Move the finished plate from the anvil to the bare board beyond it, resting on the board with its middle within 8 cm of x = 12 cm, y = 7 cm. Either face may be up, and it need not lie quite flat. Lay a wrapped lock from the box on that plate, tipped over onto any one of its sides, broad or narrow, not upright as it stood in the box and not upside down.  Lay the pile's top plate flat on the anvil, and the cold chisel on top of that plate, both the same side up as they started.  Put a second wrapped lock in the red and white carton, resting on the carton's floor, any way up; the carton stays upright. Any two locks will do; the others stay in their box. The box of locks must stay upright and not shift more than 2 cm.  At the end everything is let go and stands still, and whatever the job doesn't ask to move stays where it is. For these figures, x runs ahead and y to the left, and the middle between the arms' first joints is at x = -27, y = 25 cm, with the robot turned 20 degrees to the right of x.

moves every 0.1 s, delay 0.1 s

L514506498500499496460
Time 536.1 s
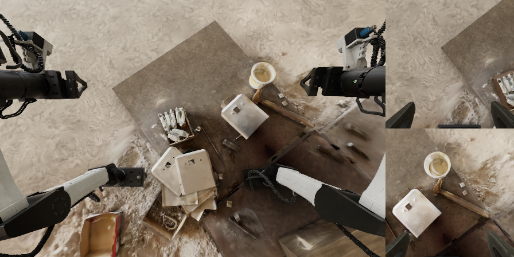C577 R596605307499588547600501499094 L414604307500588548600500500094

L528512496499498493460
L538515494499498490465
L540510493502495488485
L539508493503493487492
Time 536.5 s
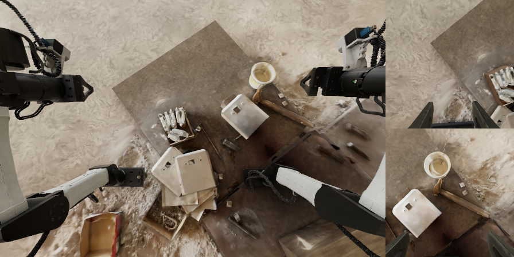C577 R596605307499588547600501499094 L423610305507590543600494497045

L536507495503492487500
L537507496503492487500
L538508498503492486500
L536507498503492487500
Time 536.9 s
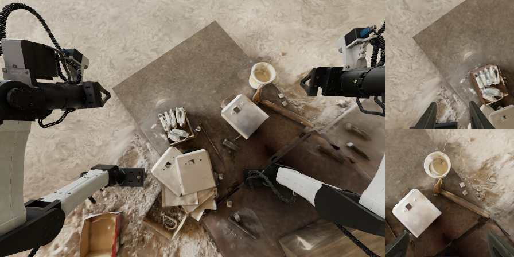C577 R596605307499588547600501499094 L435615303515589543599484500041

L536507498503492486500
L538507499503492486500
L535506499502492486500
L536505500503492486500
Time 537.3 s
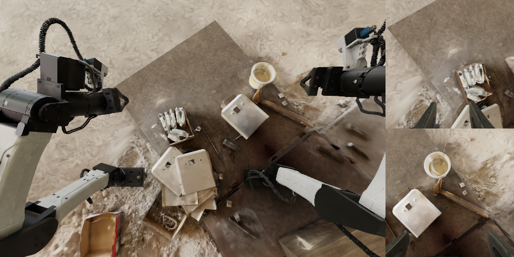C577 R596605307499588547600501499094 L448621300524588542596473502041

L537505500503491486500
L536505499503492486500
L536505500503492486500
L537505502503491485500
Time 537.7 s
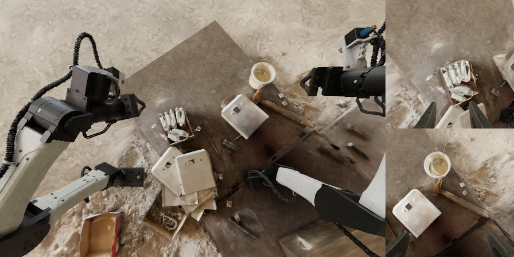C577 R596605307499588547600501499094 L460626298532586541593463505041

L535503502503492486500
L537503503503491485500
L538503504504491485500
L533502504503492486500
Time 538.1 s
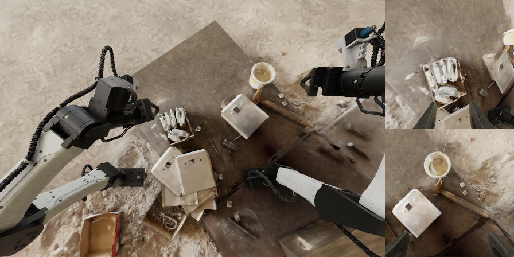C577 R596605307499588547600501499094 L471631296539582541588454509041

L534503504503492486500
L537504505502492485500
L532505504502493488500
L534507505501493488500
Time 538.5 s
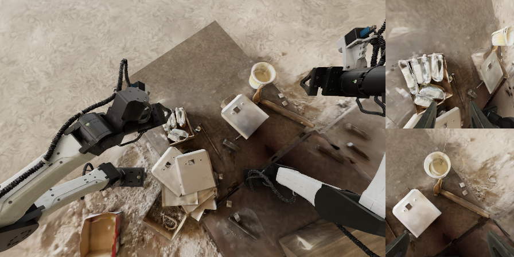C577 R596605307499588547600501499094 L481635294546578542582445512041

L537505505502493486500
L530503505502494488500
L532504504502494488500
L535503505502493487500
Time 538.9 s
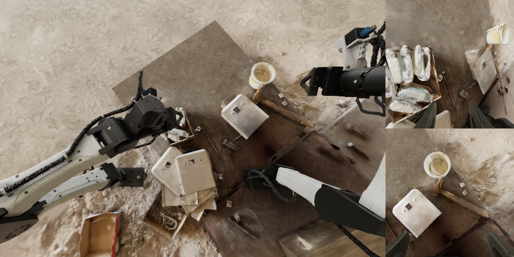C577 R596605307499588547600501499094 L491639293552574543577438515041

L542507502502494485500
L544509502501493485500
L543507503501493484500
L545503504502492483500
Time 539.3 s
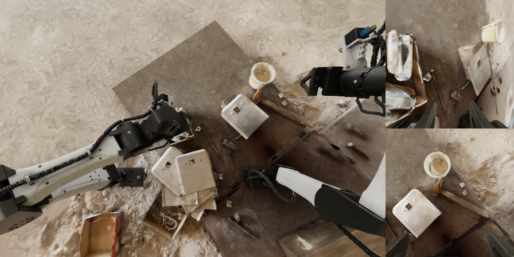C577 R596605307499588547600501499094 L502645291557570543571432517041

L544503504502493482500
L544504503501493482500
L544504503501493482500
L545503502501493482500
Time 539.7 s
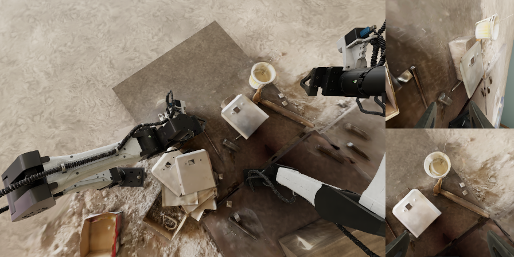C577 R596605307499588547600501499094 L515651289563564544562424520041

L544502502501493482500
L540499502502493483500
L536494504502494484500
L532489505502494484500
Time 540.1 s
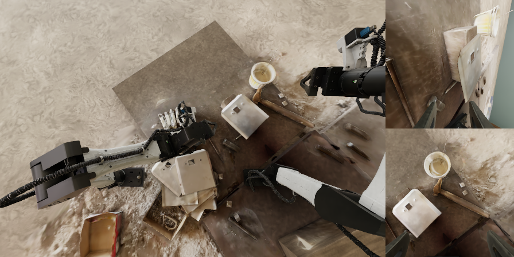C577 R596605307499588547600501499094 L525658287567558545554419523041

L529486506502495485500
L527484506502495486500
L524483505502496488500
L522484505502497489500
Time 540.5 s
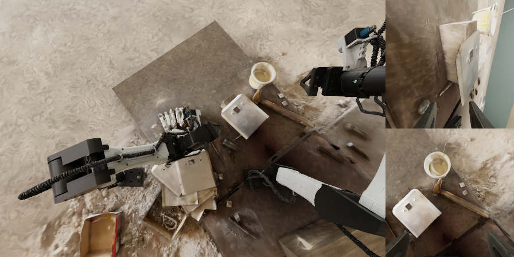C577 R596605307499588547600501499094 L531660287570553547548416525041

L520486505502497490500
L519488504502497491500
L519489503502497492500
L518488503502497492500
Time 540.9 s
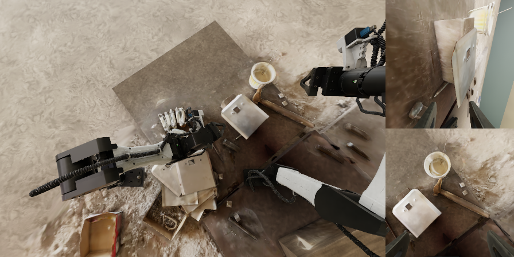C577 R596605307499588547600501499094 L534660287572550548544414525041

L515486504502497493500
L511486505502498494500
L510486505502498494500
L509487505502498494500
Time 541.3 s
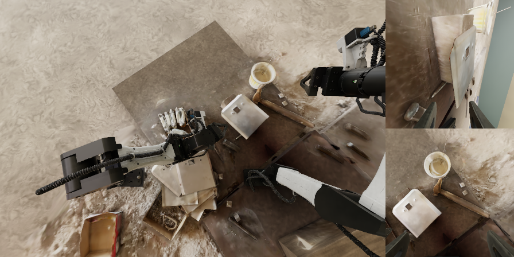C577 R596605307499588547600501499094 L536660287572549548542413525041

L509487505502498495500
L508490504501498496500
L505494502501499497500
L502498500
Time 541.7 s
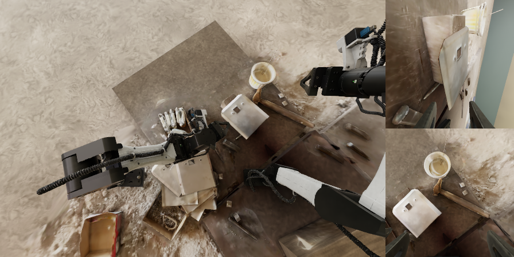C577 R596605307499588547600501499094 L538657288574545550538411525041

hold
L499502499
L499503499
L499503499
L499503499
L499502499
L499502500
L499502500
L499502500
L499502500
L499502500
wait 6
L504513502
L509525504
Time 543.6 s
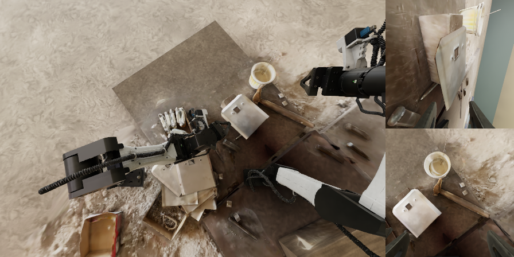C577 R596605307499588547600501499094 L539657288574544551537410524041

L508523503
L512516506
L517503508501500496500
L519498509501500495500
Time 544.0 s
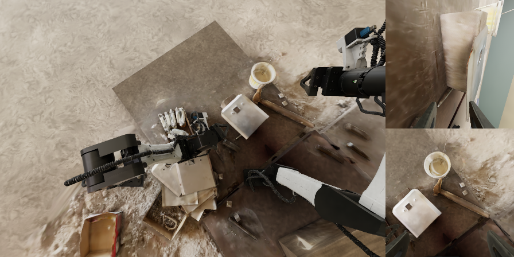C577 R596605307499588547600501499094 L540668288572548550541413526041

L520494510501501495500
L520489510501501495500
L520486511501501495500
L517487509501501496500
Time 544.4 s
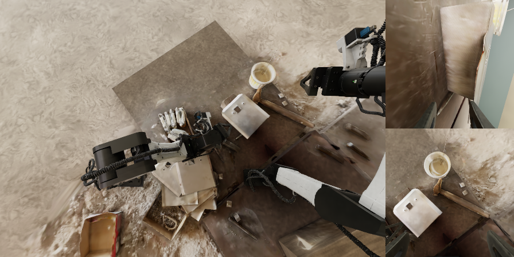C577 R596605307499588547600501499094 L544671290572548550540412525041

L514488509501501497500
L513490509
L512493509
L512495509
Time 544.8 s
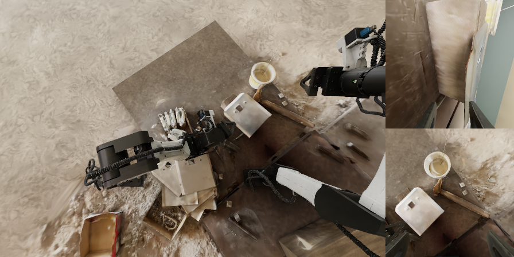C577 R596605307499588547600501499094 L547668292574545551537411525041

L511497508
L509498507
L505499505
L503500503
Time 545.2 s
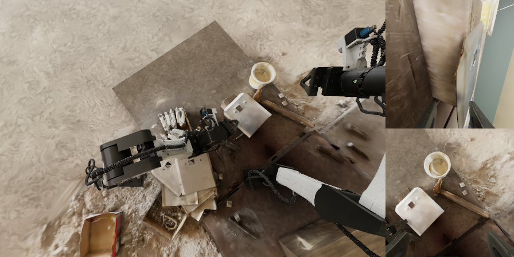C577 R596605307499588547600501499094 L550667293574543551536410524041

L503500503
L503500503
L503500503
L502500502
hold
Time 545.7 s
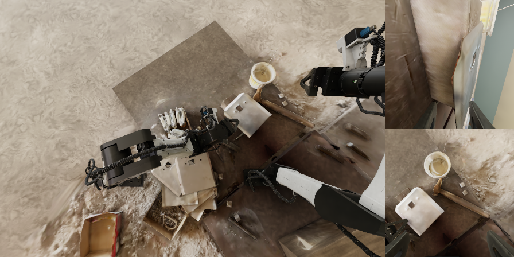C577 R596605307499588547600501499094 L550667294574544550536410525041

hold
hold
hold
hold
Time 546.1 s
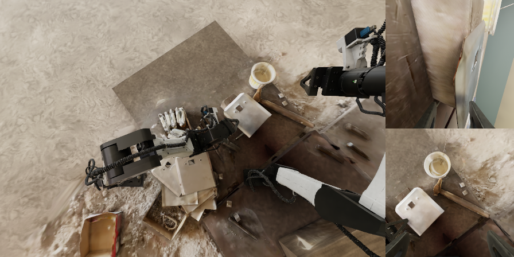C577 R596605307499588547600501499094 L550668294574545550538411525041

hold
L502498502
L503497504
L505496506
L504497506
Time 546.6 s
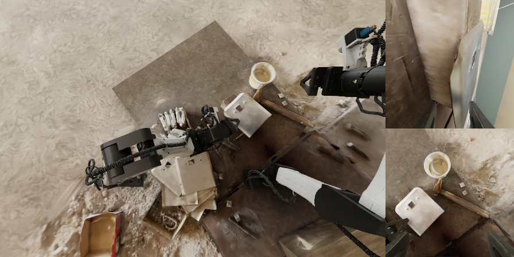C577 R596605307499588547600501499094 L551667295574545550538411524041

L503499503
hold
L500502499
hold
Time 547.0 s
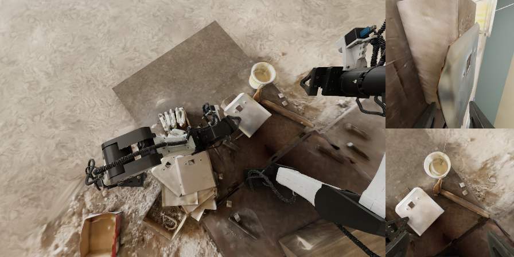C577 R596605307499588547600501499094 L552666296574544550537410524041

hold
hold
hold
L500500500500500500460
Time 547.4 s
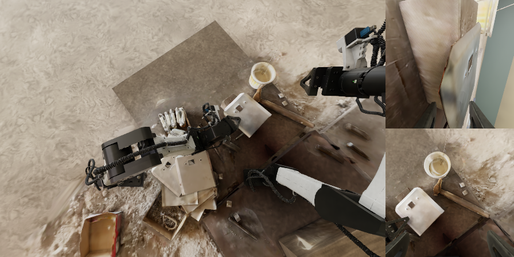C577 R596605307499588547600501499094 L552667296574545550538411524041

L500500500500500500460
L500500499500500500482
L488529492496501511500
L487528493496500510500
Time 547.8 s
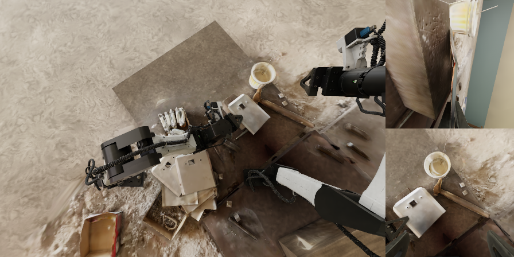C577 R596605307499588547600501499094 L555659298577536552529407522004

L487527494496500509500
L487523494496500509496
L487519495496500509496
L488508494496500509496
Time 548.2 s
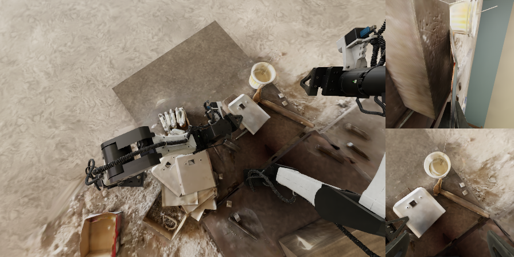C577 R596605307499588547600501499094 L555659298577536552529407522004

L488496494496500509496
L487479495496500509496
L488463496497500508496
L479456509498502506496
L471452521499504503496
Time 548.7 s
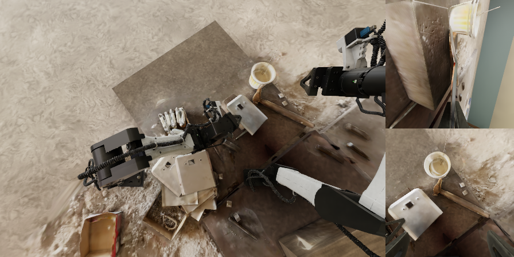C577 R596605307499588547600501499094 L552656297574544551536410525004

L466456530500506500496
L465459535502505498496
L472462527503506496496
L475463523504507495496
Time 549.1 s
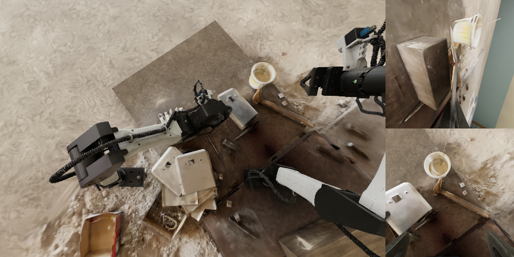C577 R596605307499588547600501499094 L541651306573551545543414528004

L475462523505508494496
L477464522505507494496
L474466525506506494496
L473468526506507494496
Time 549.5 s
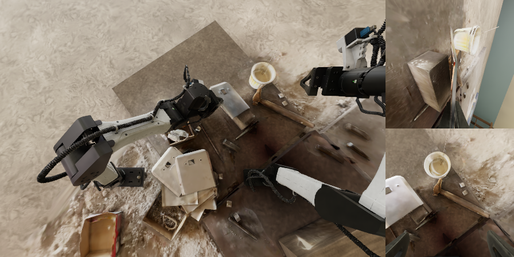C577 R596605307499588547600501499094 L533649314575553540545415527004

L476469523506506494496
L474474525506506495496
L473478525507506495496
L474480524507506496496
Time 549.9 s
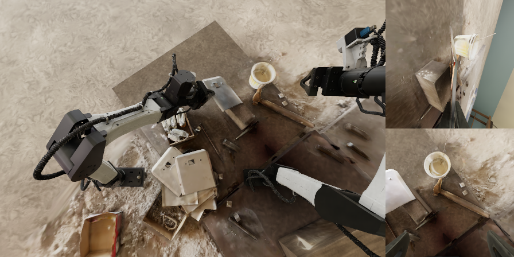C577 R596605307499588547600501499094 L524648321578552535545415526004

L473486527508505496496
L474492529508505497496
L474497530508505497496
L475505531507506497496
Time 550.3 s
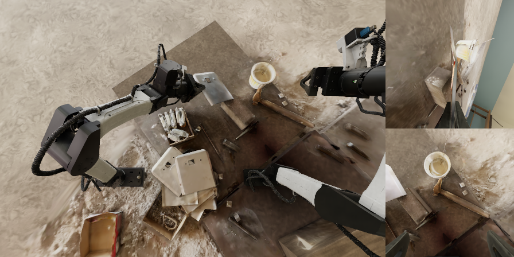C577 R596605307499588547600501499094 L515649328581551530545414525004

L476511532507505498496
L476516533507503500496
L478515530507500502496
L482520525508497504496
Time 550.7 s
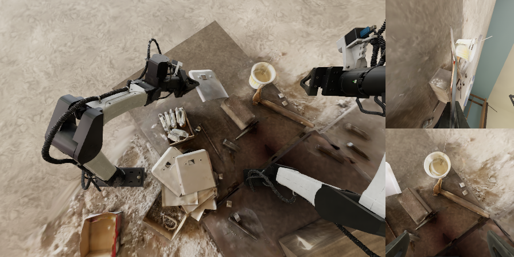C577 R596605307499588547600501499094 L509652333586546523542412521004

L488518520507497503496
L499501515510499499496
L504488515512500496496
L505490515511500495496
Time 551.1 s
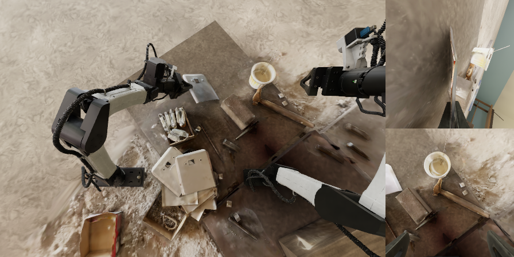C577 R596605307499588547600501499094 L503664336581553524548416525004

L505492514511500495496
L505494513509499495496
L504495511508499496496
L503497511507499496496
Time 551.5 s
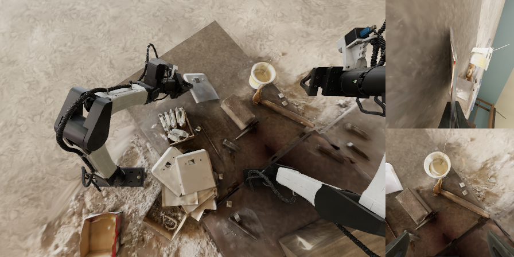C577 R596605307499588547600501499094 L504665337582551524547414521004

L503497511507499497496
L503496510507498498496
L502496509506498498496
L502496510506498498496
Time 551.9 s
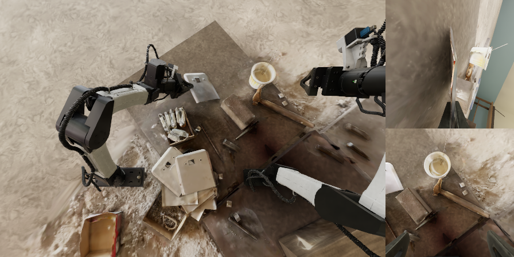C577 R596605307499588547600501499094 L504665337583550524546413520004

L501495510506498498496
L502495510506498499496
L502495509505498499496
L501494509505498499496
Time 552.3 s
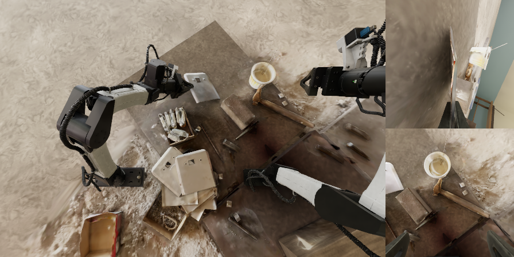C577 R596605307499588547600501499094 L504665338584549524545413519004

L500494508505498499496
L500494507504498499496
L500495505503498500496
L501495504
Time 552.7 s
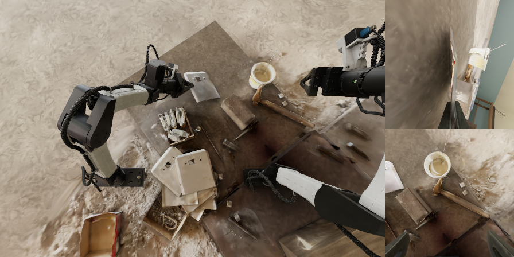C577 R596605307499588547600501499094 L504665339584548526545412518004

L501495503
L500496502
L500496502
L500496501
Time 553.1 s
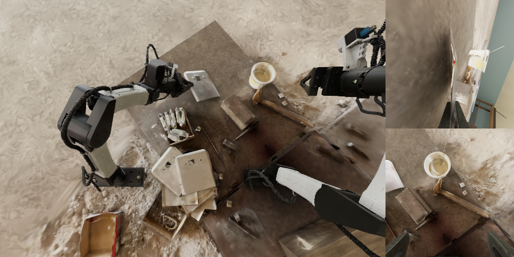C577 R596605307499588547600501499094 L504665339583548528545412517004

L500496501
L500496501
L501496501
L501497500
L501496501
L500497501
L500497501
L500497501
L501497500
L501497501
L497508499501500499521
L494520499501500499521
L490529495500501499516
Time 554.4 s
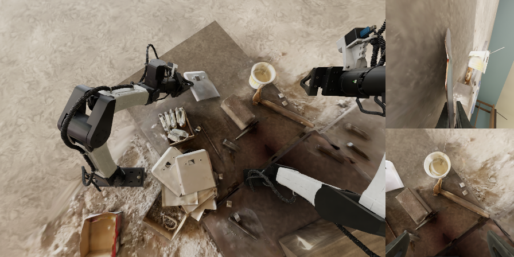C577 R596605307499588547600501499094 L504665340582548529545412517016

L486538490
L476531485498503499500
L469517483500504498500
L471500482502507498500
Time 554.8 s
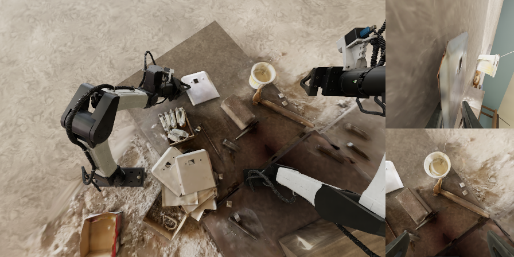C577 R596605307499588547600501499094 L498675339580551531547414520024

L476485482504511497500
L489472483506515498500
L497470481505518499500
L501476479503519501500
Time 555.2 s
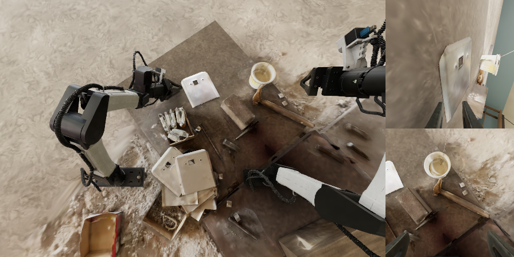C577 R596605307499588547600501499094 L489673339580551532550414514024

L503477481502520502500
L502478481502520502500
L501478480502520502500
L501480476502521503500
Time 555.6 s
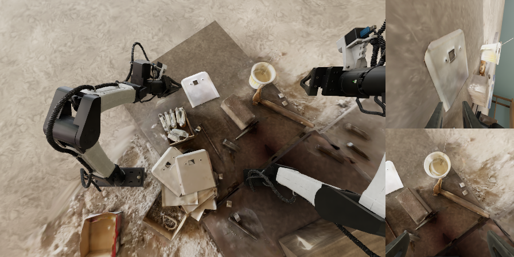C577 R596605307499588547600501499094 L489668338580555525556417502024

L501482473502521503500
L502483470503522504500
L502484468503523504500
L503486465504525504500
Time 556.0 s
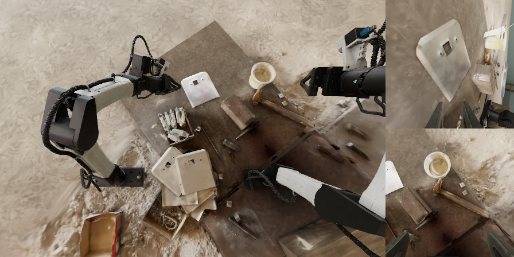C577 R596605307499588547600501499094 L488664335578561516562423488024

L504487464504526505500
L504489461505527506500
L505489459505529507500
L504490458506529508500
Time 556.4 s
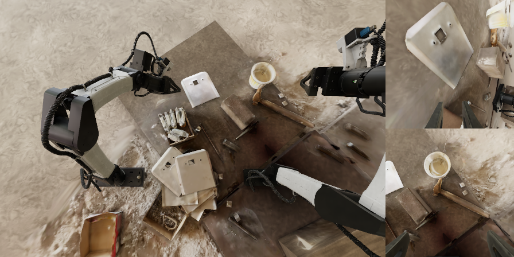C577 R596605307499588547600501499094 L488663330574567505565431468024

L503490458506528508500
L501492458505528509500
L501491459505527509500
L501489460506527509500
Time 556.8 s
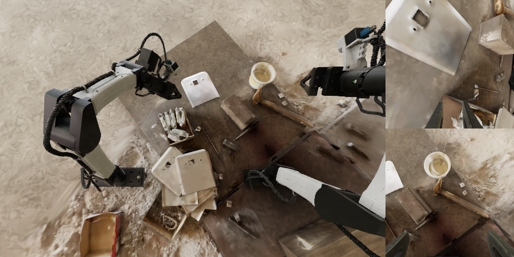C577 R596605307499588547600501499094 L489662323566575495561443445024

L500489460506527509500
L499489460505527510500
L498489462505526510500
L498489462505526510500
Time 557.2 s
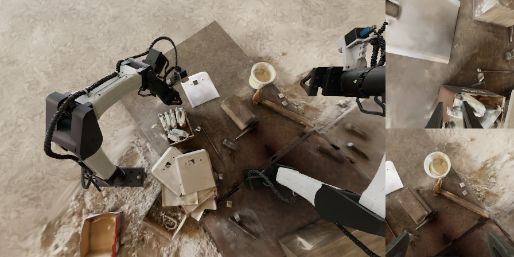C577 R596605307499588547600501499094 L490661316553584489550458425024

L497490461505525510500
L497489461505525510500
L497489462505525510500
L496489463505525511500
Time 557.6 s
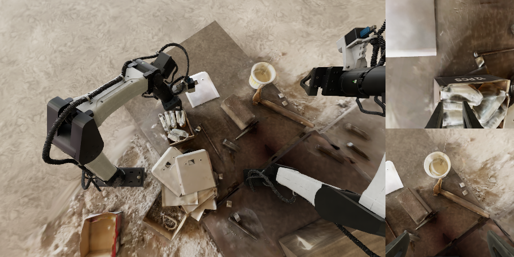C577 R596605307499588547600501499094 L490660309540591487534472410024

L496490464504524511500
L495491463504524512500
L494492463504524512500
L493494463505524512500
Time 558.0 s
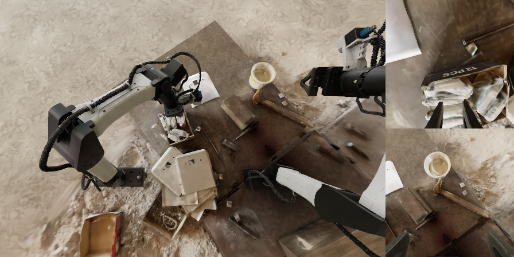C577 R596605307499588547600501499094 L491659302525596489514486402024

L492496463505524512500
L490500463504522512500
L487506463501519513500
L485509465499516512500
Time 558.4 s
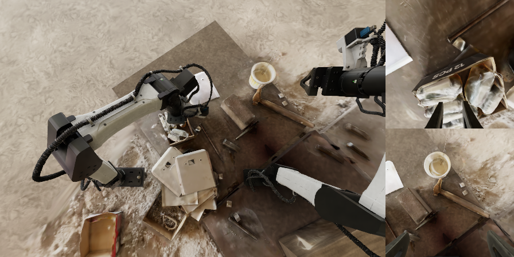C577 R596605307499588547600501499094 L493658296514599498491499400024

L484509469498513511500
L485507472498511509500
L487505474497509508500
L488505475497508507500
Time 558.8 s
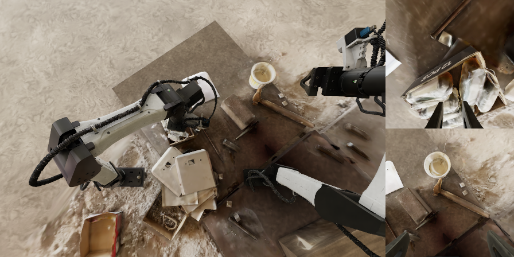C577 R596605307499588547600501499094 L492660291506600502478503403024

L489505475497508507500
L488506475497508507500
L489504479496506505500
L489503482495503504500
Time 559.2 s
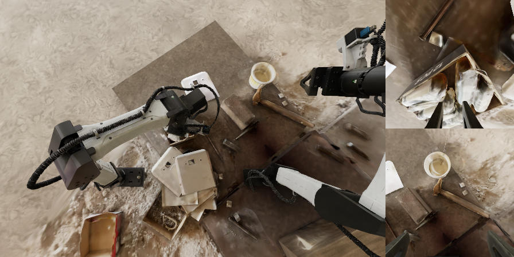C577 R596605307499588547600501499094 L492661288501600505470505405024

L490502484494501503500
L491502484494501502500
L491502484494501502500
L491502484494501502500
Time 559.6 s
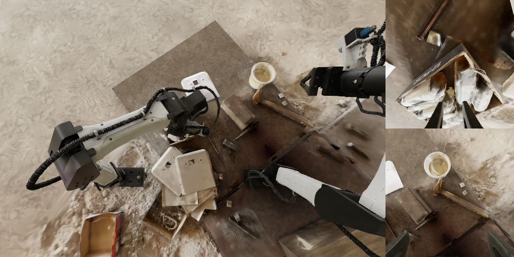C577 R596605307499588547600501499094 L492661288500600506469505405024

L492501485494501502500
L494500488495501502500
L495501490495500501500
L497501492496500501500
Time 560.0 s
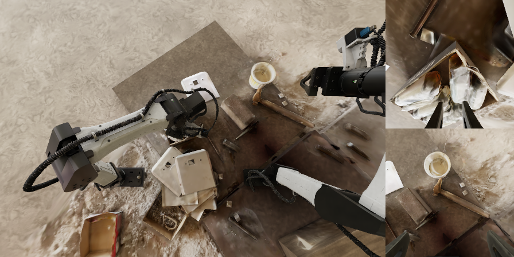C577 R596605307499588547600501499094 L490661286499600504468503405024

L498501495
L500500497
L500500499
hold
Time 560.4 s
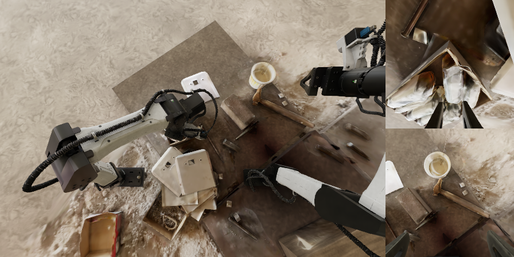C577 R596605307499588547600501499094 L489662284498600501468500405024

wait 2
L503504501
L505509500500498500500
L504512500
L504515501
L505516503
L507516505501498498500
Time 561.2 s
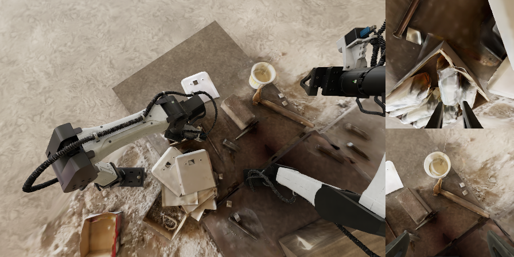C577 R596605307499588547600501499094 L489663283497600500467499406024

L508517505501498498500
L507519505501498499500
L508519505501498499500
L508520505
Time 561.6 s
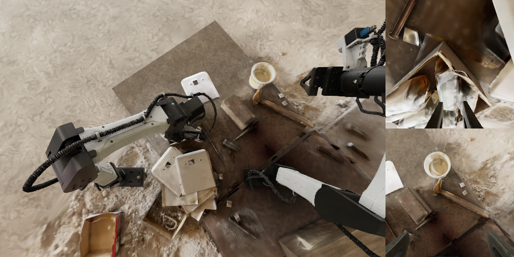C577 R596605307499588547600501499094 L489665283498600500467499406024

L507521505
L507522505
L507521505
L507518505
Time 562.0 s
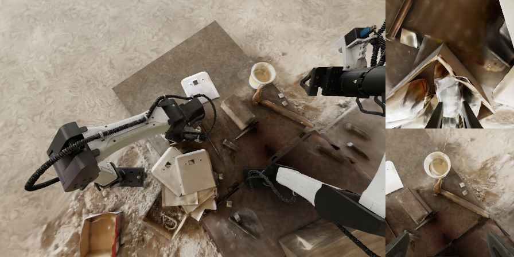C577 R596605307499588547600501499094 L489667283498600500467499406024

L506518505
L506518504
L505518504
L505517504
L505517504
L505517504
L505517504
L501499503
L498480503
L499481503
L500482504
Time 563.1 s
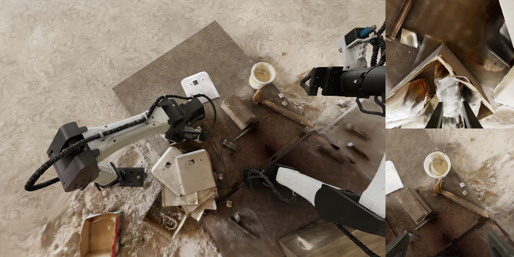C577 R596605307499588547600501499094 L489667283498600500467499406024

L500487503
L500489503
L502489504502498498500
L502489505502498498500
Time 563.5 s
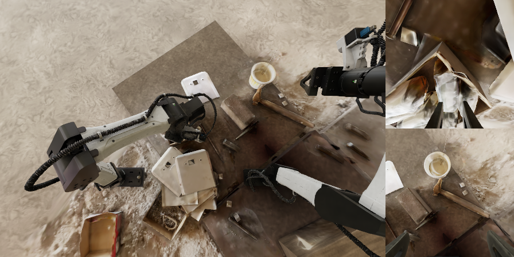C577 R596605307499588547600501499094 L488666282497600499467498406024

L502489504502498498500
L502491503502498498500
L501495502
hold
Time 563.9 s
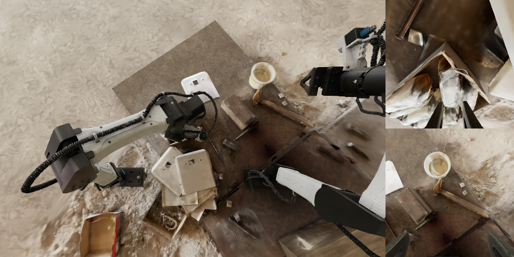C577 R596605307499588547600501499094 L489663283499600501468500405024

hold
hold
hold
L503503503500498500500
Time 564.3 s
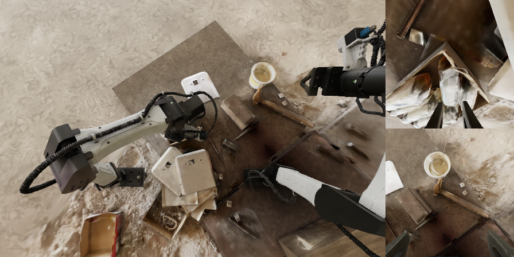C577 R596605307499588547600501499094 L489663283499600501469500405024

L505505505500497500500
L505508504
L503513503
L502517502
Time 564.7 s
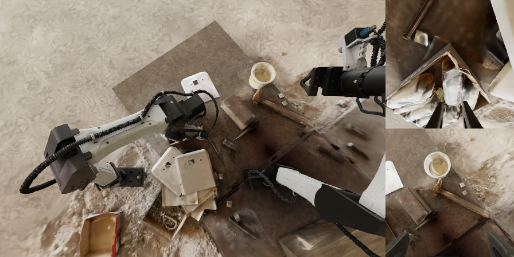C577 R596605307499588547600501499094 L490662284500600501470501404024

L502520502
L501523502
L501526502
L500528501
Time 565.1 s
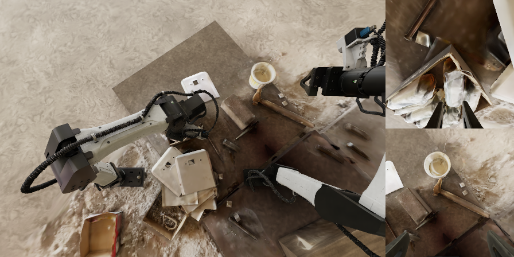C577 R596605307499588547600501499094 L491663284500600502471502404024

L500528501
L500528501
L499527501
L499526500
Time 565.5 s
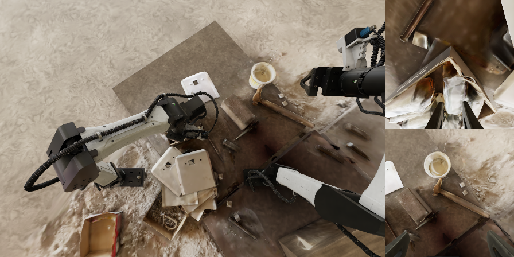C577 R596605307499588547600501499094 L491666284500600502471502404024

L499523500
L499521501
L499519501
L498519500
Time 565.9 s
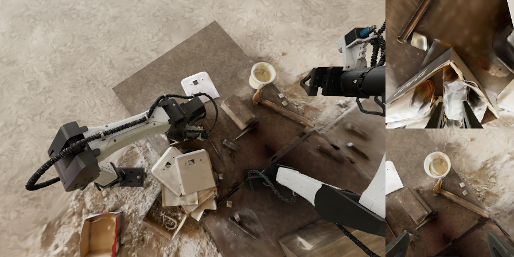C577 R596605307499588547600501499094 L491667284501600502471502404024

L498519499498500503500
L498519499498500503500
L498516499
L499508500
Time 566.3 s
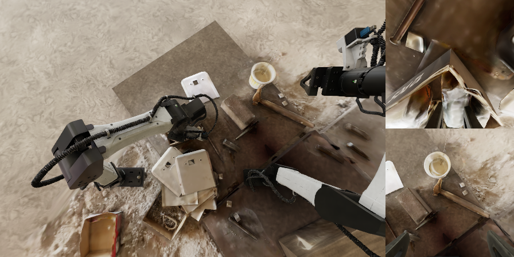C577 R596605307499588547600501499094 L491671284498600500471500404024

L500502501
L501500501
hold
hold
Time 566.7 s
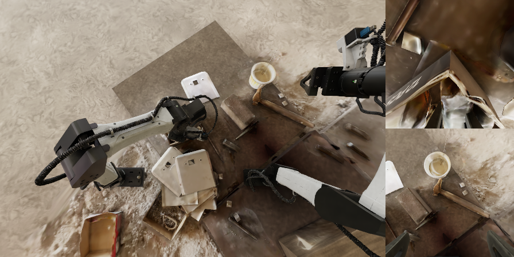C577 R596605307499588547600501499094 L491672284499600500471500404024

hold
L499500500500500500476
L499500500500500500476
L499500500500500500488
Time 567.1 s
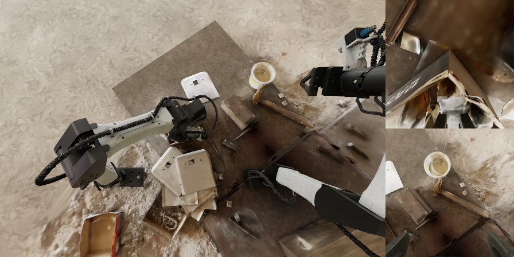C577 R596605307499588547600501499094 L491672284498600500471499404013

L500499501501500500488
L500499501501500500488
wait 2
L500481501
L500462501
L500445501
L500431500
L498434503498495498490
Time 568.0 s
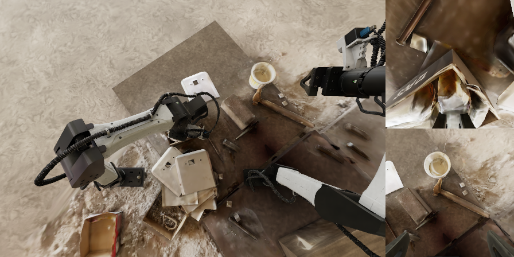C577 R596605307499588547600501499094 L492666285499600500471500404013

L495442505494490497490
L495460511489484496490
L499476511485481494490
L504490510483479493490
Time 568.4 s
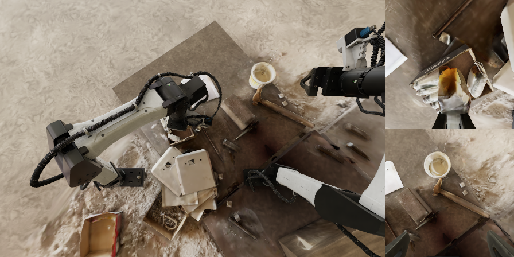C577 R596605307499588547600501499094 L493650292505600500482501402013

L508497509481479492490
L511496510481479490490
L514492513482478488490
L516490513483478488490
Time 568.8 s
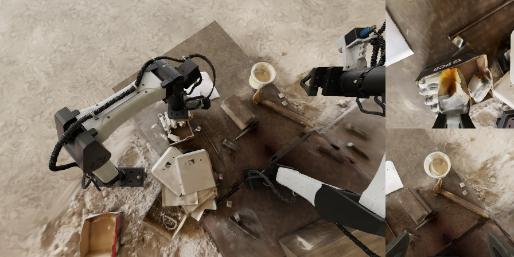C577 R596605307499588547600501499094 L494651299513599489504488401013

L517490513483478488490
L517491513482478487490
L517491513482478487490
L517491514482478487490
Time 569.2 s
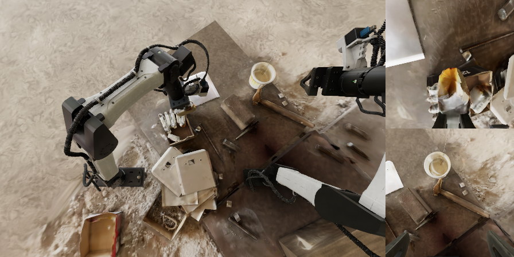C577 R596605307499588547600501499094 L496652307525595481525475406013

L519491516483478486490
L521491517483477486490
L522492520484477485490
L524493523485477484490
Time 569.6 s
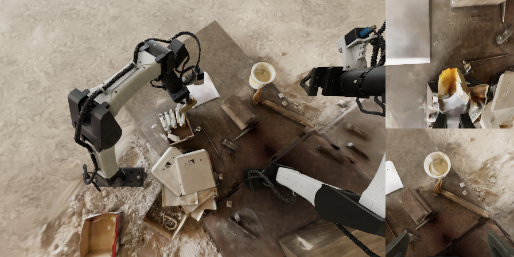C577 R596605307499588547600501499094 L498653313538589475543460419013

L525494525486477483490
L525494527487477483490
L526495528487477483490
L525497528487477483490
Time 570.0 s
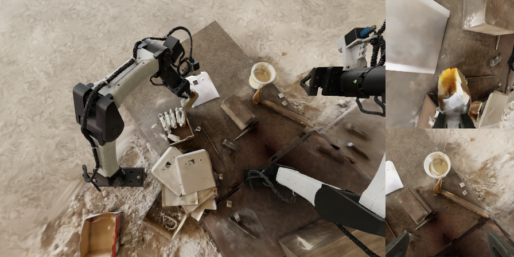C577 R596605307499588547600501499094 L501656320551582476557446438013

L525500528487477483490
L523503527487478483490
L522505526487479483490
L521506526488480484490
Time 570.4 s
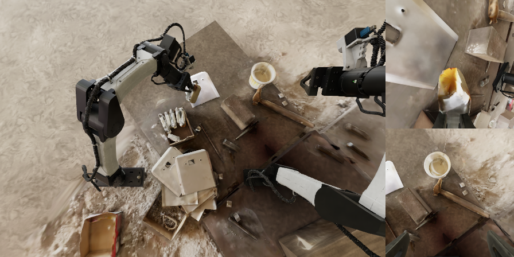C577 R596605307499588547600501499094 L504659328564574481564435459013

L521504526489481484490
L521502525490482484490
L520501525491483484490
L519502524492485485490
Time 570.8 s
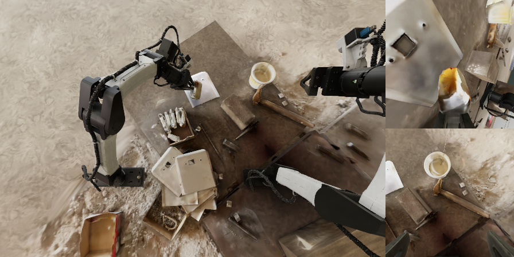C577 R596605307499588547600501499094 L507664335573567489565426481013

L518503524493486485490
L516498518495491487490
L514500513497495489490
L512499509500498490490
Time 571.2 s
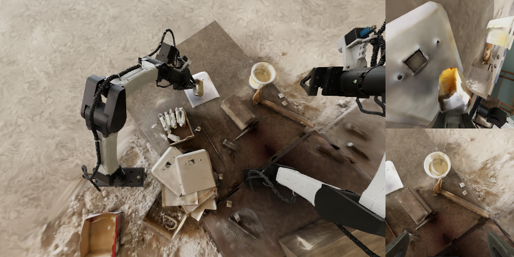C577 R596605307499588547600501499094 L509669340578562495562422497013

L511501506501499491490
L509503504500500492490
L510502505501501493490
L510501505501501493490
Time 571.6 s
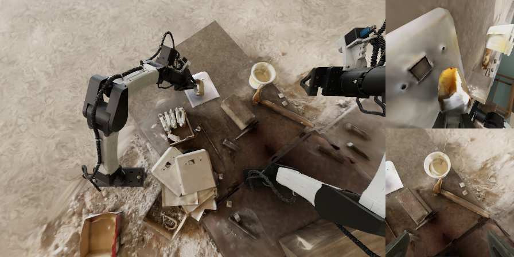C577 R596605307499588547600501499094 L510672341580560498560420501013

L509500504502502493490
L509501503502502493490
L508499503502502493490
L508497502501502493490
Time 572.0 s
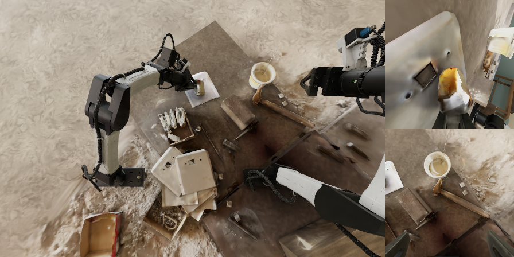C577 R596605307499588547600501499094 L510674342580559499559420502013

L507497501501502494490
L507497500501503494490
L507497500501503495490
L507497500501503495490
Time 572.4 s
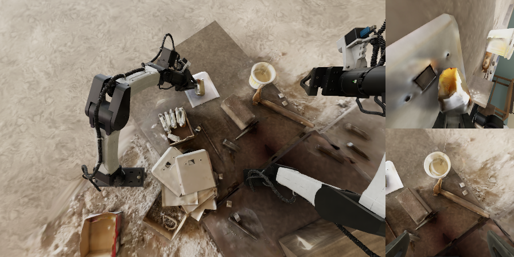C577 R596605307499588547600501499094 L511674343581558499558419502013

L506497500501503496490
L505497500501502497490
L504497500
L503496500
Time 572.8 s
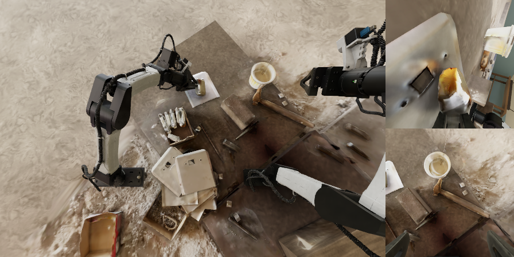C577 R596605307499588547600501499094 L511674343583556498556417501013

L502496501
L501496501
L501496501
L501497501
L501497502
L501497502
L501497502
L501497502
L500497501
L500498501
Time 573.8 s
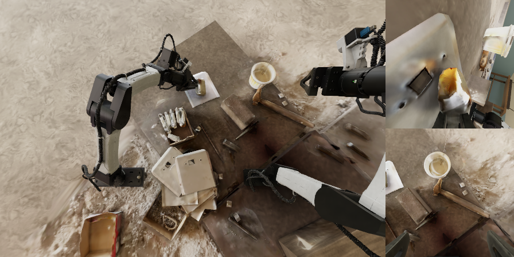C577 R596605307499588547600501499094 L512674343583555498555417501013

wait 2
L500499500500500500514
L500499501500500500513
L500499500500500500511
hold
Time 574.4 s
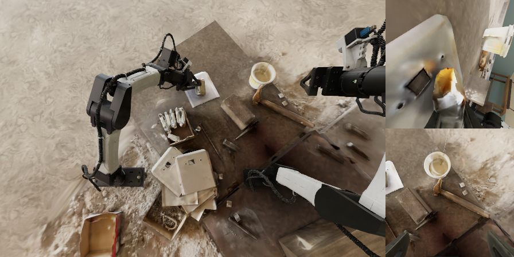C577 R596605307499588547600501499094 L512673343584555498555416501025

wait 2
L487501499
L474501499
L469497498501503501500
L466493496502505503500
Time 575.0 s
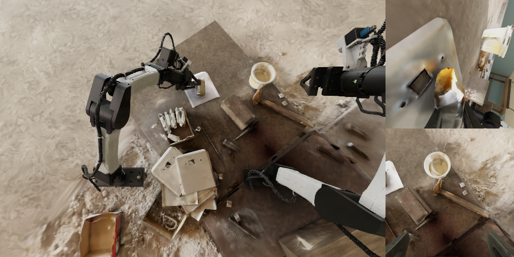C577 R596605307499588547600501499094 L510673344584554498554416501025

L476485493504509504500
L488477490506512504500
L495470491508514504500
L494472489507514504500
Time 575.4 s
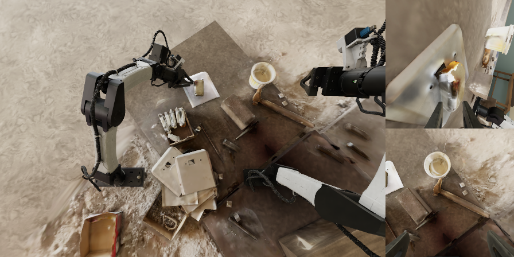C577 R596605307499588547600501499094 L503671346582557496557418495025

L492478483506515506500
L491483478506516507500
L489488472507519509500
L487491469508521510500
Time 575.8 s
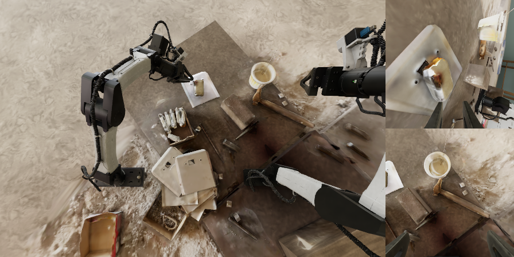C577 R596605307499588547600501499094 L502664345580559491557420480025

L486494464509523512500
L485498460510525513500
L485500456511526514500
L484497455512526514500
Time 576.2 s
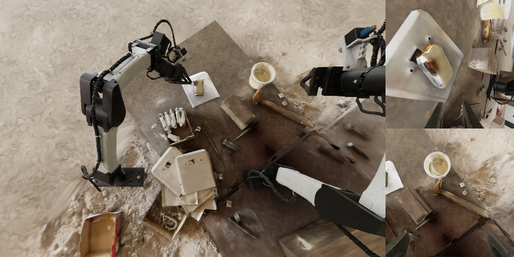C577 R596605307499588547600501499094 L500662339573566483556427461025

L483492456513526513500
L482489456514527512500
L480491454513527513500
L478495453512527514500
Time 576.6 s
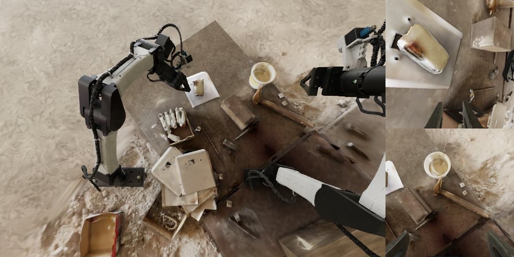C577 R596605307499588547600501499094 L499661330563575477550439439025

L477497453511527515500
L477497453511526515500
L476496455512526515500
L476496455512526515500
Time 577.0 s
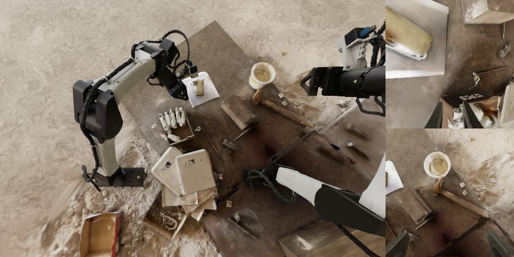C577 R596605307499588547600501499094 L496660320550583475539453421025

L475495457512527514500
L474496457511526515500
L473497458511526515500
L473498458511526516500
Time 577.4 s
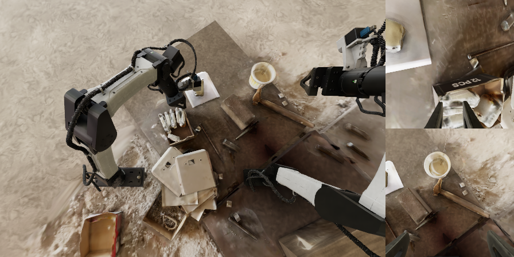C577 R596605307499588547600501499094 L494659310537590477522468408025

L472498458512526516500
L472498459512526516500
L471500461512526515500
L472501463513526515500
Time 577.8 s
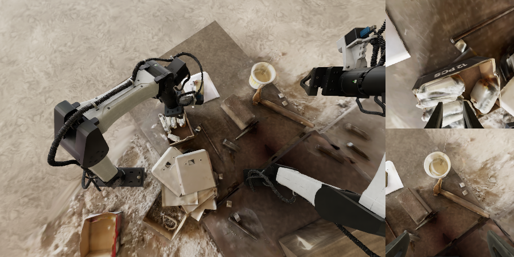C577 R596605307499588547600501499094 L491658299523596482502481402025

L472505466513524514500
L475506471513522513500
L477505478512519511500
L479505483511515510500
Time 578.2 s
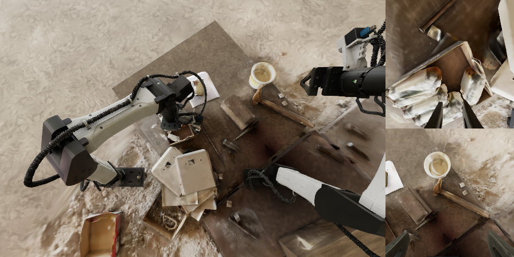C577 R596605307499588547600501499094 L488659288511599488482490402025

L480505486509513509500
L481504488508511509500
L482503490507509508500
L482503490506509507500
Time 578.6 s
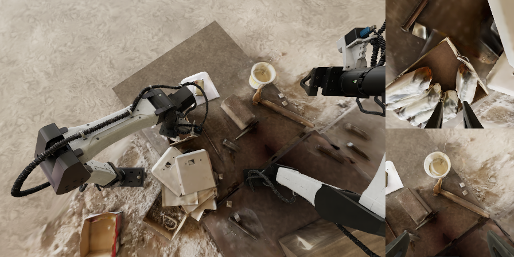C577 R596605307499588547600501499094 L486661284506600494472496404025

L482502490506508507500
L482502489505508507500
L483502491505507507500
L483501494504506507500
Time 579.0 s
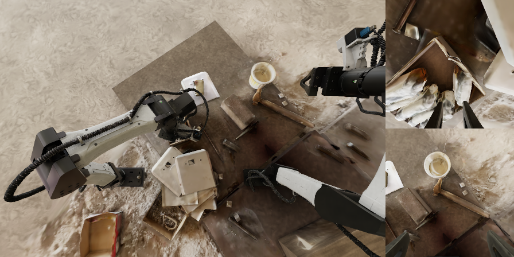C577 R596605307499588547600501499094 L485662282504600498467499406025

L484501496503505506500
L484500497503504506500
L484500496502503506500
L484500496502503506500
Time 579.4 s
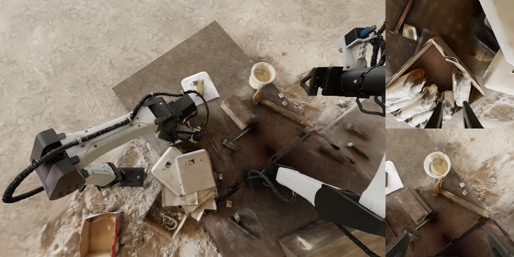C577 R596605307499588547600501499094 L485662282503600499465500406025

L486500496501503505500
L489500496500502504500
L491500496499501504500
L493500496499501503500
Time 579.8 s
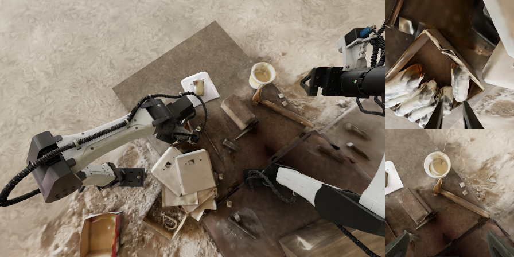C577 R596605307499588547600501499094 L483662282501600502463502407025

L496500496
L498500497
L499500498
hold
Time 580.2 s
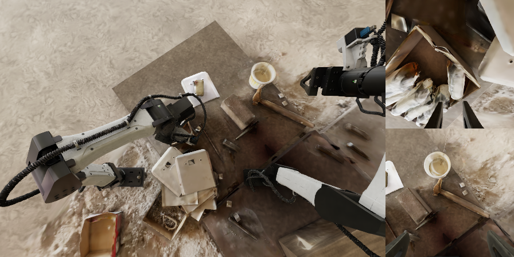C577 R596605307499588547600501499094 L481662281499600501462500408025

hold
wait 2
L501504499
L503507498
L503510499
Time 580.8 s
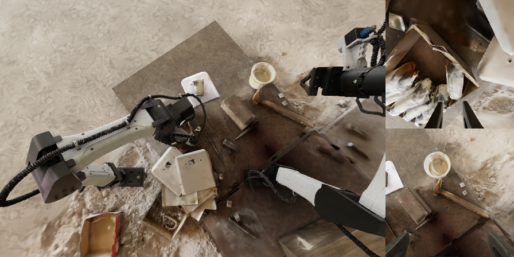C577 R596605307499588547600501499094 L481662280498600500461499408025

L505511501
L506511504
L508511506502500497500
L509512506502500497500
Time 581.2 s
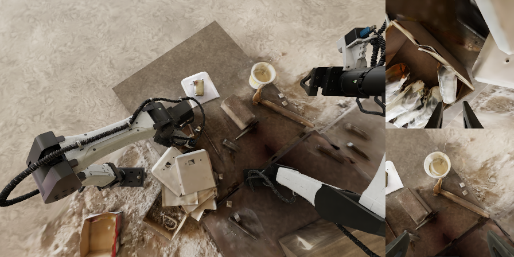C577 R596605307499588547600501499094 L479665278496600499461497408025

L509514506502500497500
L509512506502499498500
L509512506
L509513506
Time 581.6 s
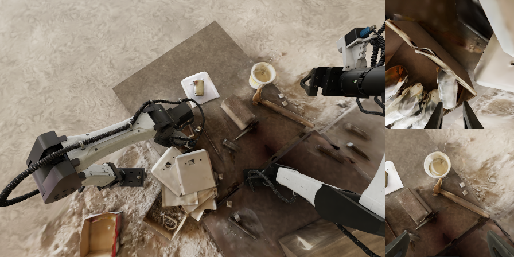C577 R596605307499588547600501499094 L480667278497600499461498408025

L508516506
L508517505
L508518505
L507518504
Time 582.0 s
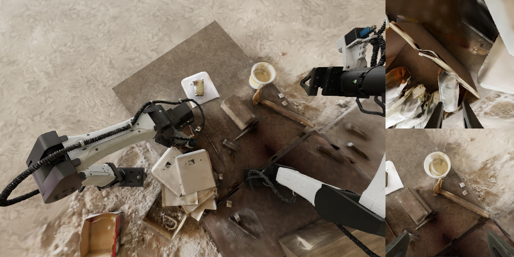C577 R596605307499588547600501499094 L480667279498600501461500408025

L506517503
L505517501
L505517500
L505517500
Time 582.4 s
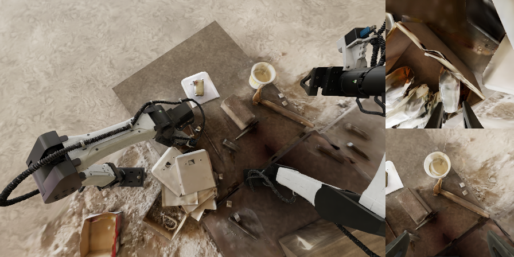C577 R596605307499588547600501499094 L481667280498600503461502408025

L504517499497499500500
L504517499497499500500
L504517498497499500500
L504517498496499500500
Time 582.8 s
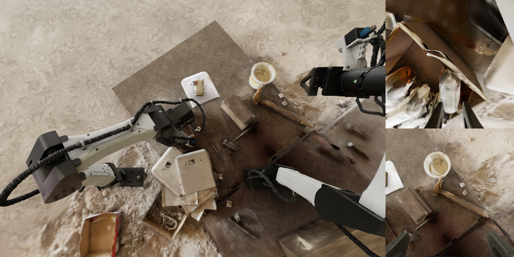C577 R596605307499588547600501499094 L481668281499600504461503408025

L500498500496499500500
L497480502496499500500
L498481501496500500500
L501483502497500499500
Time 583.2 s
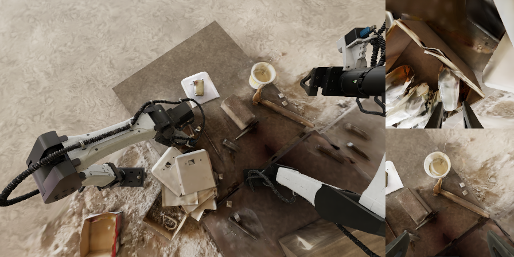C577 R596605307499588547600501499094 L480666280497600503460502408025

L503490501498500498500
L504494501498499498500
L506494503498499497500
L507494504499499497500
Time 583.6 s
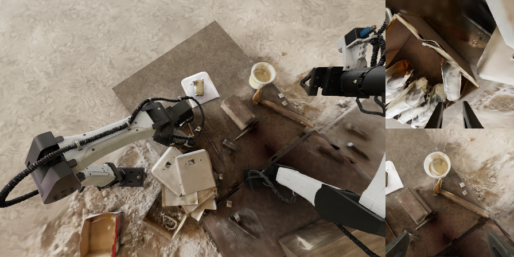C577 R596605307499588547600501499094 L479664280496600502460500409025

L506495503499499497500
L504498501
hold
hold
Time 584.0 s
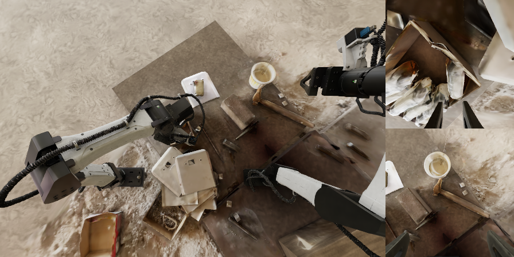C577 R596605307499588547600501499094 L480663281498600501460500408025

hold
hold
hold
hold
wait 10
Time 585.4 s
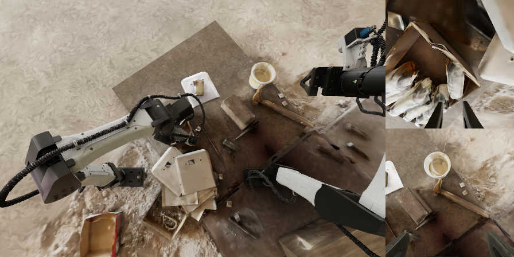C577 R596605307499588547600501499094 L481663281498600501461500408025

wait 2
L503502499
L505504497
L505507497
L505509498
L504511499
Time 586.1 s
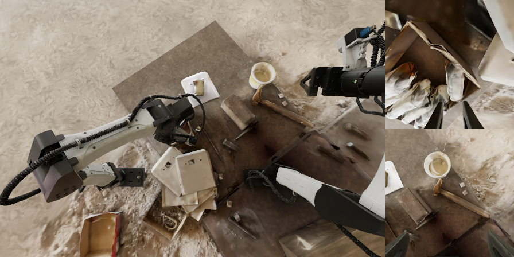C577 R596605307499588547600501499094 L480664281497600500461499408025

L504512499
L503514498
L502517497
L502515497
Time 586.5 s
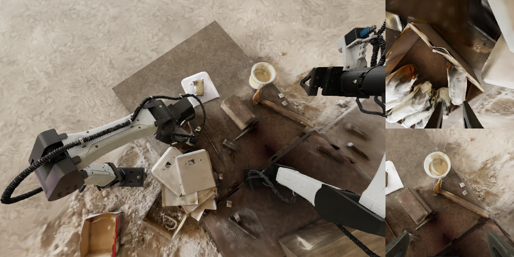C577 R596605307499588547600501499094 L481665281498600500461499408025

L502514497
L503514498
L502516497
L501517497
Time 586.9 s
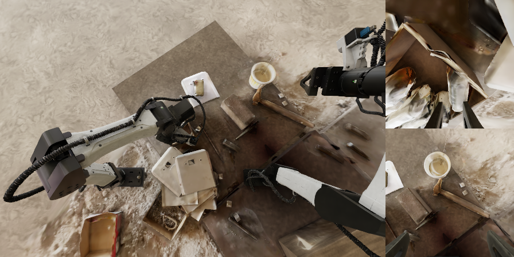C577 R596605307499588547600501499094 L481668281498600500461499408025

L501516497
L502512497
L502509497
L502508497
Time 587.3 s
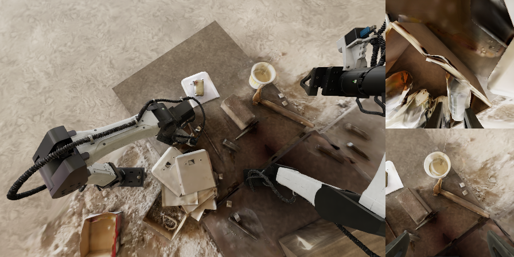C577 R596605307499588547600501499094 L481670281498600500461499408025

L501507497
L501507496
L500507496
L500506497
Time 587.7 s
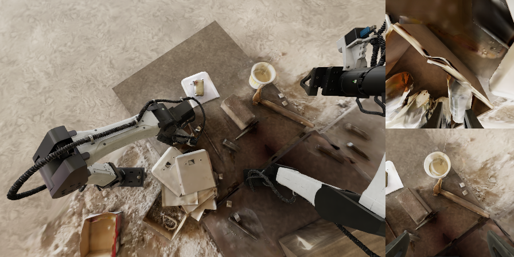C577 R596605307499588547600501499094 L481671281498600500460500408025

L501503498
hold
hold
hold
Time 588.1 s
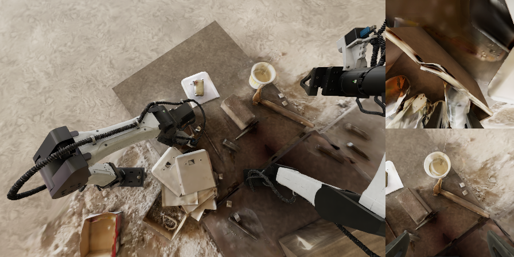C577 R596605307499588547600501499094 L482672280498600501461500408025

hold
hold
R500500500500500500460 L499500500500499500475
R500500500500500500460 L499500500500500500475
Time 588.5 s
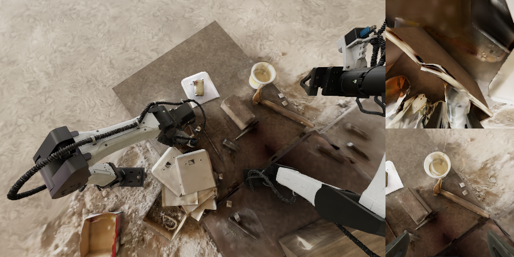C577 R596605307499588547600501499085 L482672280498600501461500408019

R500500500500500500465 L500500500500500500488
R500500500500500500485 L500500501500500500488
R500500500500500500492 L500500501500500500488
hold
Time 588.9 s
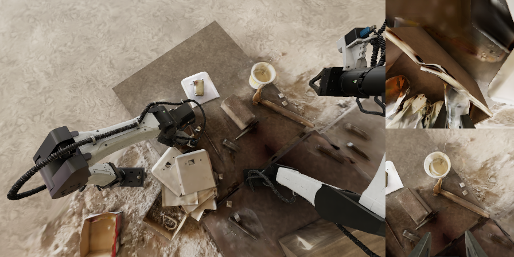C577 R596605307499588547600501499041 L482672280498600501461500408013

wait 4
L500485500
L500470500
L500455500
L500457501
L494452499501498499490
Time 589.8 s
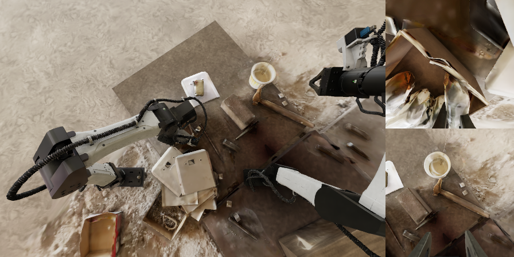C577 R596605307499588547600501499041 L483667281498600500461500408013

L486450497500497500490
L484443498500495500490
L472453502500489500490
L459467504500484500490
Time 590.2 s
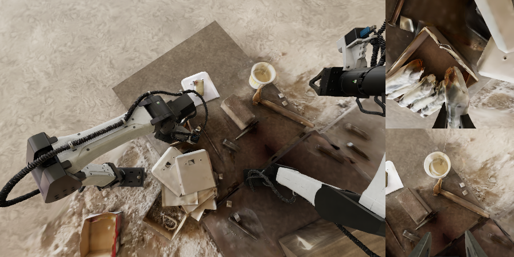C577 R596605307499588547600501499041 L482656282499600501463501407013

L455480502499483501490
L453488500498482502490
L453492500498482502490
L457493500499483501490
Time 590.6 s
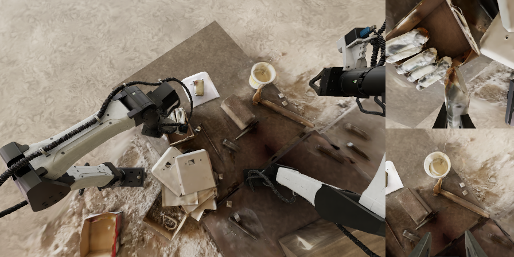C577 R596605307499588547600501499041 L470651285499600501480501402013

L456492501500483500490
L456492501500482500490
L460493501500484500490
L459493500500483500490
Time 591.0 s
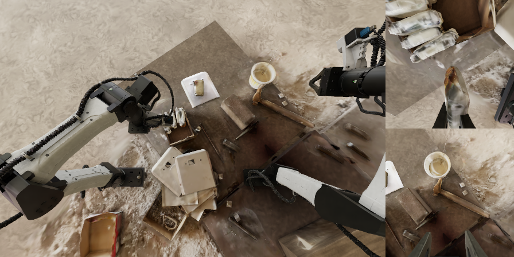C577 R596605307499588547600501499041 L457651288499600501500501400013

L458494500500483500490
L461494500500484500490
L460493499499484500490
L459494498499485500490
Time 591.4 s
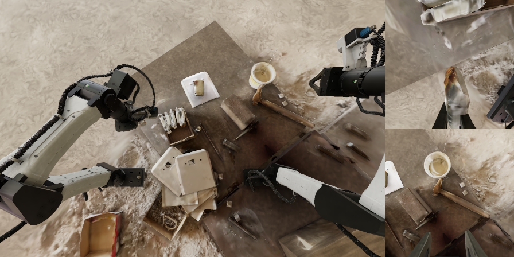C577 R596605307499588547600501499041 L444651291499600501521501402013

L462494496499487500490
L461494494500487500490
L461493493500487500490
L463493492500488500490
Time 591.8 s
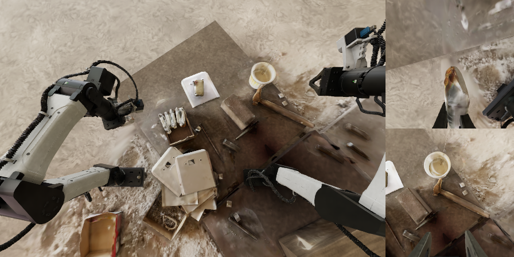C577 R596605307499588547600501499041 L431651293499600500540501408013

L463493491500487500490
L462494489499487500490
L465494488499488500490
L465494485499488500490
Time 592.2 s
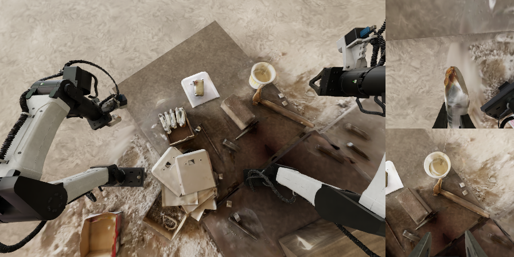C577 R596605307499588547600501499041 L418651293499600500557501418013

L464494483499487500490
L468494483499488500490
L468494480499488500490
L468494477499488500490
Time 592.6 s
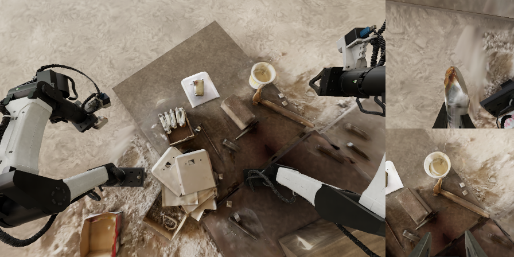C577 R596605307499588547600501499041 L406651290499600500572501430013

L470494477499488500490
L471494474499487500490
L472494472499487500490
L475494473499488500490
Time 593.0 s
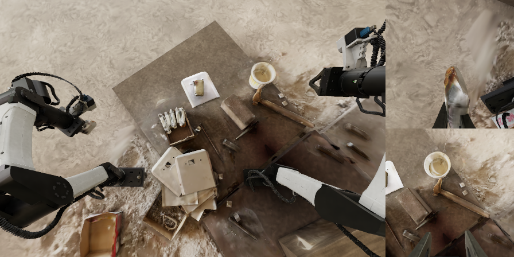C577 R596605307499588547600501499041 L394651285499600499583501445013

L476494470500488499490
L477494467500487499490
L480494469500488499490
R489509493497497505500 L484494468500489499490
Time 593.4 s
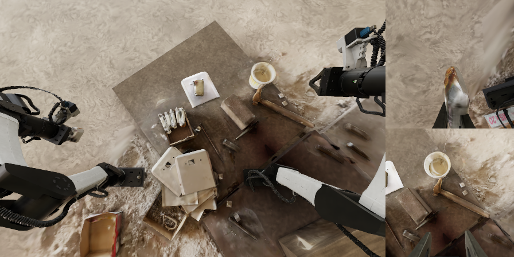C577 R596605307499588547600501499041 L384651276499600499593501462013

R478517487494495509500 L486494467500489499490
R471523482493493512500 L486494467500488499490
R465523477492491515500 L488494465500488499490
R461522474492491516500 L490494464500488499490
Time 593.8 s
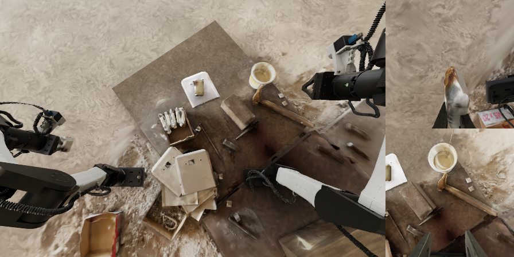C577 R592611305492591542600507502041 L376651267499600499598501479013

R461519475493491516500 L492495465500488499490
R459522474492491517500 L495495464500488499490
R459522473491491518500 L497496463500487499490
R461521474491492517500 L498496464500488499490
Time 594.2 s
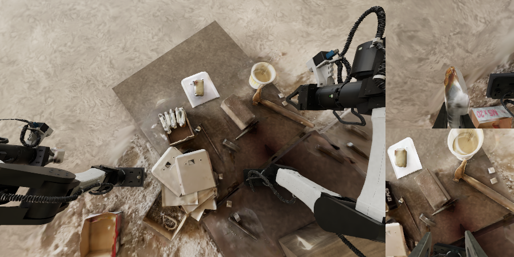C577 R582618299477591533597521509041 L371651255499600499600501497013

R460520475491491518500 L501497462500488499490
R459520474491491518500 L502497462500488500490
R461519475492492518500 L503498464500488500490
R461518476493492518500 L504498464500488500490
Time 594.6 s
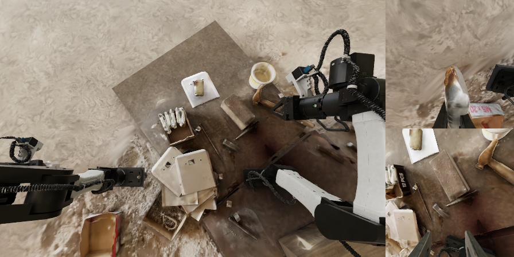C577 R572626292462590521592536514041 L369652243501600499599499516013

R461518477493492519500 L505498463500487501490
R462516480494493518500 L506498465500488501490
R462516480494493518500 L508499464500488502490
R461516480494493519500 L509499464500488502490
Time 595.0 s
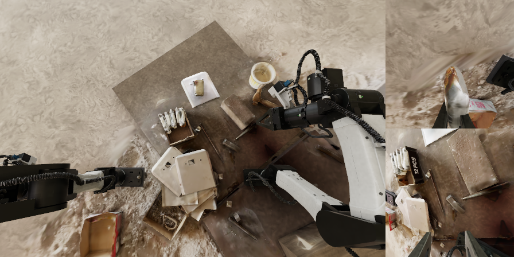C577 R562634285448585508585550517041 L370653230502600499594498535013

R462515481494493518500 L509500465500488502490
R462516481493493519500 L510500466500488503490
R462517481493493519500 L512500466499487503490
R464516482493494519500 L513501468499488503490
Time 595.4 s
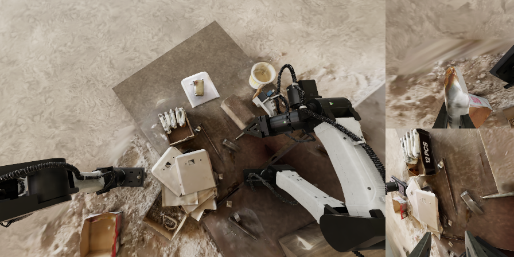C577 R552642279437577497576563520041 L373654218503600500586498551013

R465515482493494518500 L516500468499487503490
R465514484493494518500 L520501467499487502490
R469512486494495516500 L519500471499488502490
R472512488493496515500 L521500472499488502490
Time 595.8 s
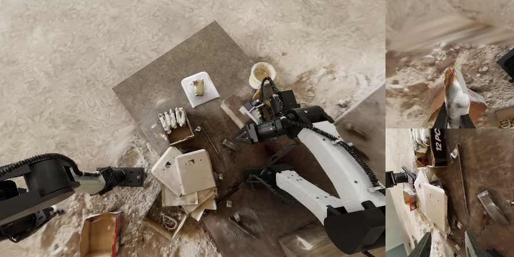C577 R543649273428568487565573520041 L379656207503600500574498567013

R474512489493496515500 L523501471499487502490
R477511490493496514500 L523501473499488502490
R478511489493497513500 L525502474499488502490
R478509489494497513500 L526503474499488502490
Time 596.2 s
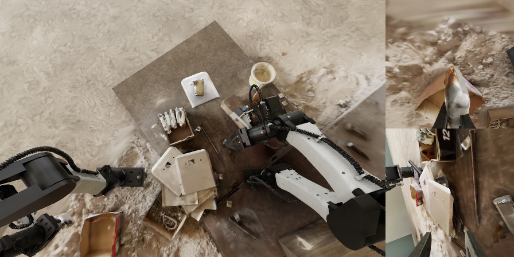C577 R537654269422560480557580519041 L387657198502600500560498580013

R480507489494497512500 L525504477499489501490
R481507490493497511500 L526505477499488501490
R483506491494497510500 L526506478500488501490
R484506491494497510500 L527505479500488501490
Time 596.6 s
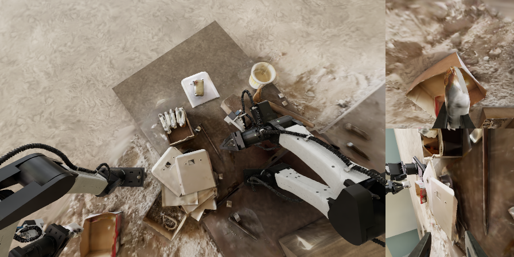C577 R532658267419553476550585517041 L396659190502600500545499589013

R488503492495498508500 L517503485499494501490
R490501493495498508500 L513502488499496501490
R491500493495498507500 L511501490499496501490
R492501491495498506500 L513502489500495501490
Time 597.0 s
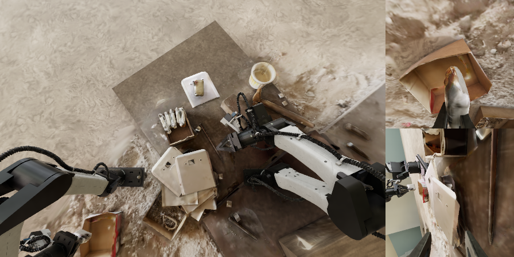C577 R529660266417549474546587517041 L403660185502600500534499594013

R493501490494498506500 L512501490499496501490
R494501491495498506500 L509500491499498501490
R494500492495498505500 L507498492499498501490
R495500491495498505500 L507499492499498501490
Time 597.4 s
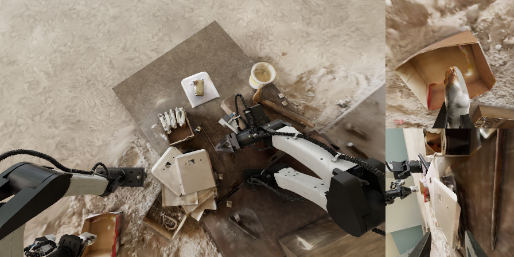C577 R528662265416547473544588517041 L407661183502600501527499596013

R495500491495498505500 L507498492
R496501490494498504500 L506497491498498501490
R496500491494498504500 L504497492
R497499491495498504500 L502496493
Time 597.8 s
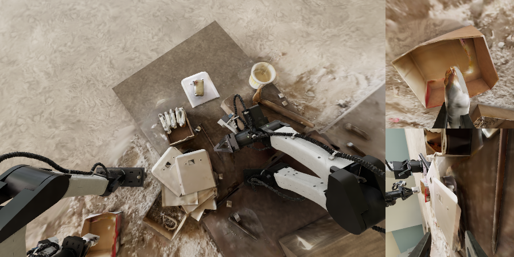C577 R527662265416546472543589517041 L409662181502600502523498597013

R498498491495498504500 L500496494
R498498491495498503500 L500495495
R498498491495498503500 L500495495
R499499492496499502500 L500495495
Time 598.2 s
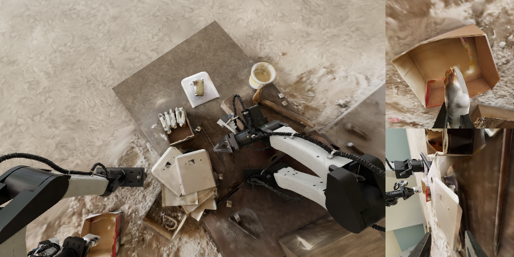C577 R527662264415544471541590516041 L409662181502600502523498597013

R500499495497500502500 L500495495
R500499498 L499495495
L499496497
L499498499
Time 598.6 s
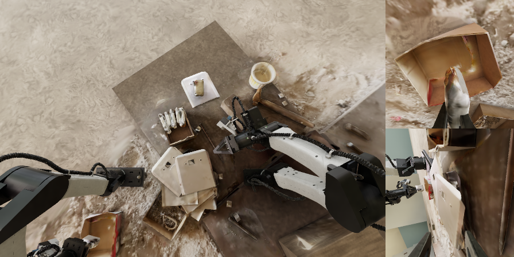C577 R526662263415542469540591513041 L410662180501600500524499597013

hold
hold
R497506500 L499511500
R495512499 L499524500
R493517498500499499500 L499536501
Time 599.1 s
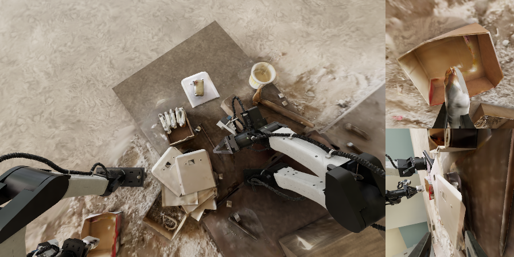C577 R526662262414541469539591513041 L409662179501600499524501597013

R492519499 L500546505
R490517502 L500546503
R491515502 L499541500
R492512504503501500500 L499531498
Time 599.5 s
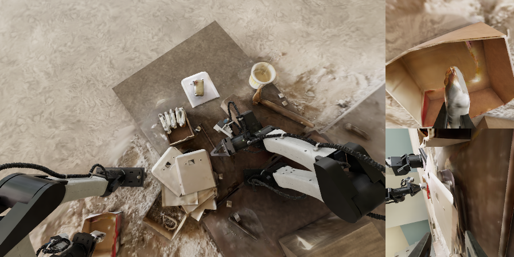C577 R524668260415541466539591511041 L410674180502600501524498597013

R490509504503501500500 L499520499
R488508504503501499500 L499512500
R486507502503501499500 L500509503
R486507503503502498500 L501508507
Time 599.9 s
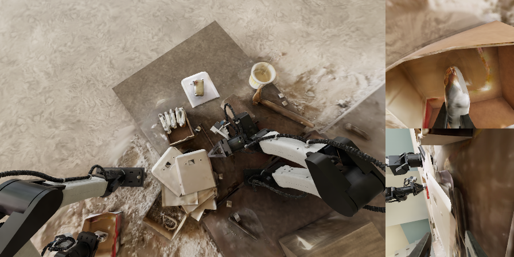C577 R521670259415539465538592512041 L409678178501600498524502597013

R488506504503503498500 L501508509
R489505505504504498500 L501508509503500499490
R490505505504504498500 L501507508
R490506505503504498500 L501505505
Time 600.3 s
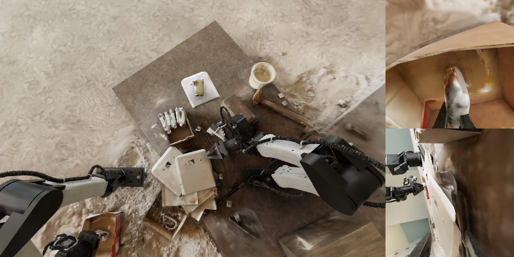C577 R518670257415539464538592512041 L409679179501600499524501597013

R489505506503503498500 L500502503
R492505507503503498500
R495504507504503498500
R497504508504504499500
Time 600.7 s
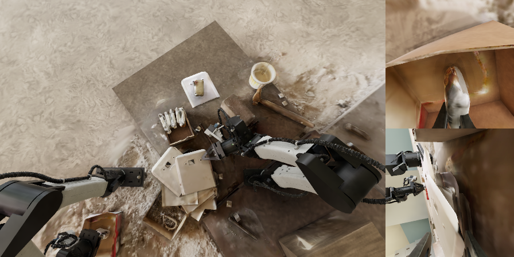C577 R515671257416540464538592511041 L410680180501600500524500597013

R497504508504503499500
R498504507504503498500
R498504506504502498500
R498503506503502499500
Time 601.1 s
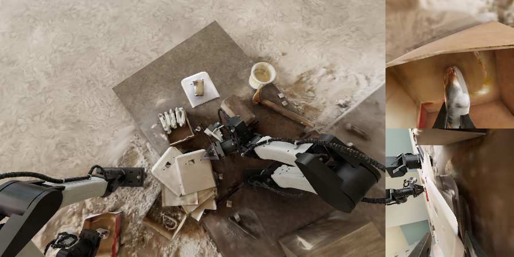C577 R515671257415540466539591512041 L410680180501600500524500597013

R498502505
R499501503
hold
hold
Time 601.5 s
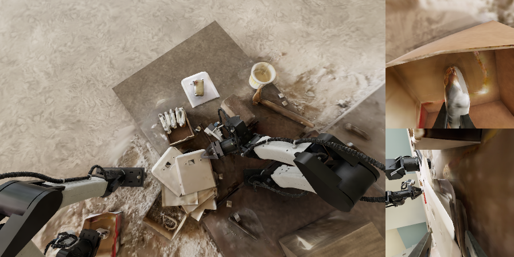C577 R515672259415542468540591513041 L410680180501600500524500597013

hold
hold
R500499500500500500460 L500500500500500500533
R500499500500500500460 L500500500500500500533
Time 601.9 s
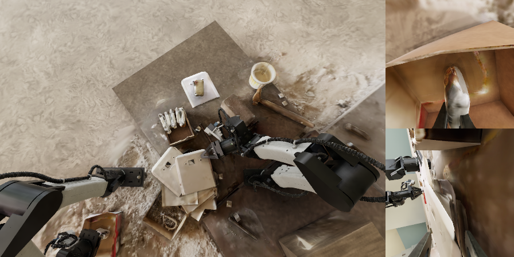C577 R515672259415542468540591513029 L410680180501600500524500597016

R500499500500500500482 L500500500500500500525
R503505499501500497489
R504506499501500496490
R504506499501500497490
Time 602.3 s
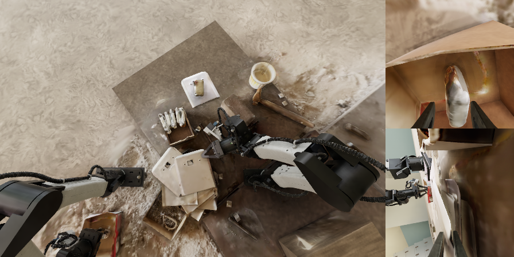C577 R514670259414538467536592512011 L410680180501600500524500597044

R503502500502500497490 L500488500
R503498500502500497490 L500475500
R503490500501501497490 L500463500
R503484500501501497490 L500453498
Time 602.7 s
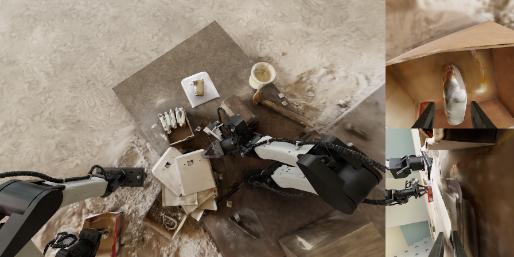C577 R514669258414539467537592513010 L410678180501600501524499597044

R502478500501501497491 L501451500
R502476501501501497493 L502453505
R502473502500501497494 L502453508504500499500
R502471502500501497495 L502452509504500499500
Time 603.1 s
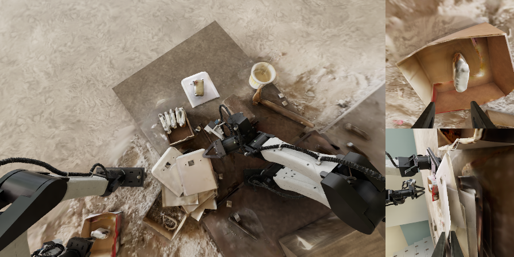C577 R514661258414539467537592514005 L409665178501600497524502597044

R510472511500506498500 L502464509503500500500
R516469521500510502500 L502477511
R522473531499514505497 L502488511503500500500
R523473536499515508497 L501491508
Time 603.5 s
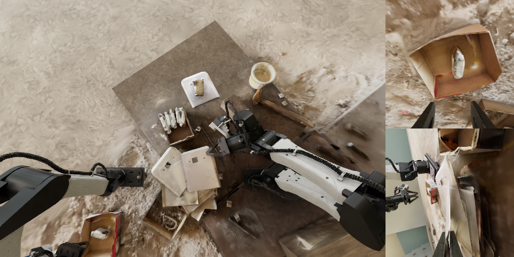C577 R519657262414545475544589512004 L409657178501600499524501597044

R513475525499509509497 L501491505
R512472524501508512497 L500491503
R514470528502509513497 L500491501
R512469526503508514497 L499493500
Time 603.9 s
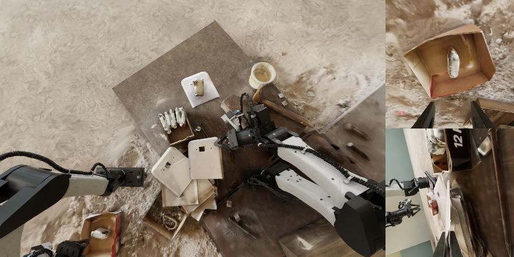C577 R527657271412546488546589503004 L410656180501600501524499597044

R513468527503508514497 L499497500
R515467530504508515497
R514468531505508514497
R517468535507510514497
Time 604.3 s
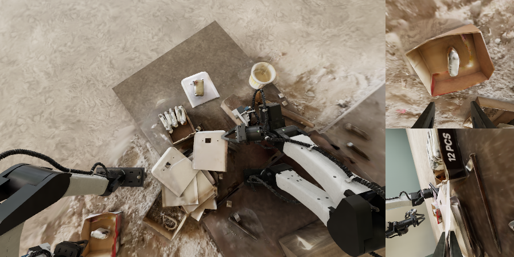C577 R534655277410543500543590496004 L409654180501600500524499597044

R520471537507510514497
R518473533505509513497
R519473531505509514497
R521472529505509515497
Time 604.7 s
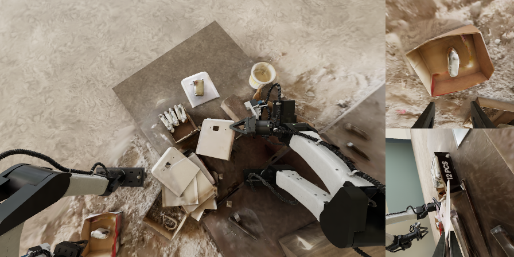C577 R542655287410541515541591493004 L409654180501600500524499597044

R523473529505509516497
R525474530506509515497
R526474530507508515497
R528475531507509515497
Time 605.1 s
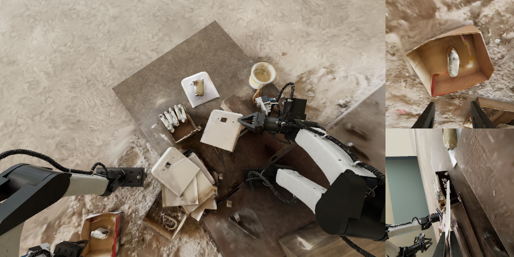C577 R551655295412538528536592487004 L409654180501600500524499597044

R530476531507509515497
R532477530508510515497
R534476531509510515497
R528478528509508512497
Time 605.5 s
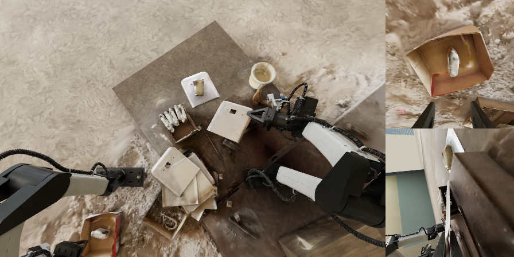C577 R561655302414533540529594483004 L409654180501600500524499597044

R525483527510507510497
R520486524509506510497
R520488522508506510497
R516487518507504509497
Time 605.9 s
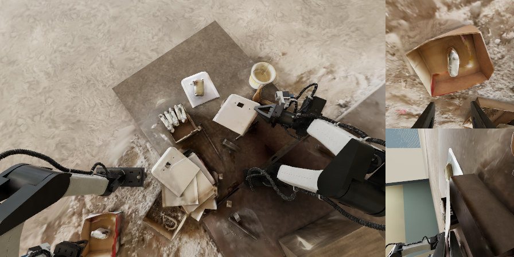C577 R569656307418530548524595483004 L409654180501600500524499597044

R510491513507502508497
R506494510506501508497
R505496508506500507497
R504498506505500507497
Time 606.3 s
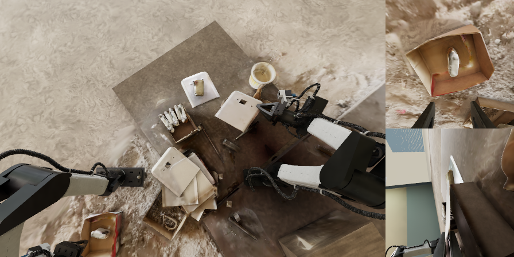C577 R571657310418527551522596485004 L409654180501600500524499597044

R504500505504501506497
R504502505504501505497
R504503505503501504497
R504503505502501503497
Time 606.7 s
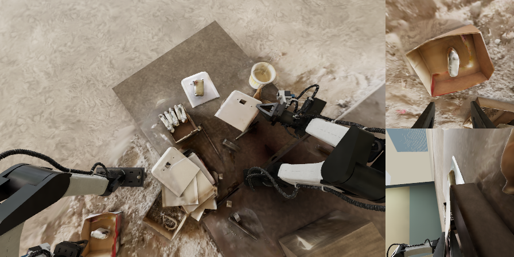C577 R571658310417523551519597487004 L409654180501600500524499597044

R504502504501501503497
R504501504
R504501503
R504501503
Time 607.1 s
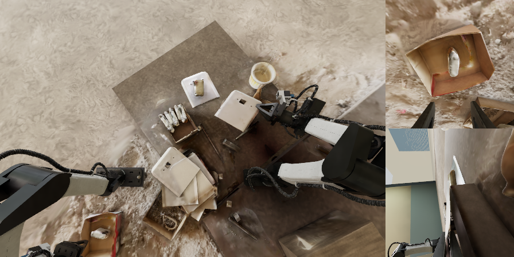C577 R571658311417521551518598488004 L409654180501600500524500597044

R504501503
R504500503
R504499503
R503499503
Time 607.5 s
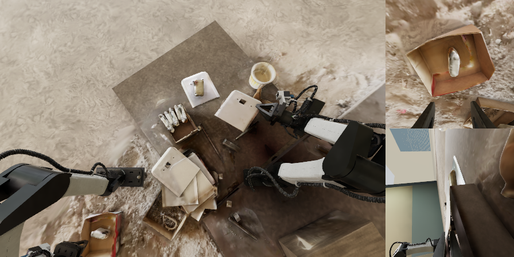C577 R572659311417520551516598488004 L409654180501600500524500597044

R502499502
hold
hold
hold
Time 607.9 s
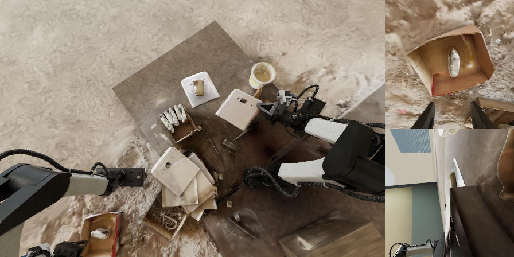C577 R572659312417520552516598488004 L409654180501600500524500597044

hold
R500506499499500498540
R500513499498500497540
R500517498497499496528
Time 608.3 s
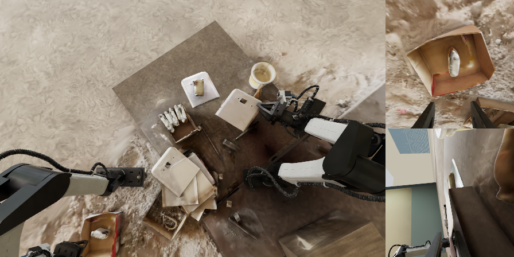C577 R573660312418522553518597486029 L409654180501600500524500597044

R500517497498498495500
R502509494500498496500
R505502493500498497500
R507497492500497498500
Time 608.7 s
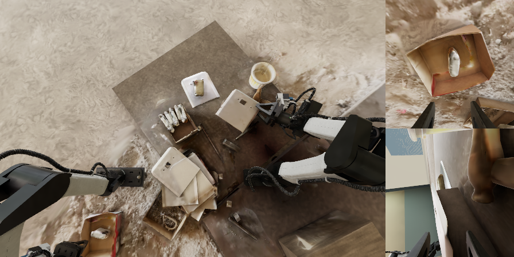C577 R574666311421529553523596483044 L409654180501600500524500597044

R507494492500497499500
R507494490499496500500
R506494487498496501500
R507494486497496501500
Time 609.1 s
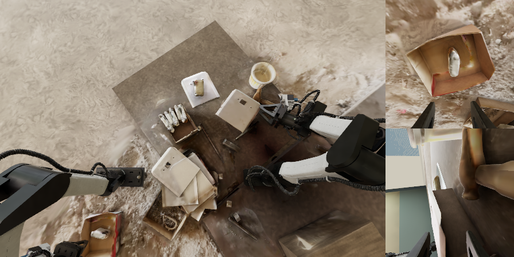C577 R579667310422533554528594483044 L409654180501600500524500597044

R507493485498496501500
R504489485498495500500
R502486486498493498500
R498480489499489496500
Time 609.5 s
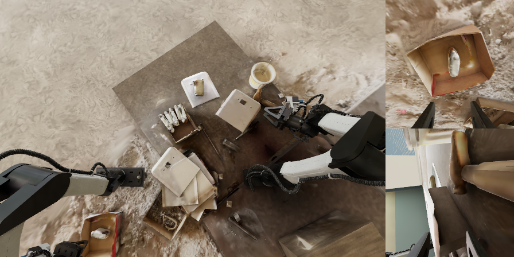C577 R584667307423537552532593481044 L409654180501600500524500597044

R495475492500487494500
R493470492500484492500
R491467490499482491500
R490462490500480489500
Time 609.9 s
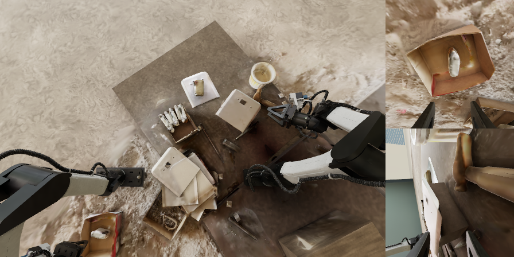C577 R587664306423545545544589485044 L409654180501600500524500597044

R488458489500478488500
R486458485500477487500
R484459483500477486500
R479465478500477486500
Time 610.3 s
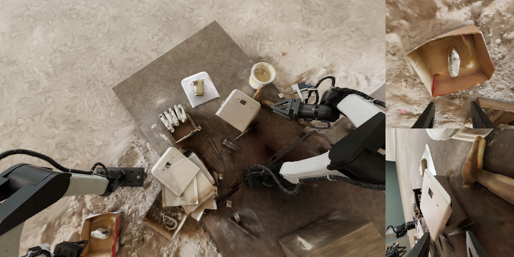C577 R588657307425558531560580497044 L409654180501600500524500597044

R476469476499477486500
R472475473499477485500
R471479472500477485500
R469484471500477484500
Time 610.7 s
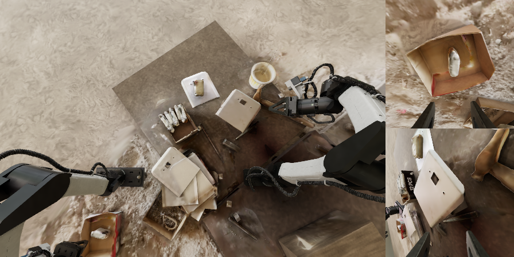C577 R583652303431571516573568512044 L409654180501600500524500597044

R469488470500478484500
R468492468500478484500
R468495465499480484500
R470497466498481484500
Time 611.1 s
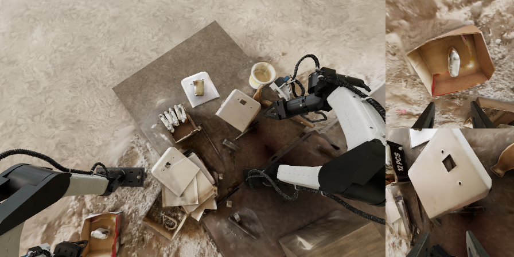C577 R574651298444583503579552532044 L409654180501600500524500597044

R472497469499482483500
R475498471500483484500
R477499472500484484500
R479499474501485484500
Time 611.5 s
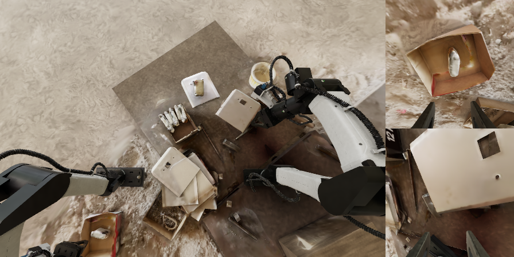C577 R565652290460591493578538550044 L409654180501600500524500597044

R480499476501485484500
R481499477502486484500
R482500477502487485500
R483502477502487485500
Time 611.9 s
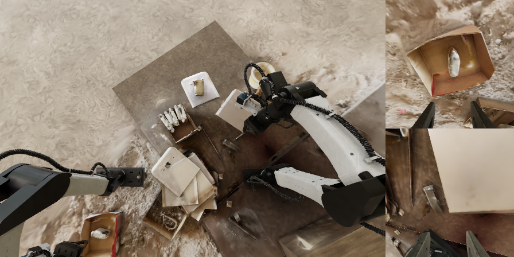C577 R558653284478597488572525565044 L409654180501600500524500597044

R484504477502487485500
R484510478502487485500
R485515479502488485500
R492514484500492488500
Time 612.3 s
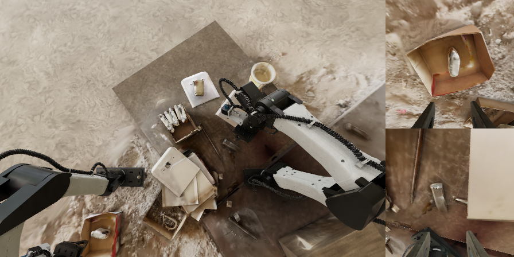C577 R550656279493599489562513577044 L409654180501600500524500597044

R495515488500494490500
R497514491501496492500
R497514489500496493500
R496513489499495494500
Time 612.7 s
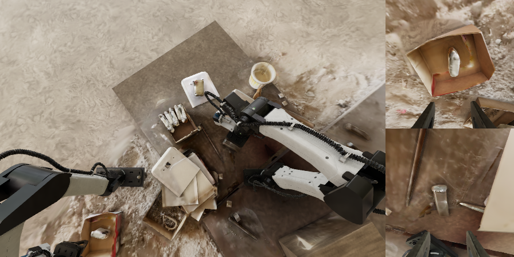C577 R548661276503599490557506582044 L409654180501600500524500597044

R497510491499496495500
R498508491499497495500
R499507490499497496500
R499507490499497496500
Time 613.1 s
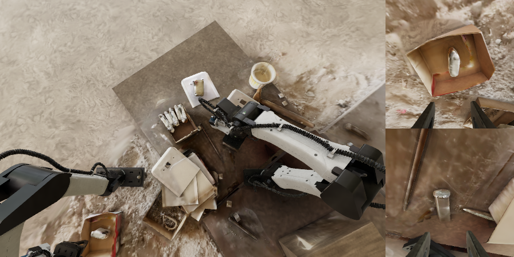C577 R546665275507599491555504584044 L409654180501600500524500597044

R499507489499496496500
R500505490499497496500
R501502491498498496500
R502500492498499497500
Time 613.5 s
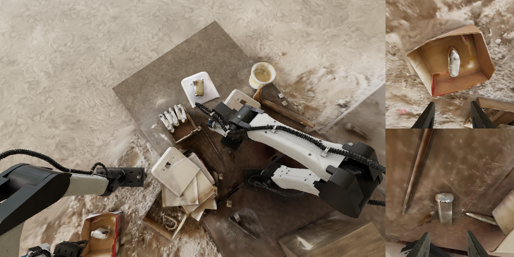C577 R545667274509599492553502585044 L409654180501600500524500597044

R503499492498498497500
R502498492498498498500
R503498492498498498500
R503498492498499498500
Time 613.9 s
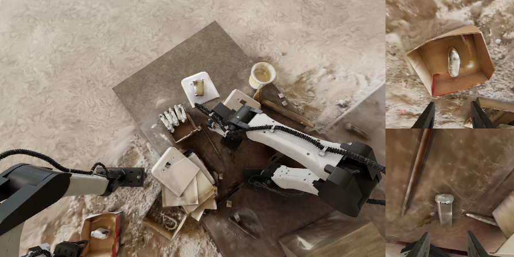C577 R545668274510599492553502585044 L409654180501600500524500597044

R504498493498499498500
R504498494498500498500
R504498495
R504499497
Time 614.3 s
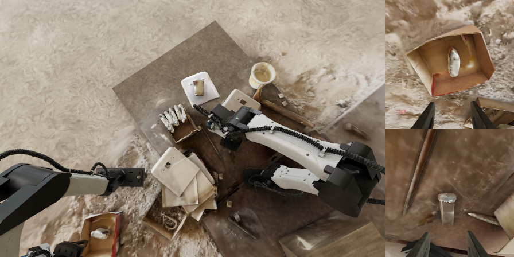C577 R545668273511599491552502586044 L409654180501600500524500597044

R502499498
hold
hold
hold
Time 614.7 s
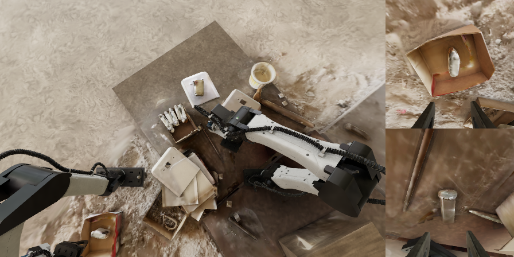C577 R546667272512599490552502585044 L409654180501600500524500597044

hold
R499508500
R498516500
R497522500
R493522504
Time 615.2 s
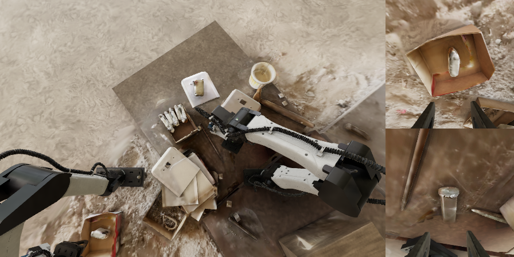C577 R547669271514598489552502585044 L409654180501600500524500597044

R491521507502500502500
R490516508502500503500
R491514508502500503500
R492514507502500503500
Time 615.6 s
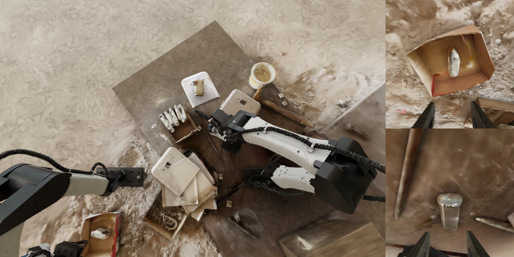C577 R547674271514598489552502585044 L409654180501600500524500597044

R493515506
R493515505
R493515506
R492513506
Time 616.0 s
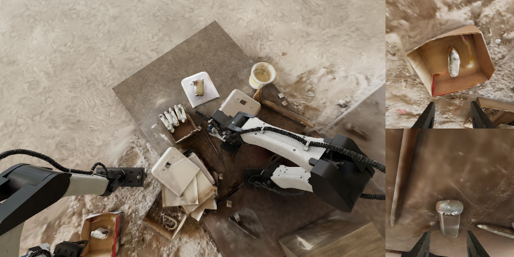C577 R547677271514598489552502585044 L409654180501600500524500597044

R493511506
R493508506
R493507505
R494506505
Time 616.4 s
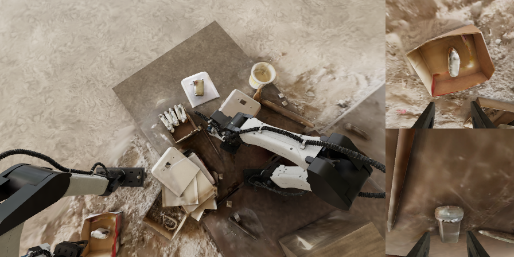C577 R547678271513599489552502585044 L409654180501600500524500597044

R494506504
R495505503
R496503502
R498501501
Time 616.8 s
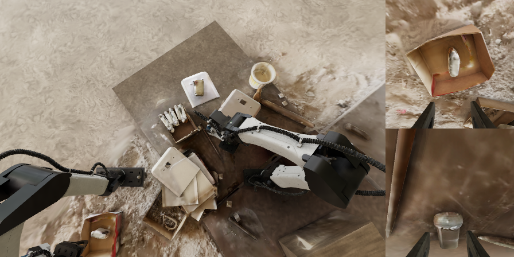C577 R546679272513599490552502585044 L409654180501600500524500597044

hold
hold
hold
hold
R501500499500500500460
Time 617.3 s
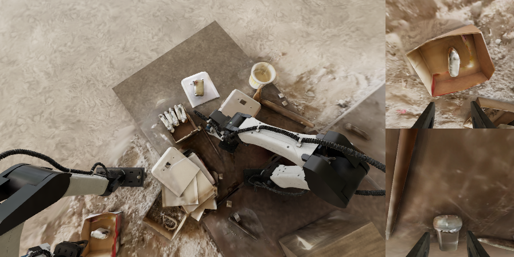C577 R545680272512599491552502585044 L409654180501600500524500597044

R501500500500500500460
R500500500500500500474
R500500500500500500474
R500500500500500500474
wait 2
R500486500
R500471500
R500457500
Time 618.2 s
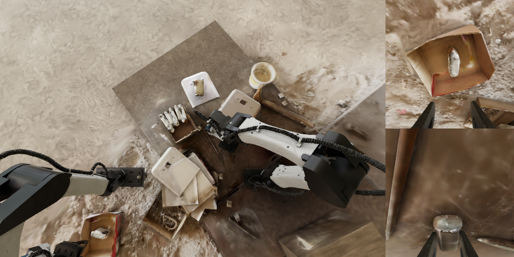C577 R545679272512599490552502585027 L409654180501600500524500597044

R499444501
R501438503
R505438502
R512449512499503498490
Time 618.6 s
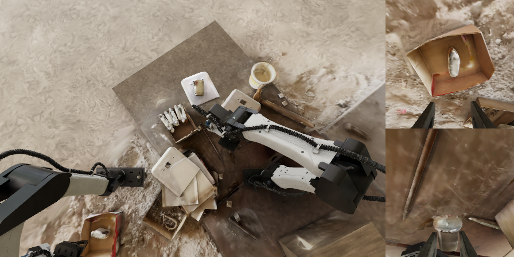C577 R543667274511599492552502585027 L409654180501600500524500597044

R516458523498506498490
R517470524498506498490
R516481528498505498490
R515489530497504497490
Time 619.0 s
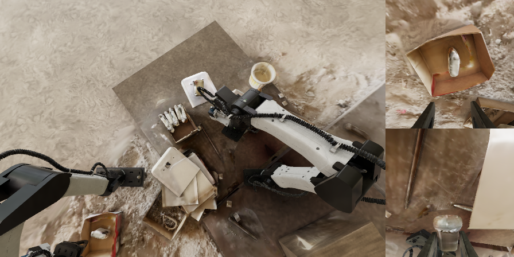C577 R545657282509599491559502581027 L409654180501600500524500597044

R515491535498505498490
R514490541500506499490
R514489542500505499490
R513489538500504498490
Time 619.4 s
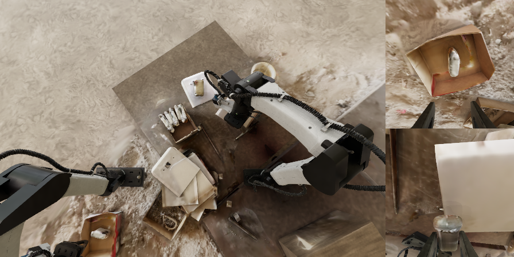C577 R548657293509599488565503576027 L409654180501600500524500597044

R514491535500504498490
R514493529500503498490
R513493525499503498490
R512493522500503498490
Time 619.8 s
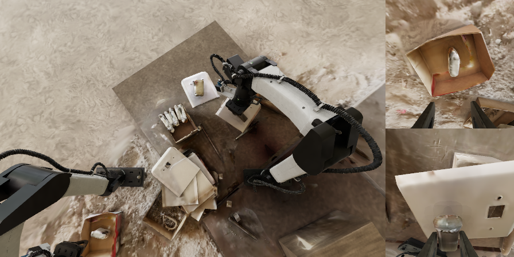C577 R550658305508599488570503571027 L409654180501600500524500597044

R510491514
R509495508
R508498505
R507500505
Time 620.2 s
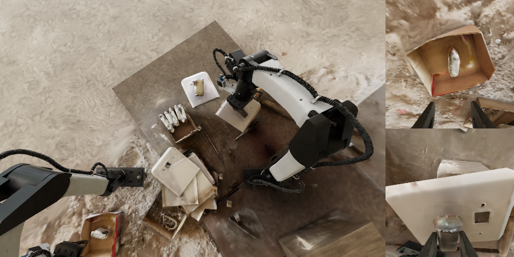C577 R552658309507599488572503569027 L409654180501600500524500597044

R507502505
R507504506
R507505507
R507507507501500498490
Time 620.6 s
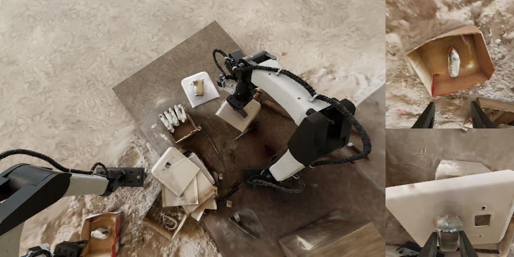C577 R552660309508599487572504569027 L409654180501600500524500597044

R507505506
R507502505
R507499504
R507498504
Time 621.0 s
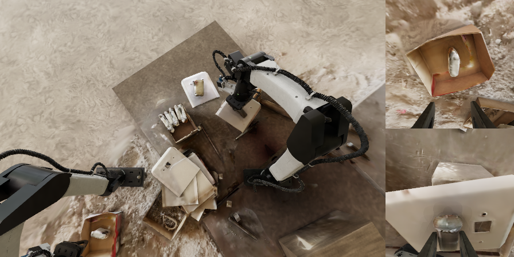C577 R552662310508599487572503569027 L409654180501600500524500597044

R507498504
R507498503
R506498503
R503498502
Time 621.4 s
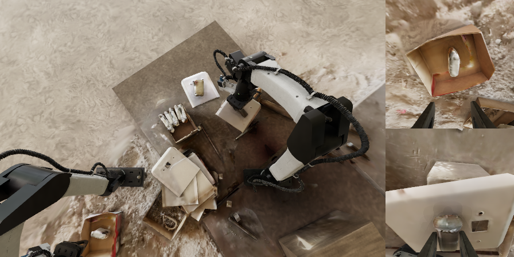C577 R553662310509599487572503569027 L409654180501600500524500597044

R501498501
hold
hold
hold
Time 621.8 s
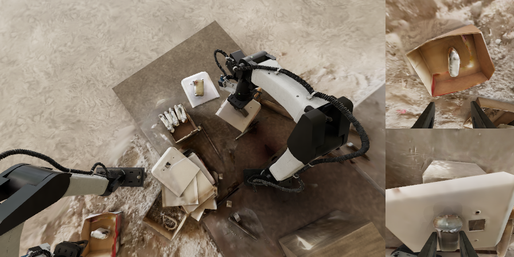C577 R554662311510599488572502569027 L409654180501600500524500597044

hold
hold
R500499500500500501524
R500498500500500501524
R499499500500500501521
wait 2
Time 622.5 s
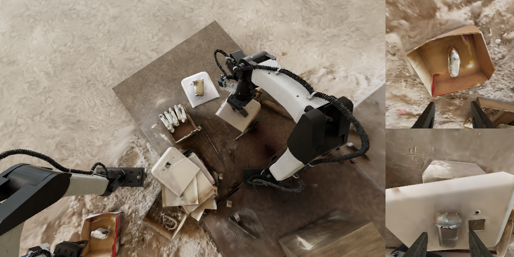C577 R554662311510599488572502569049 L409654180501600500524500597044

hold
R499486500
R499473500
R497465498503502503500
R496464492505504506500
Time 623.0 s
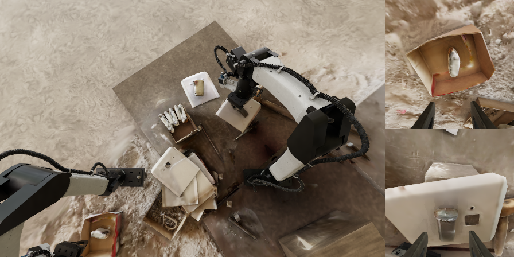C577 R553657313509599490572501570049 L409654180501600500524500597044

R495468487508506509500
R492468487511508511500
R493479489508507509500
R494492493504505506500
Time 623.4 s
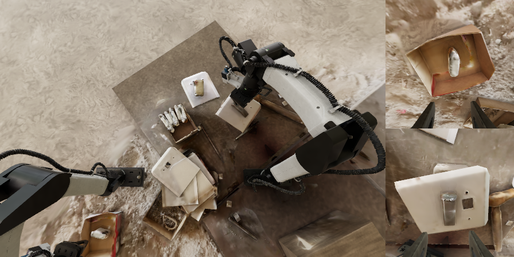C577 R553647311502600498574500567049 L409654180501600500524500597044

R494501497501503504500
R494504497501502503500
R494504498501502503500
R494503498501502503500
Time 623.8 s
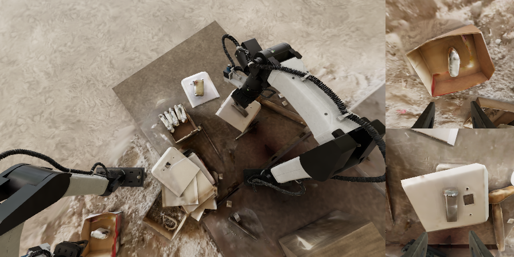C577 R552646310501600499575500566049 L409654180501600500524500597044

R495500500502502503500
R496498502502501503500
R497497501
R499498501
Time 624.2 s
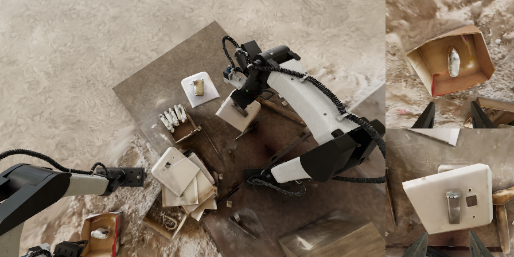C577 R552647310498600499577502564049 L409654180501600500524500597044

hold
hold
hold
hold
R487504494501501500460
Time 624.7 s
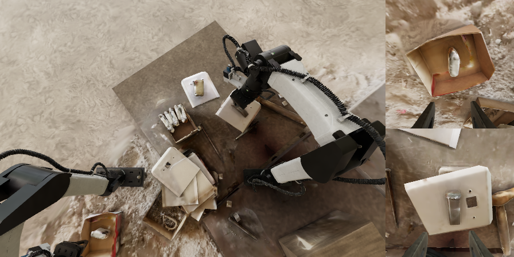C577 R551646310497600500577502564049 L409654180501600500524500597044

R473508490502503501460
R461511486503505501475
R468508491503505501500
R469508494504507502500
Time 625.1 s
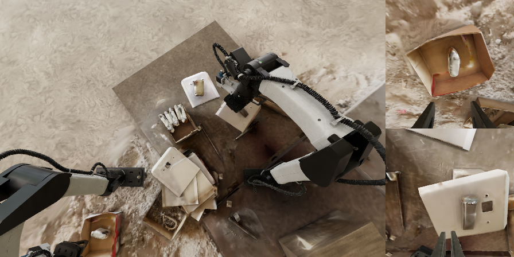C577 R543649305497600501577502564005 L409654180501600500524500597044

R468509495504508502500
R463512492504509502500
R469510493504507501500
R469513494503508501500
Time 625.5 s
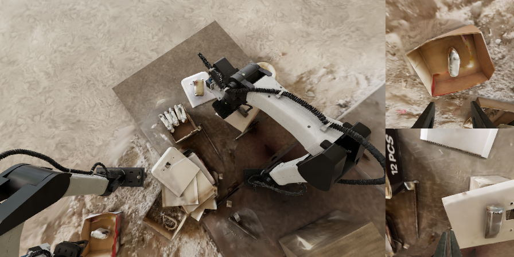C577 R533651301494600503579502561003 L409654180501600500524500597044

R468516495503508500500
R462519493503508500500
R471520495502507498500
R476530498502507497500
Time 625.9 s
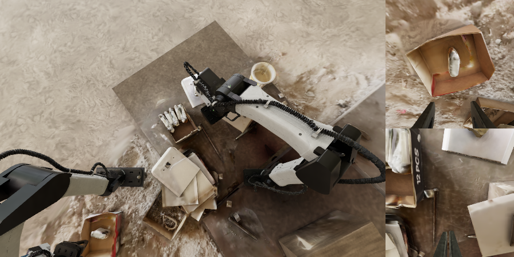C577 R522652297490599506582504557003 L409654180501600500524500597044

R478537500502507497500
R481537501502506497500
R484544502502504497500
R490546505503504497500
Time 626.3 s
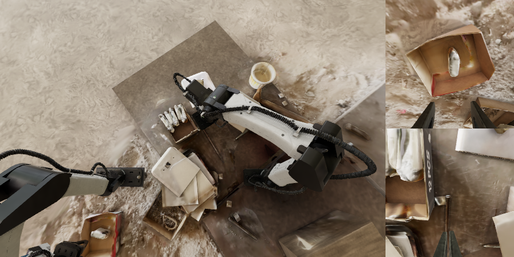C577 R515660294490599507584505554003 L409654180501600500524500597044

R494539507503503497500
R490532504503502496500
R485524503503501497500
R485519498503502497500
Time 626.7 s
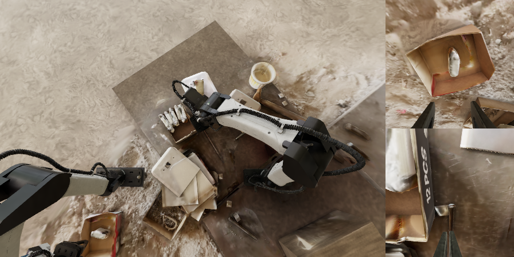C577 R513668293490599507585504552003 L409654180501600500524500597044

R488516495502504496500
R492513495502507496500
R494512494502509496500
R496512496501507496500
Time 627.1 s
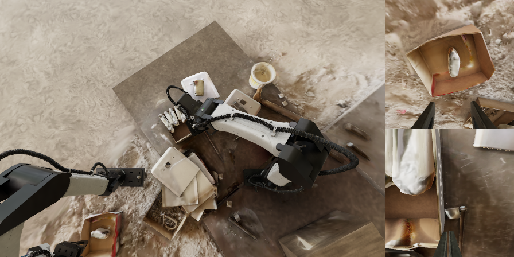C577 R510669291491599509587503549003 L409654180501600500524500597044

R494512493500506497500
R493512491499506497500
R492513489498505498500
R491513487498505498500
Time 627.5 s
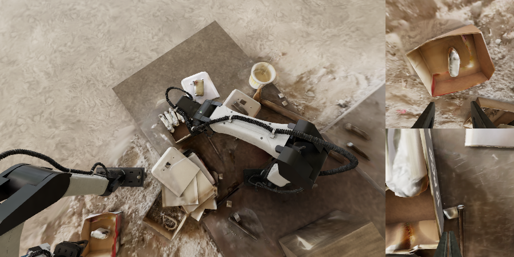C577 R510669291494599513590500543003 L409654180501600500524500597044

R490513484497505499500
R489513483496504499500
R489513483495502499500
R489513484495500500500
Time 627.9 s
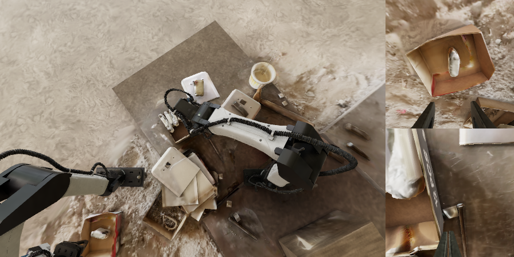C577 R510669290496599516593498537002 L409654180501600500524500597044

R490513485495499500500
R490513485494499500500
R490513485494498500500
R490513485494498500500
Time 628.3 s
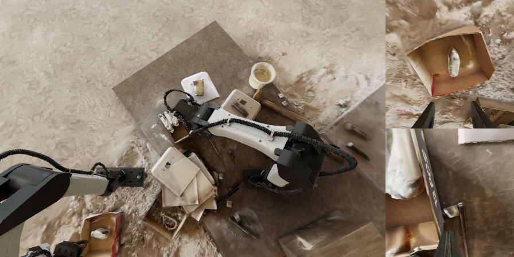C577 R509669290496599516594498535002 L409654180501600500524500597044

R490513485494497500500
R490513485494497500500
R487512483494497500500
R485512480494497500500
R483511479494497500500
R482510479494498500500
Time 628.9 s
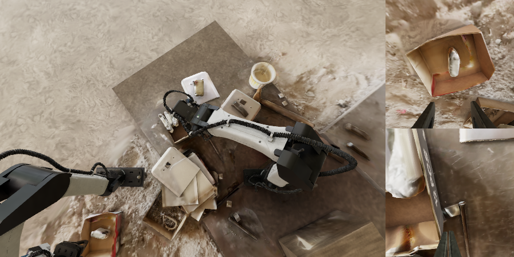C577 R509669289496599516594498535002 L409654180501600500524500597044

R483510481494498500500
R482510482494498500500
R481509484495498500500
R482509485495498500505
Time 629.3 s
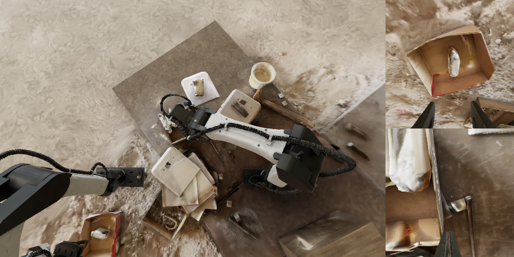C577 R507669286496599515593498536002 L409654180501600500524500597044

R484510488495498500505
R486510490496499500500
R487510492496499500500
R487510493496499500500
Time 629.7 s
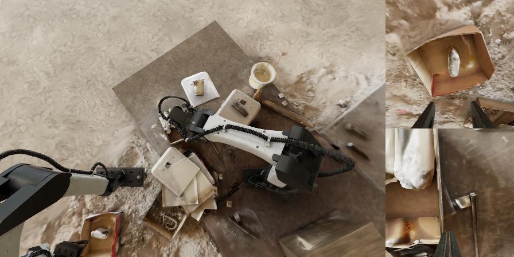C577 R506669285496599515593498536003 L409654180501600500524500597044

R487510493496498500500
R487510493496498500500
R487510493497498501500
R487510493497498501500
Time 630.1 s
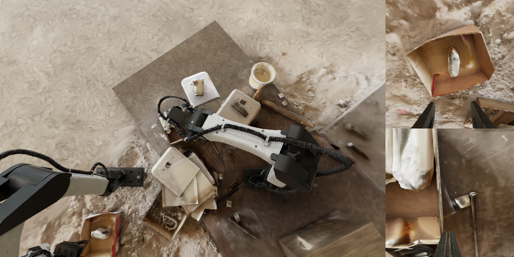C577 R506669285497599514593497536003 L409654180501600500524500597044

R487510493497498501500
R496505497497498501500
R506501501497498502500
R513486503498497502500
R520472504499495502500
R523451504502493502500
R528438503504492501500
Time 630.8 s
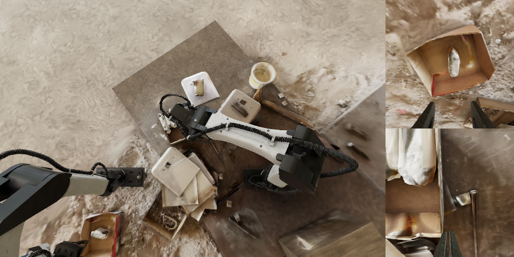C577 R507665284493599511593502538003 L409654180501600500524500597044

R530433502505491499500
R529431502506491498500
R525453501504494496500
R522475501502496495500
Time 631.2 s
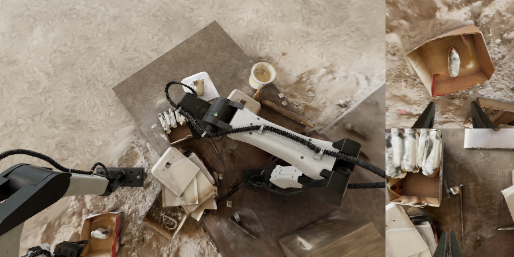C577 R511646285486598515589506545003 L409654180501600500524500597044

R519493501501498493500
R516497503501499494500
R513497504502499495500
R511496505502500496500
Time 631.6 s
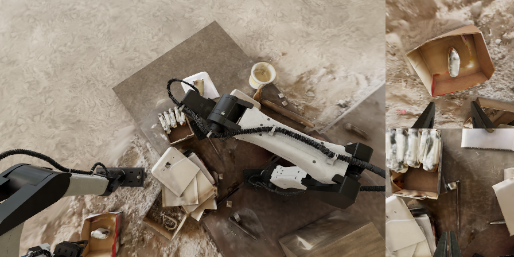C577 R514642284488598514588504547003 L409654180501600500524500597044

R509496506502500497500
R507496506503500498500
R503495505
R501496503
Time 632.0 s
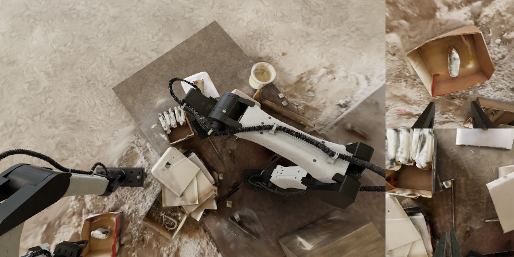C577 R516642285491599514588501547003 L409654180501600500524500597044

R500496502
R499497500
R499498500
hold
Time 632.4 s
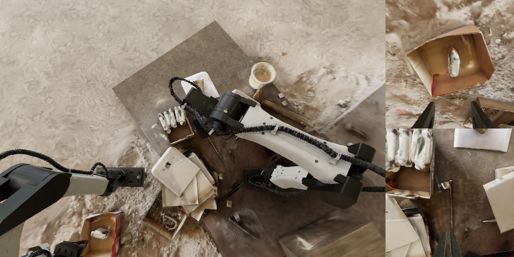C577 R516642285491598516588500548003 L409654180501600500524500597044

hold
hold
R499500500500501501540
R499500499500500501540
R499500499500500500528
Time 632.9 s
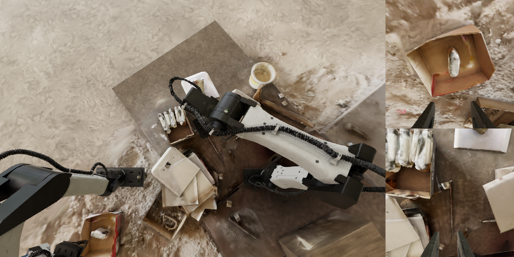C577 R516641285491598516588500548032 L409654180501600500524500597044

R499501500499500500508
hold
hold
hold
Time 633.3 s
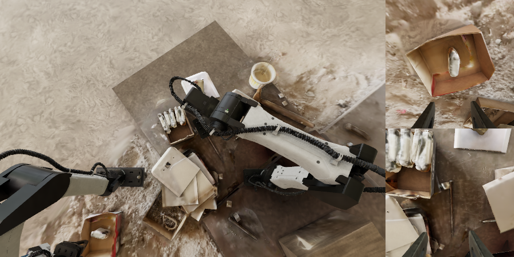C577 R516641285490598517588501548050 L409654180501600500524500597044

hold
R499502499
R499502499
R500502499
R500503499
R500503499
R500503499
R500503499
R500503499
R500503500
R500503500
R500502500
hold
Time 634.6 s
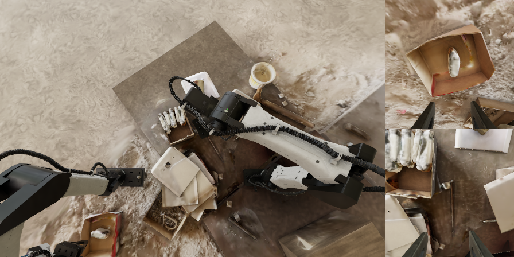C577 R516641285490598516588501548050 L409654180501600500524500597044

hold
hold
hold
hold
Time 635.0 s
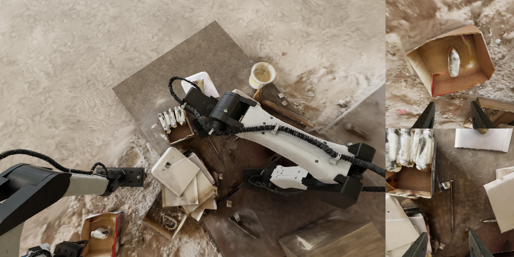C577 R516641285491598516588501548050 L409654180501600500524500597044

hold
hold
hold
hold
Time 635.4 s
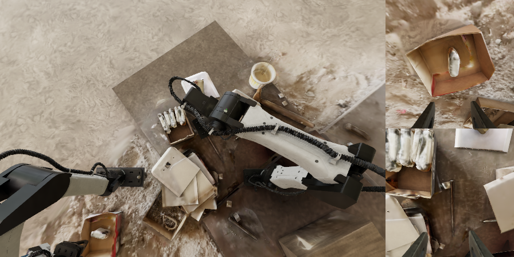C577 R516641285491598516588501548050 L409654180501600500524500597044

hold
hold
hold
hold
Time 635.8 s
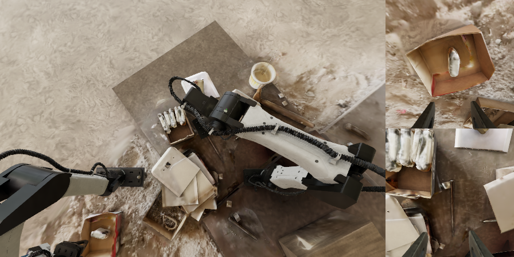C577 R516641285491598516588501548050 L409654180501600500524500597044

done
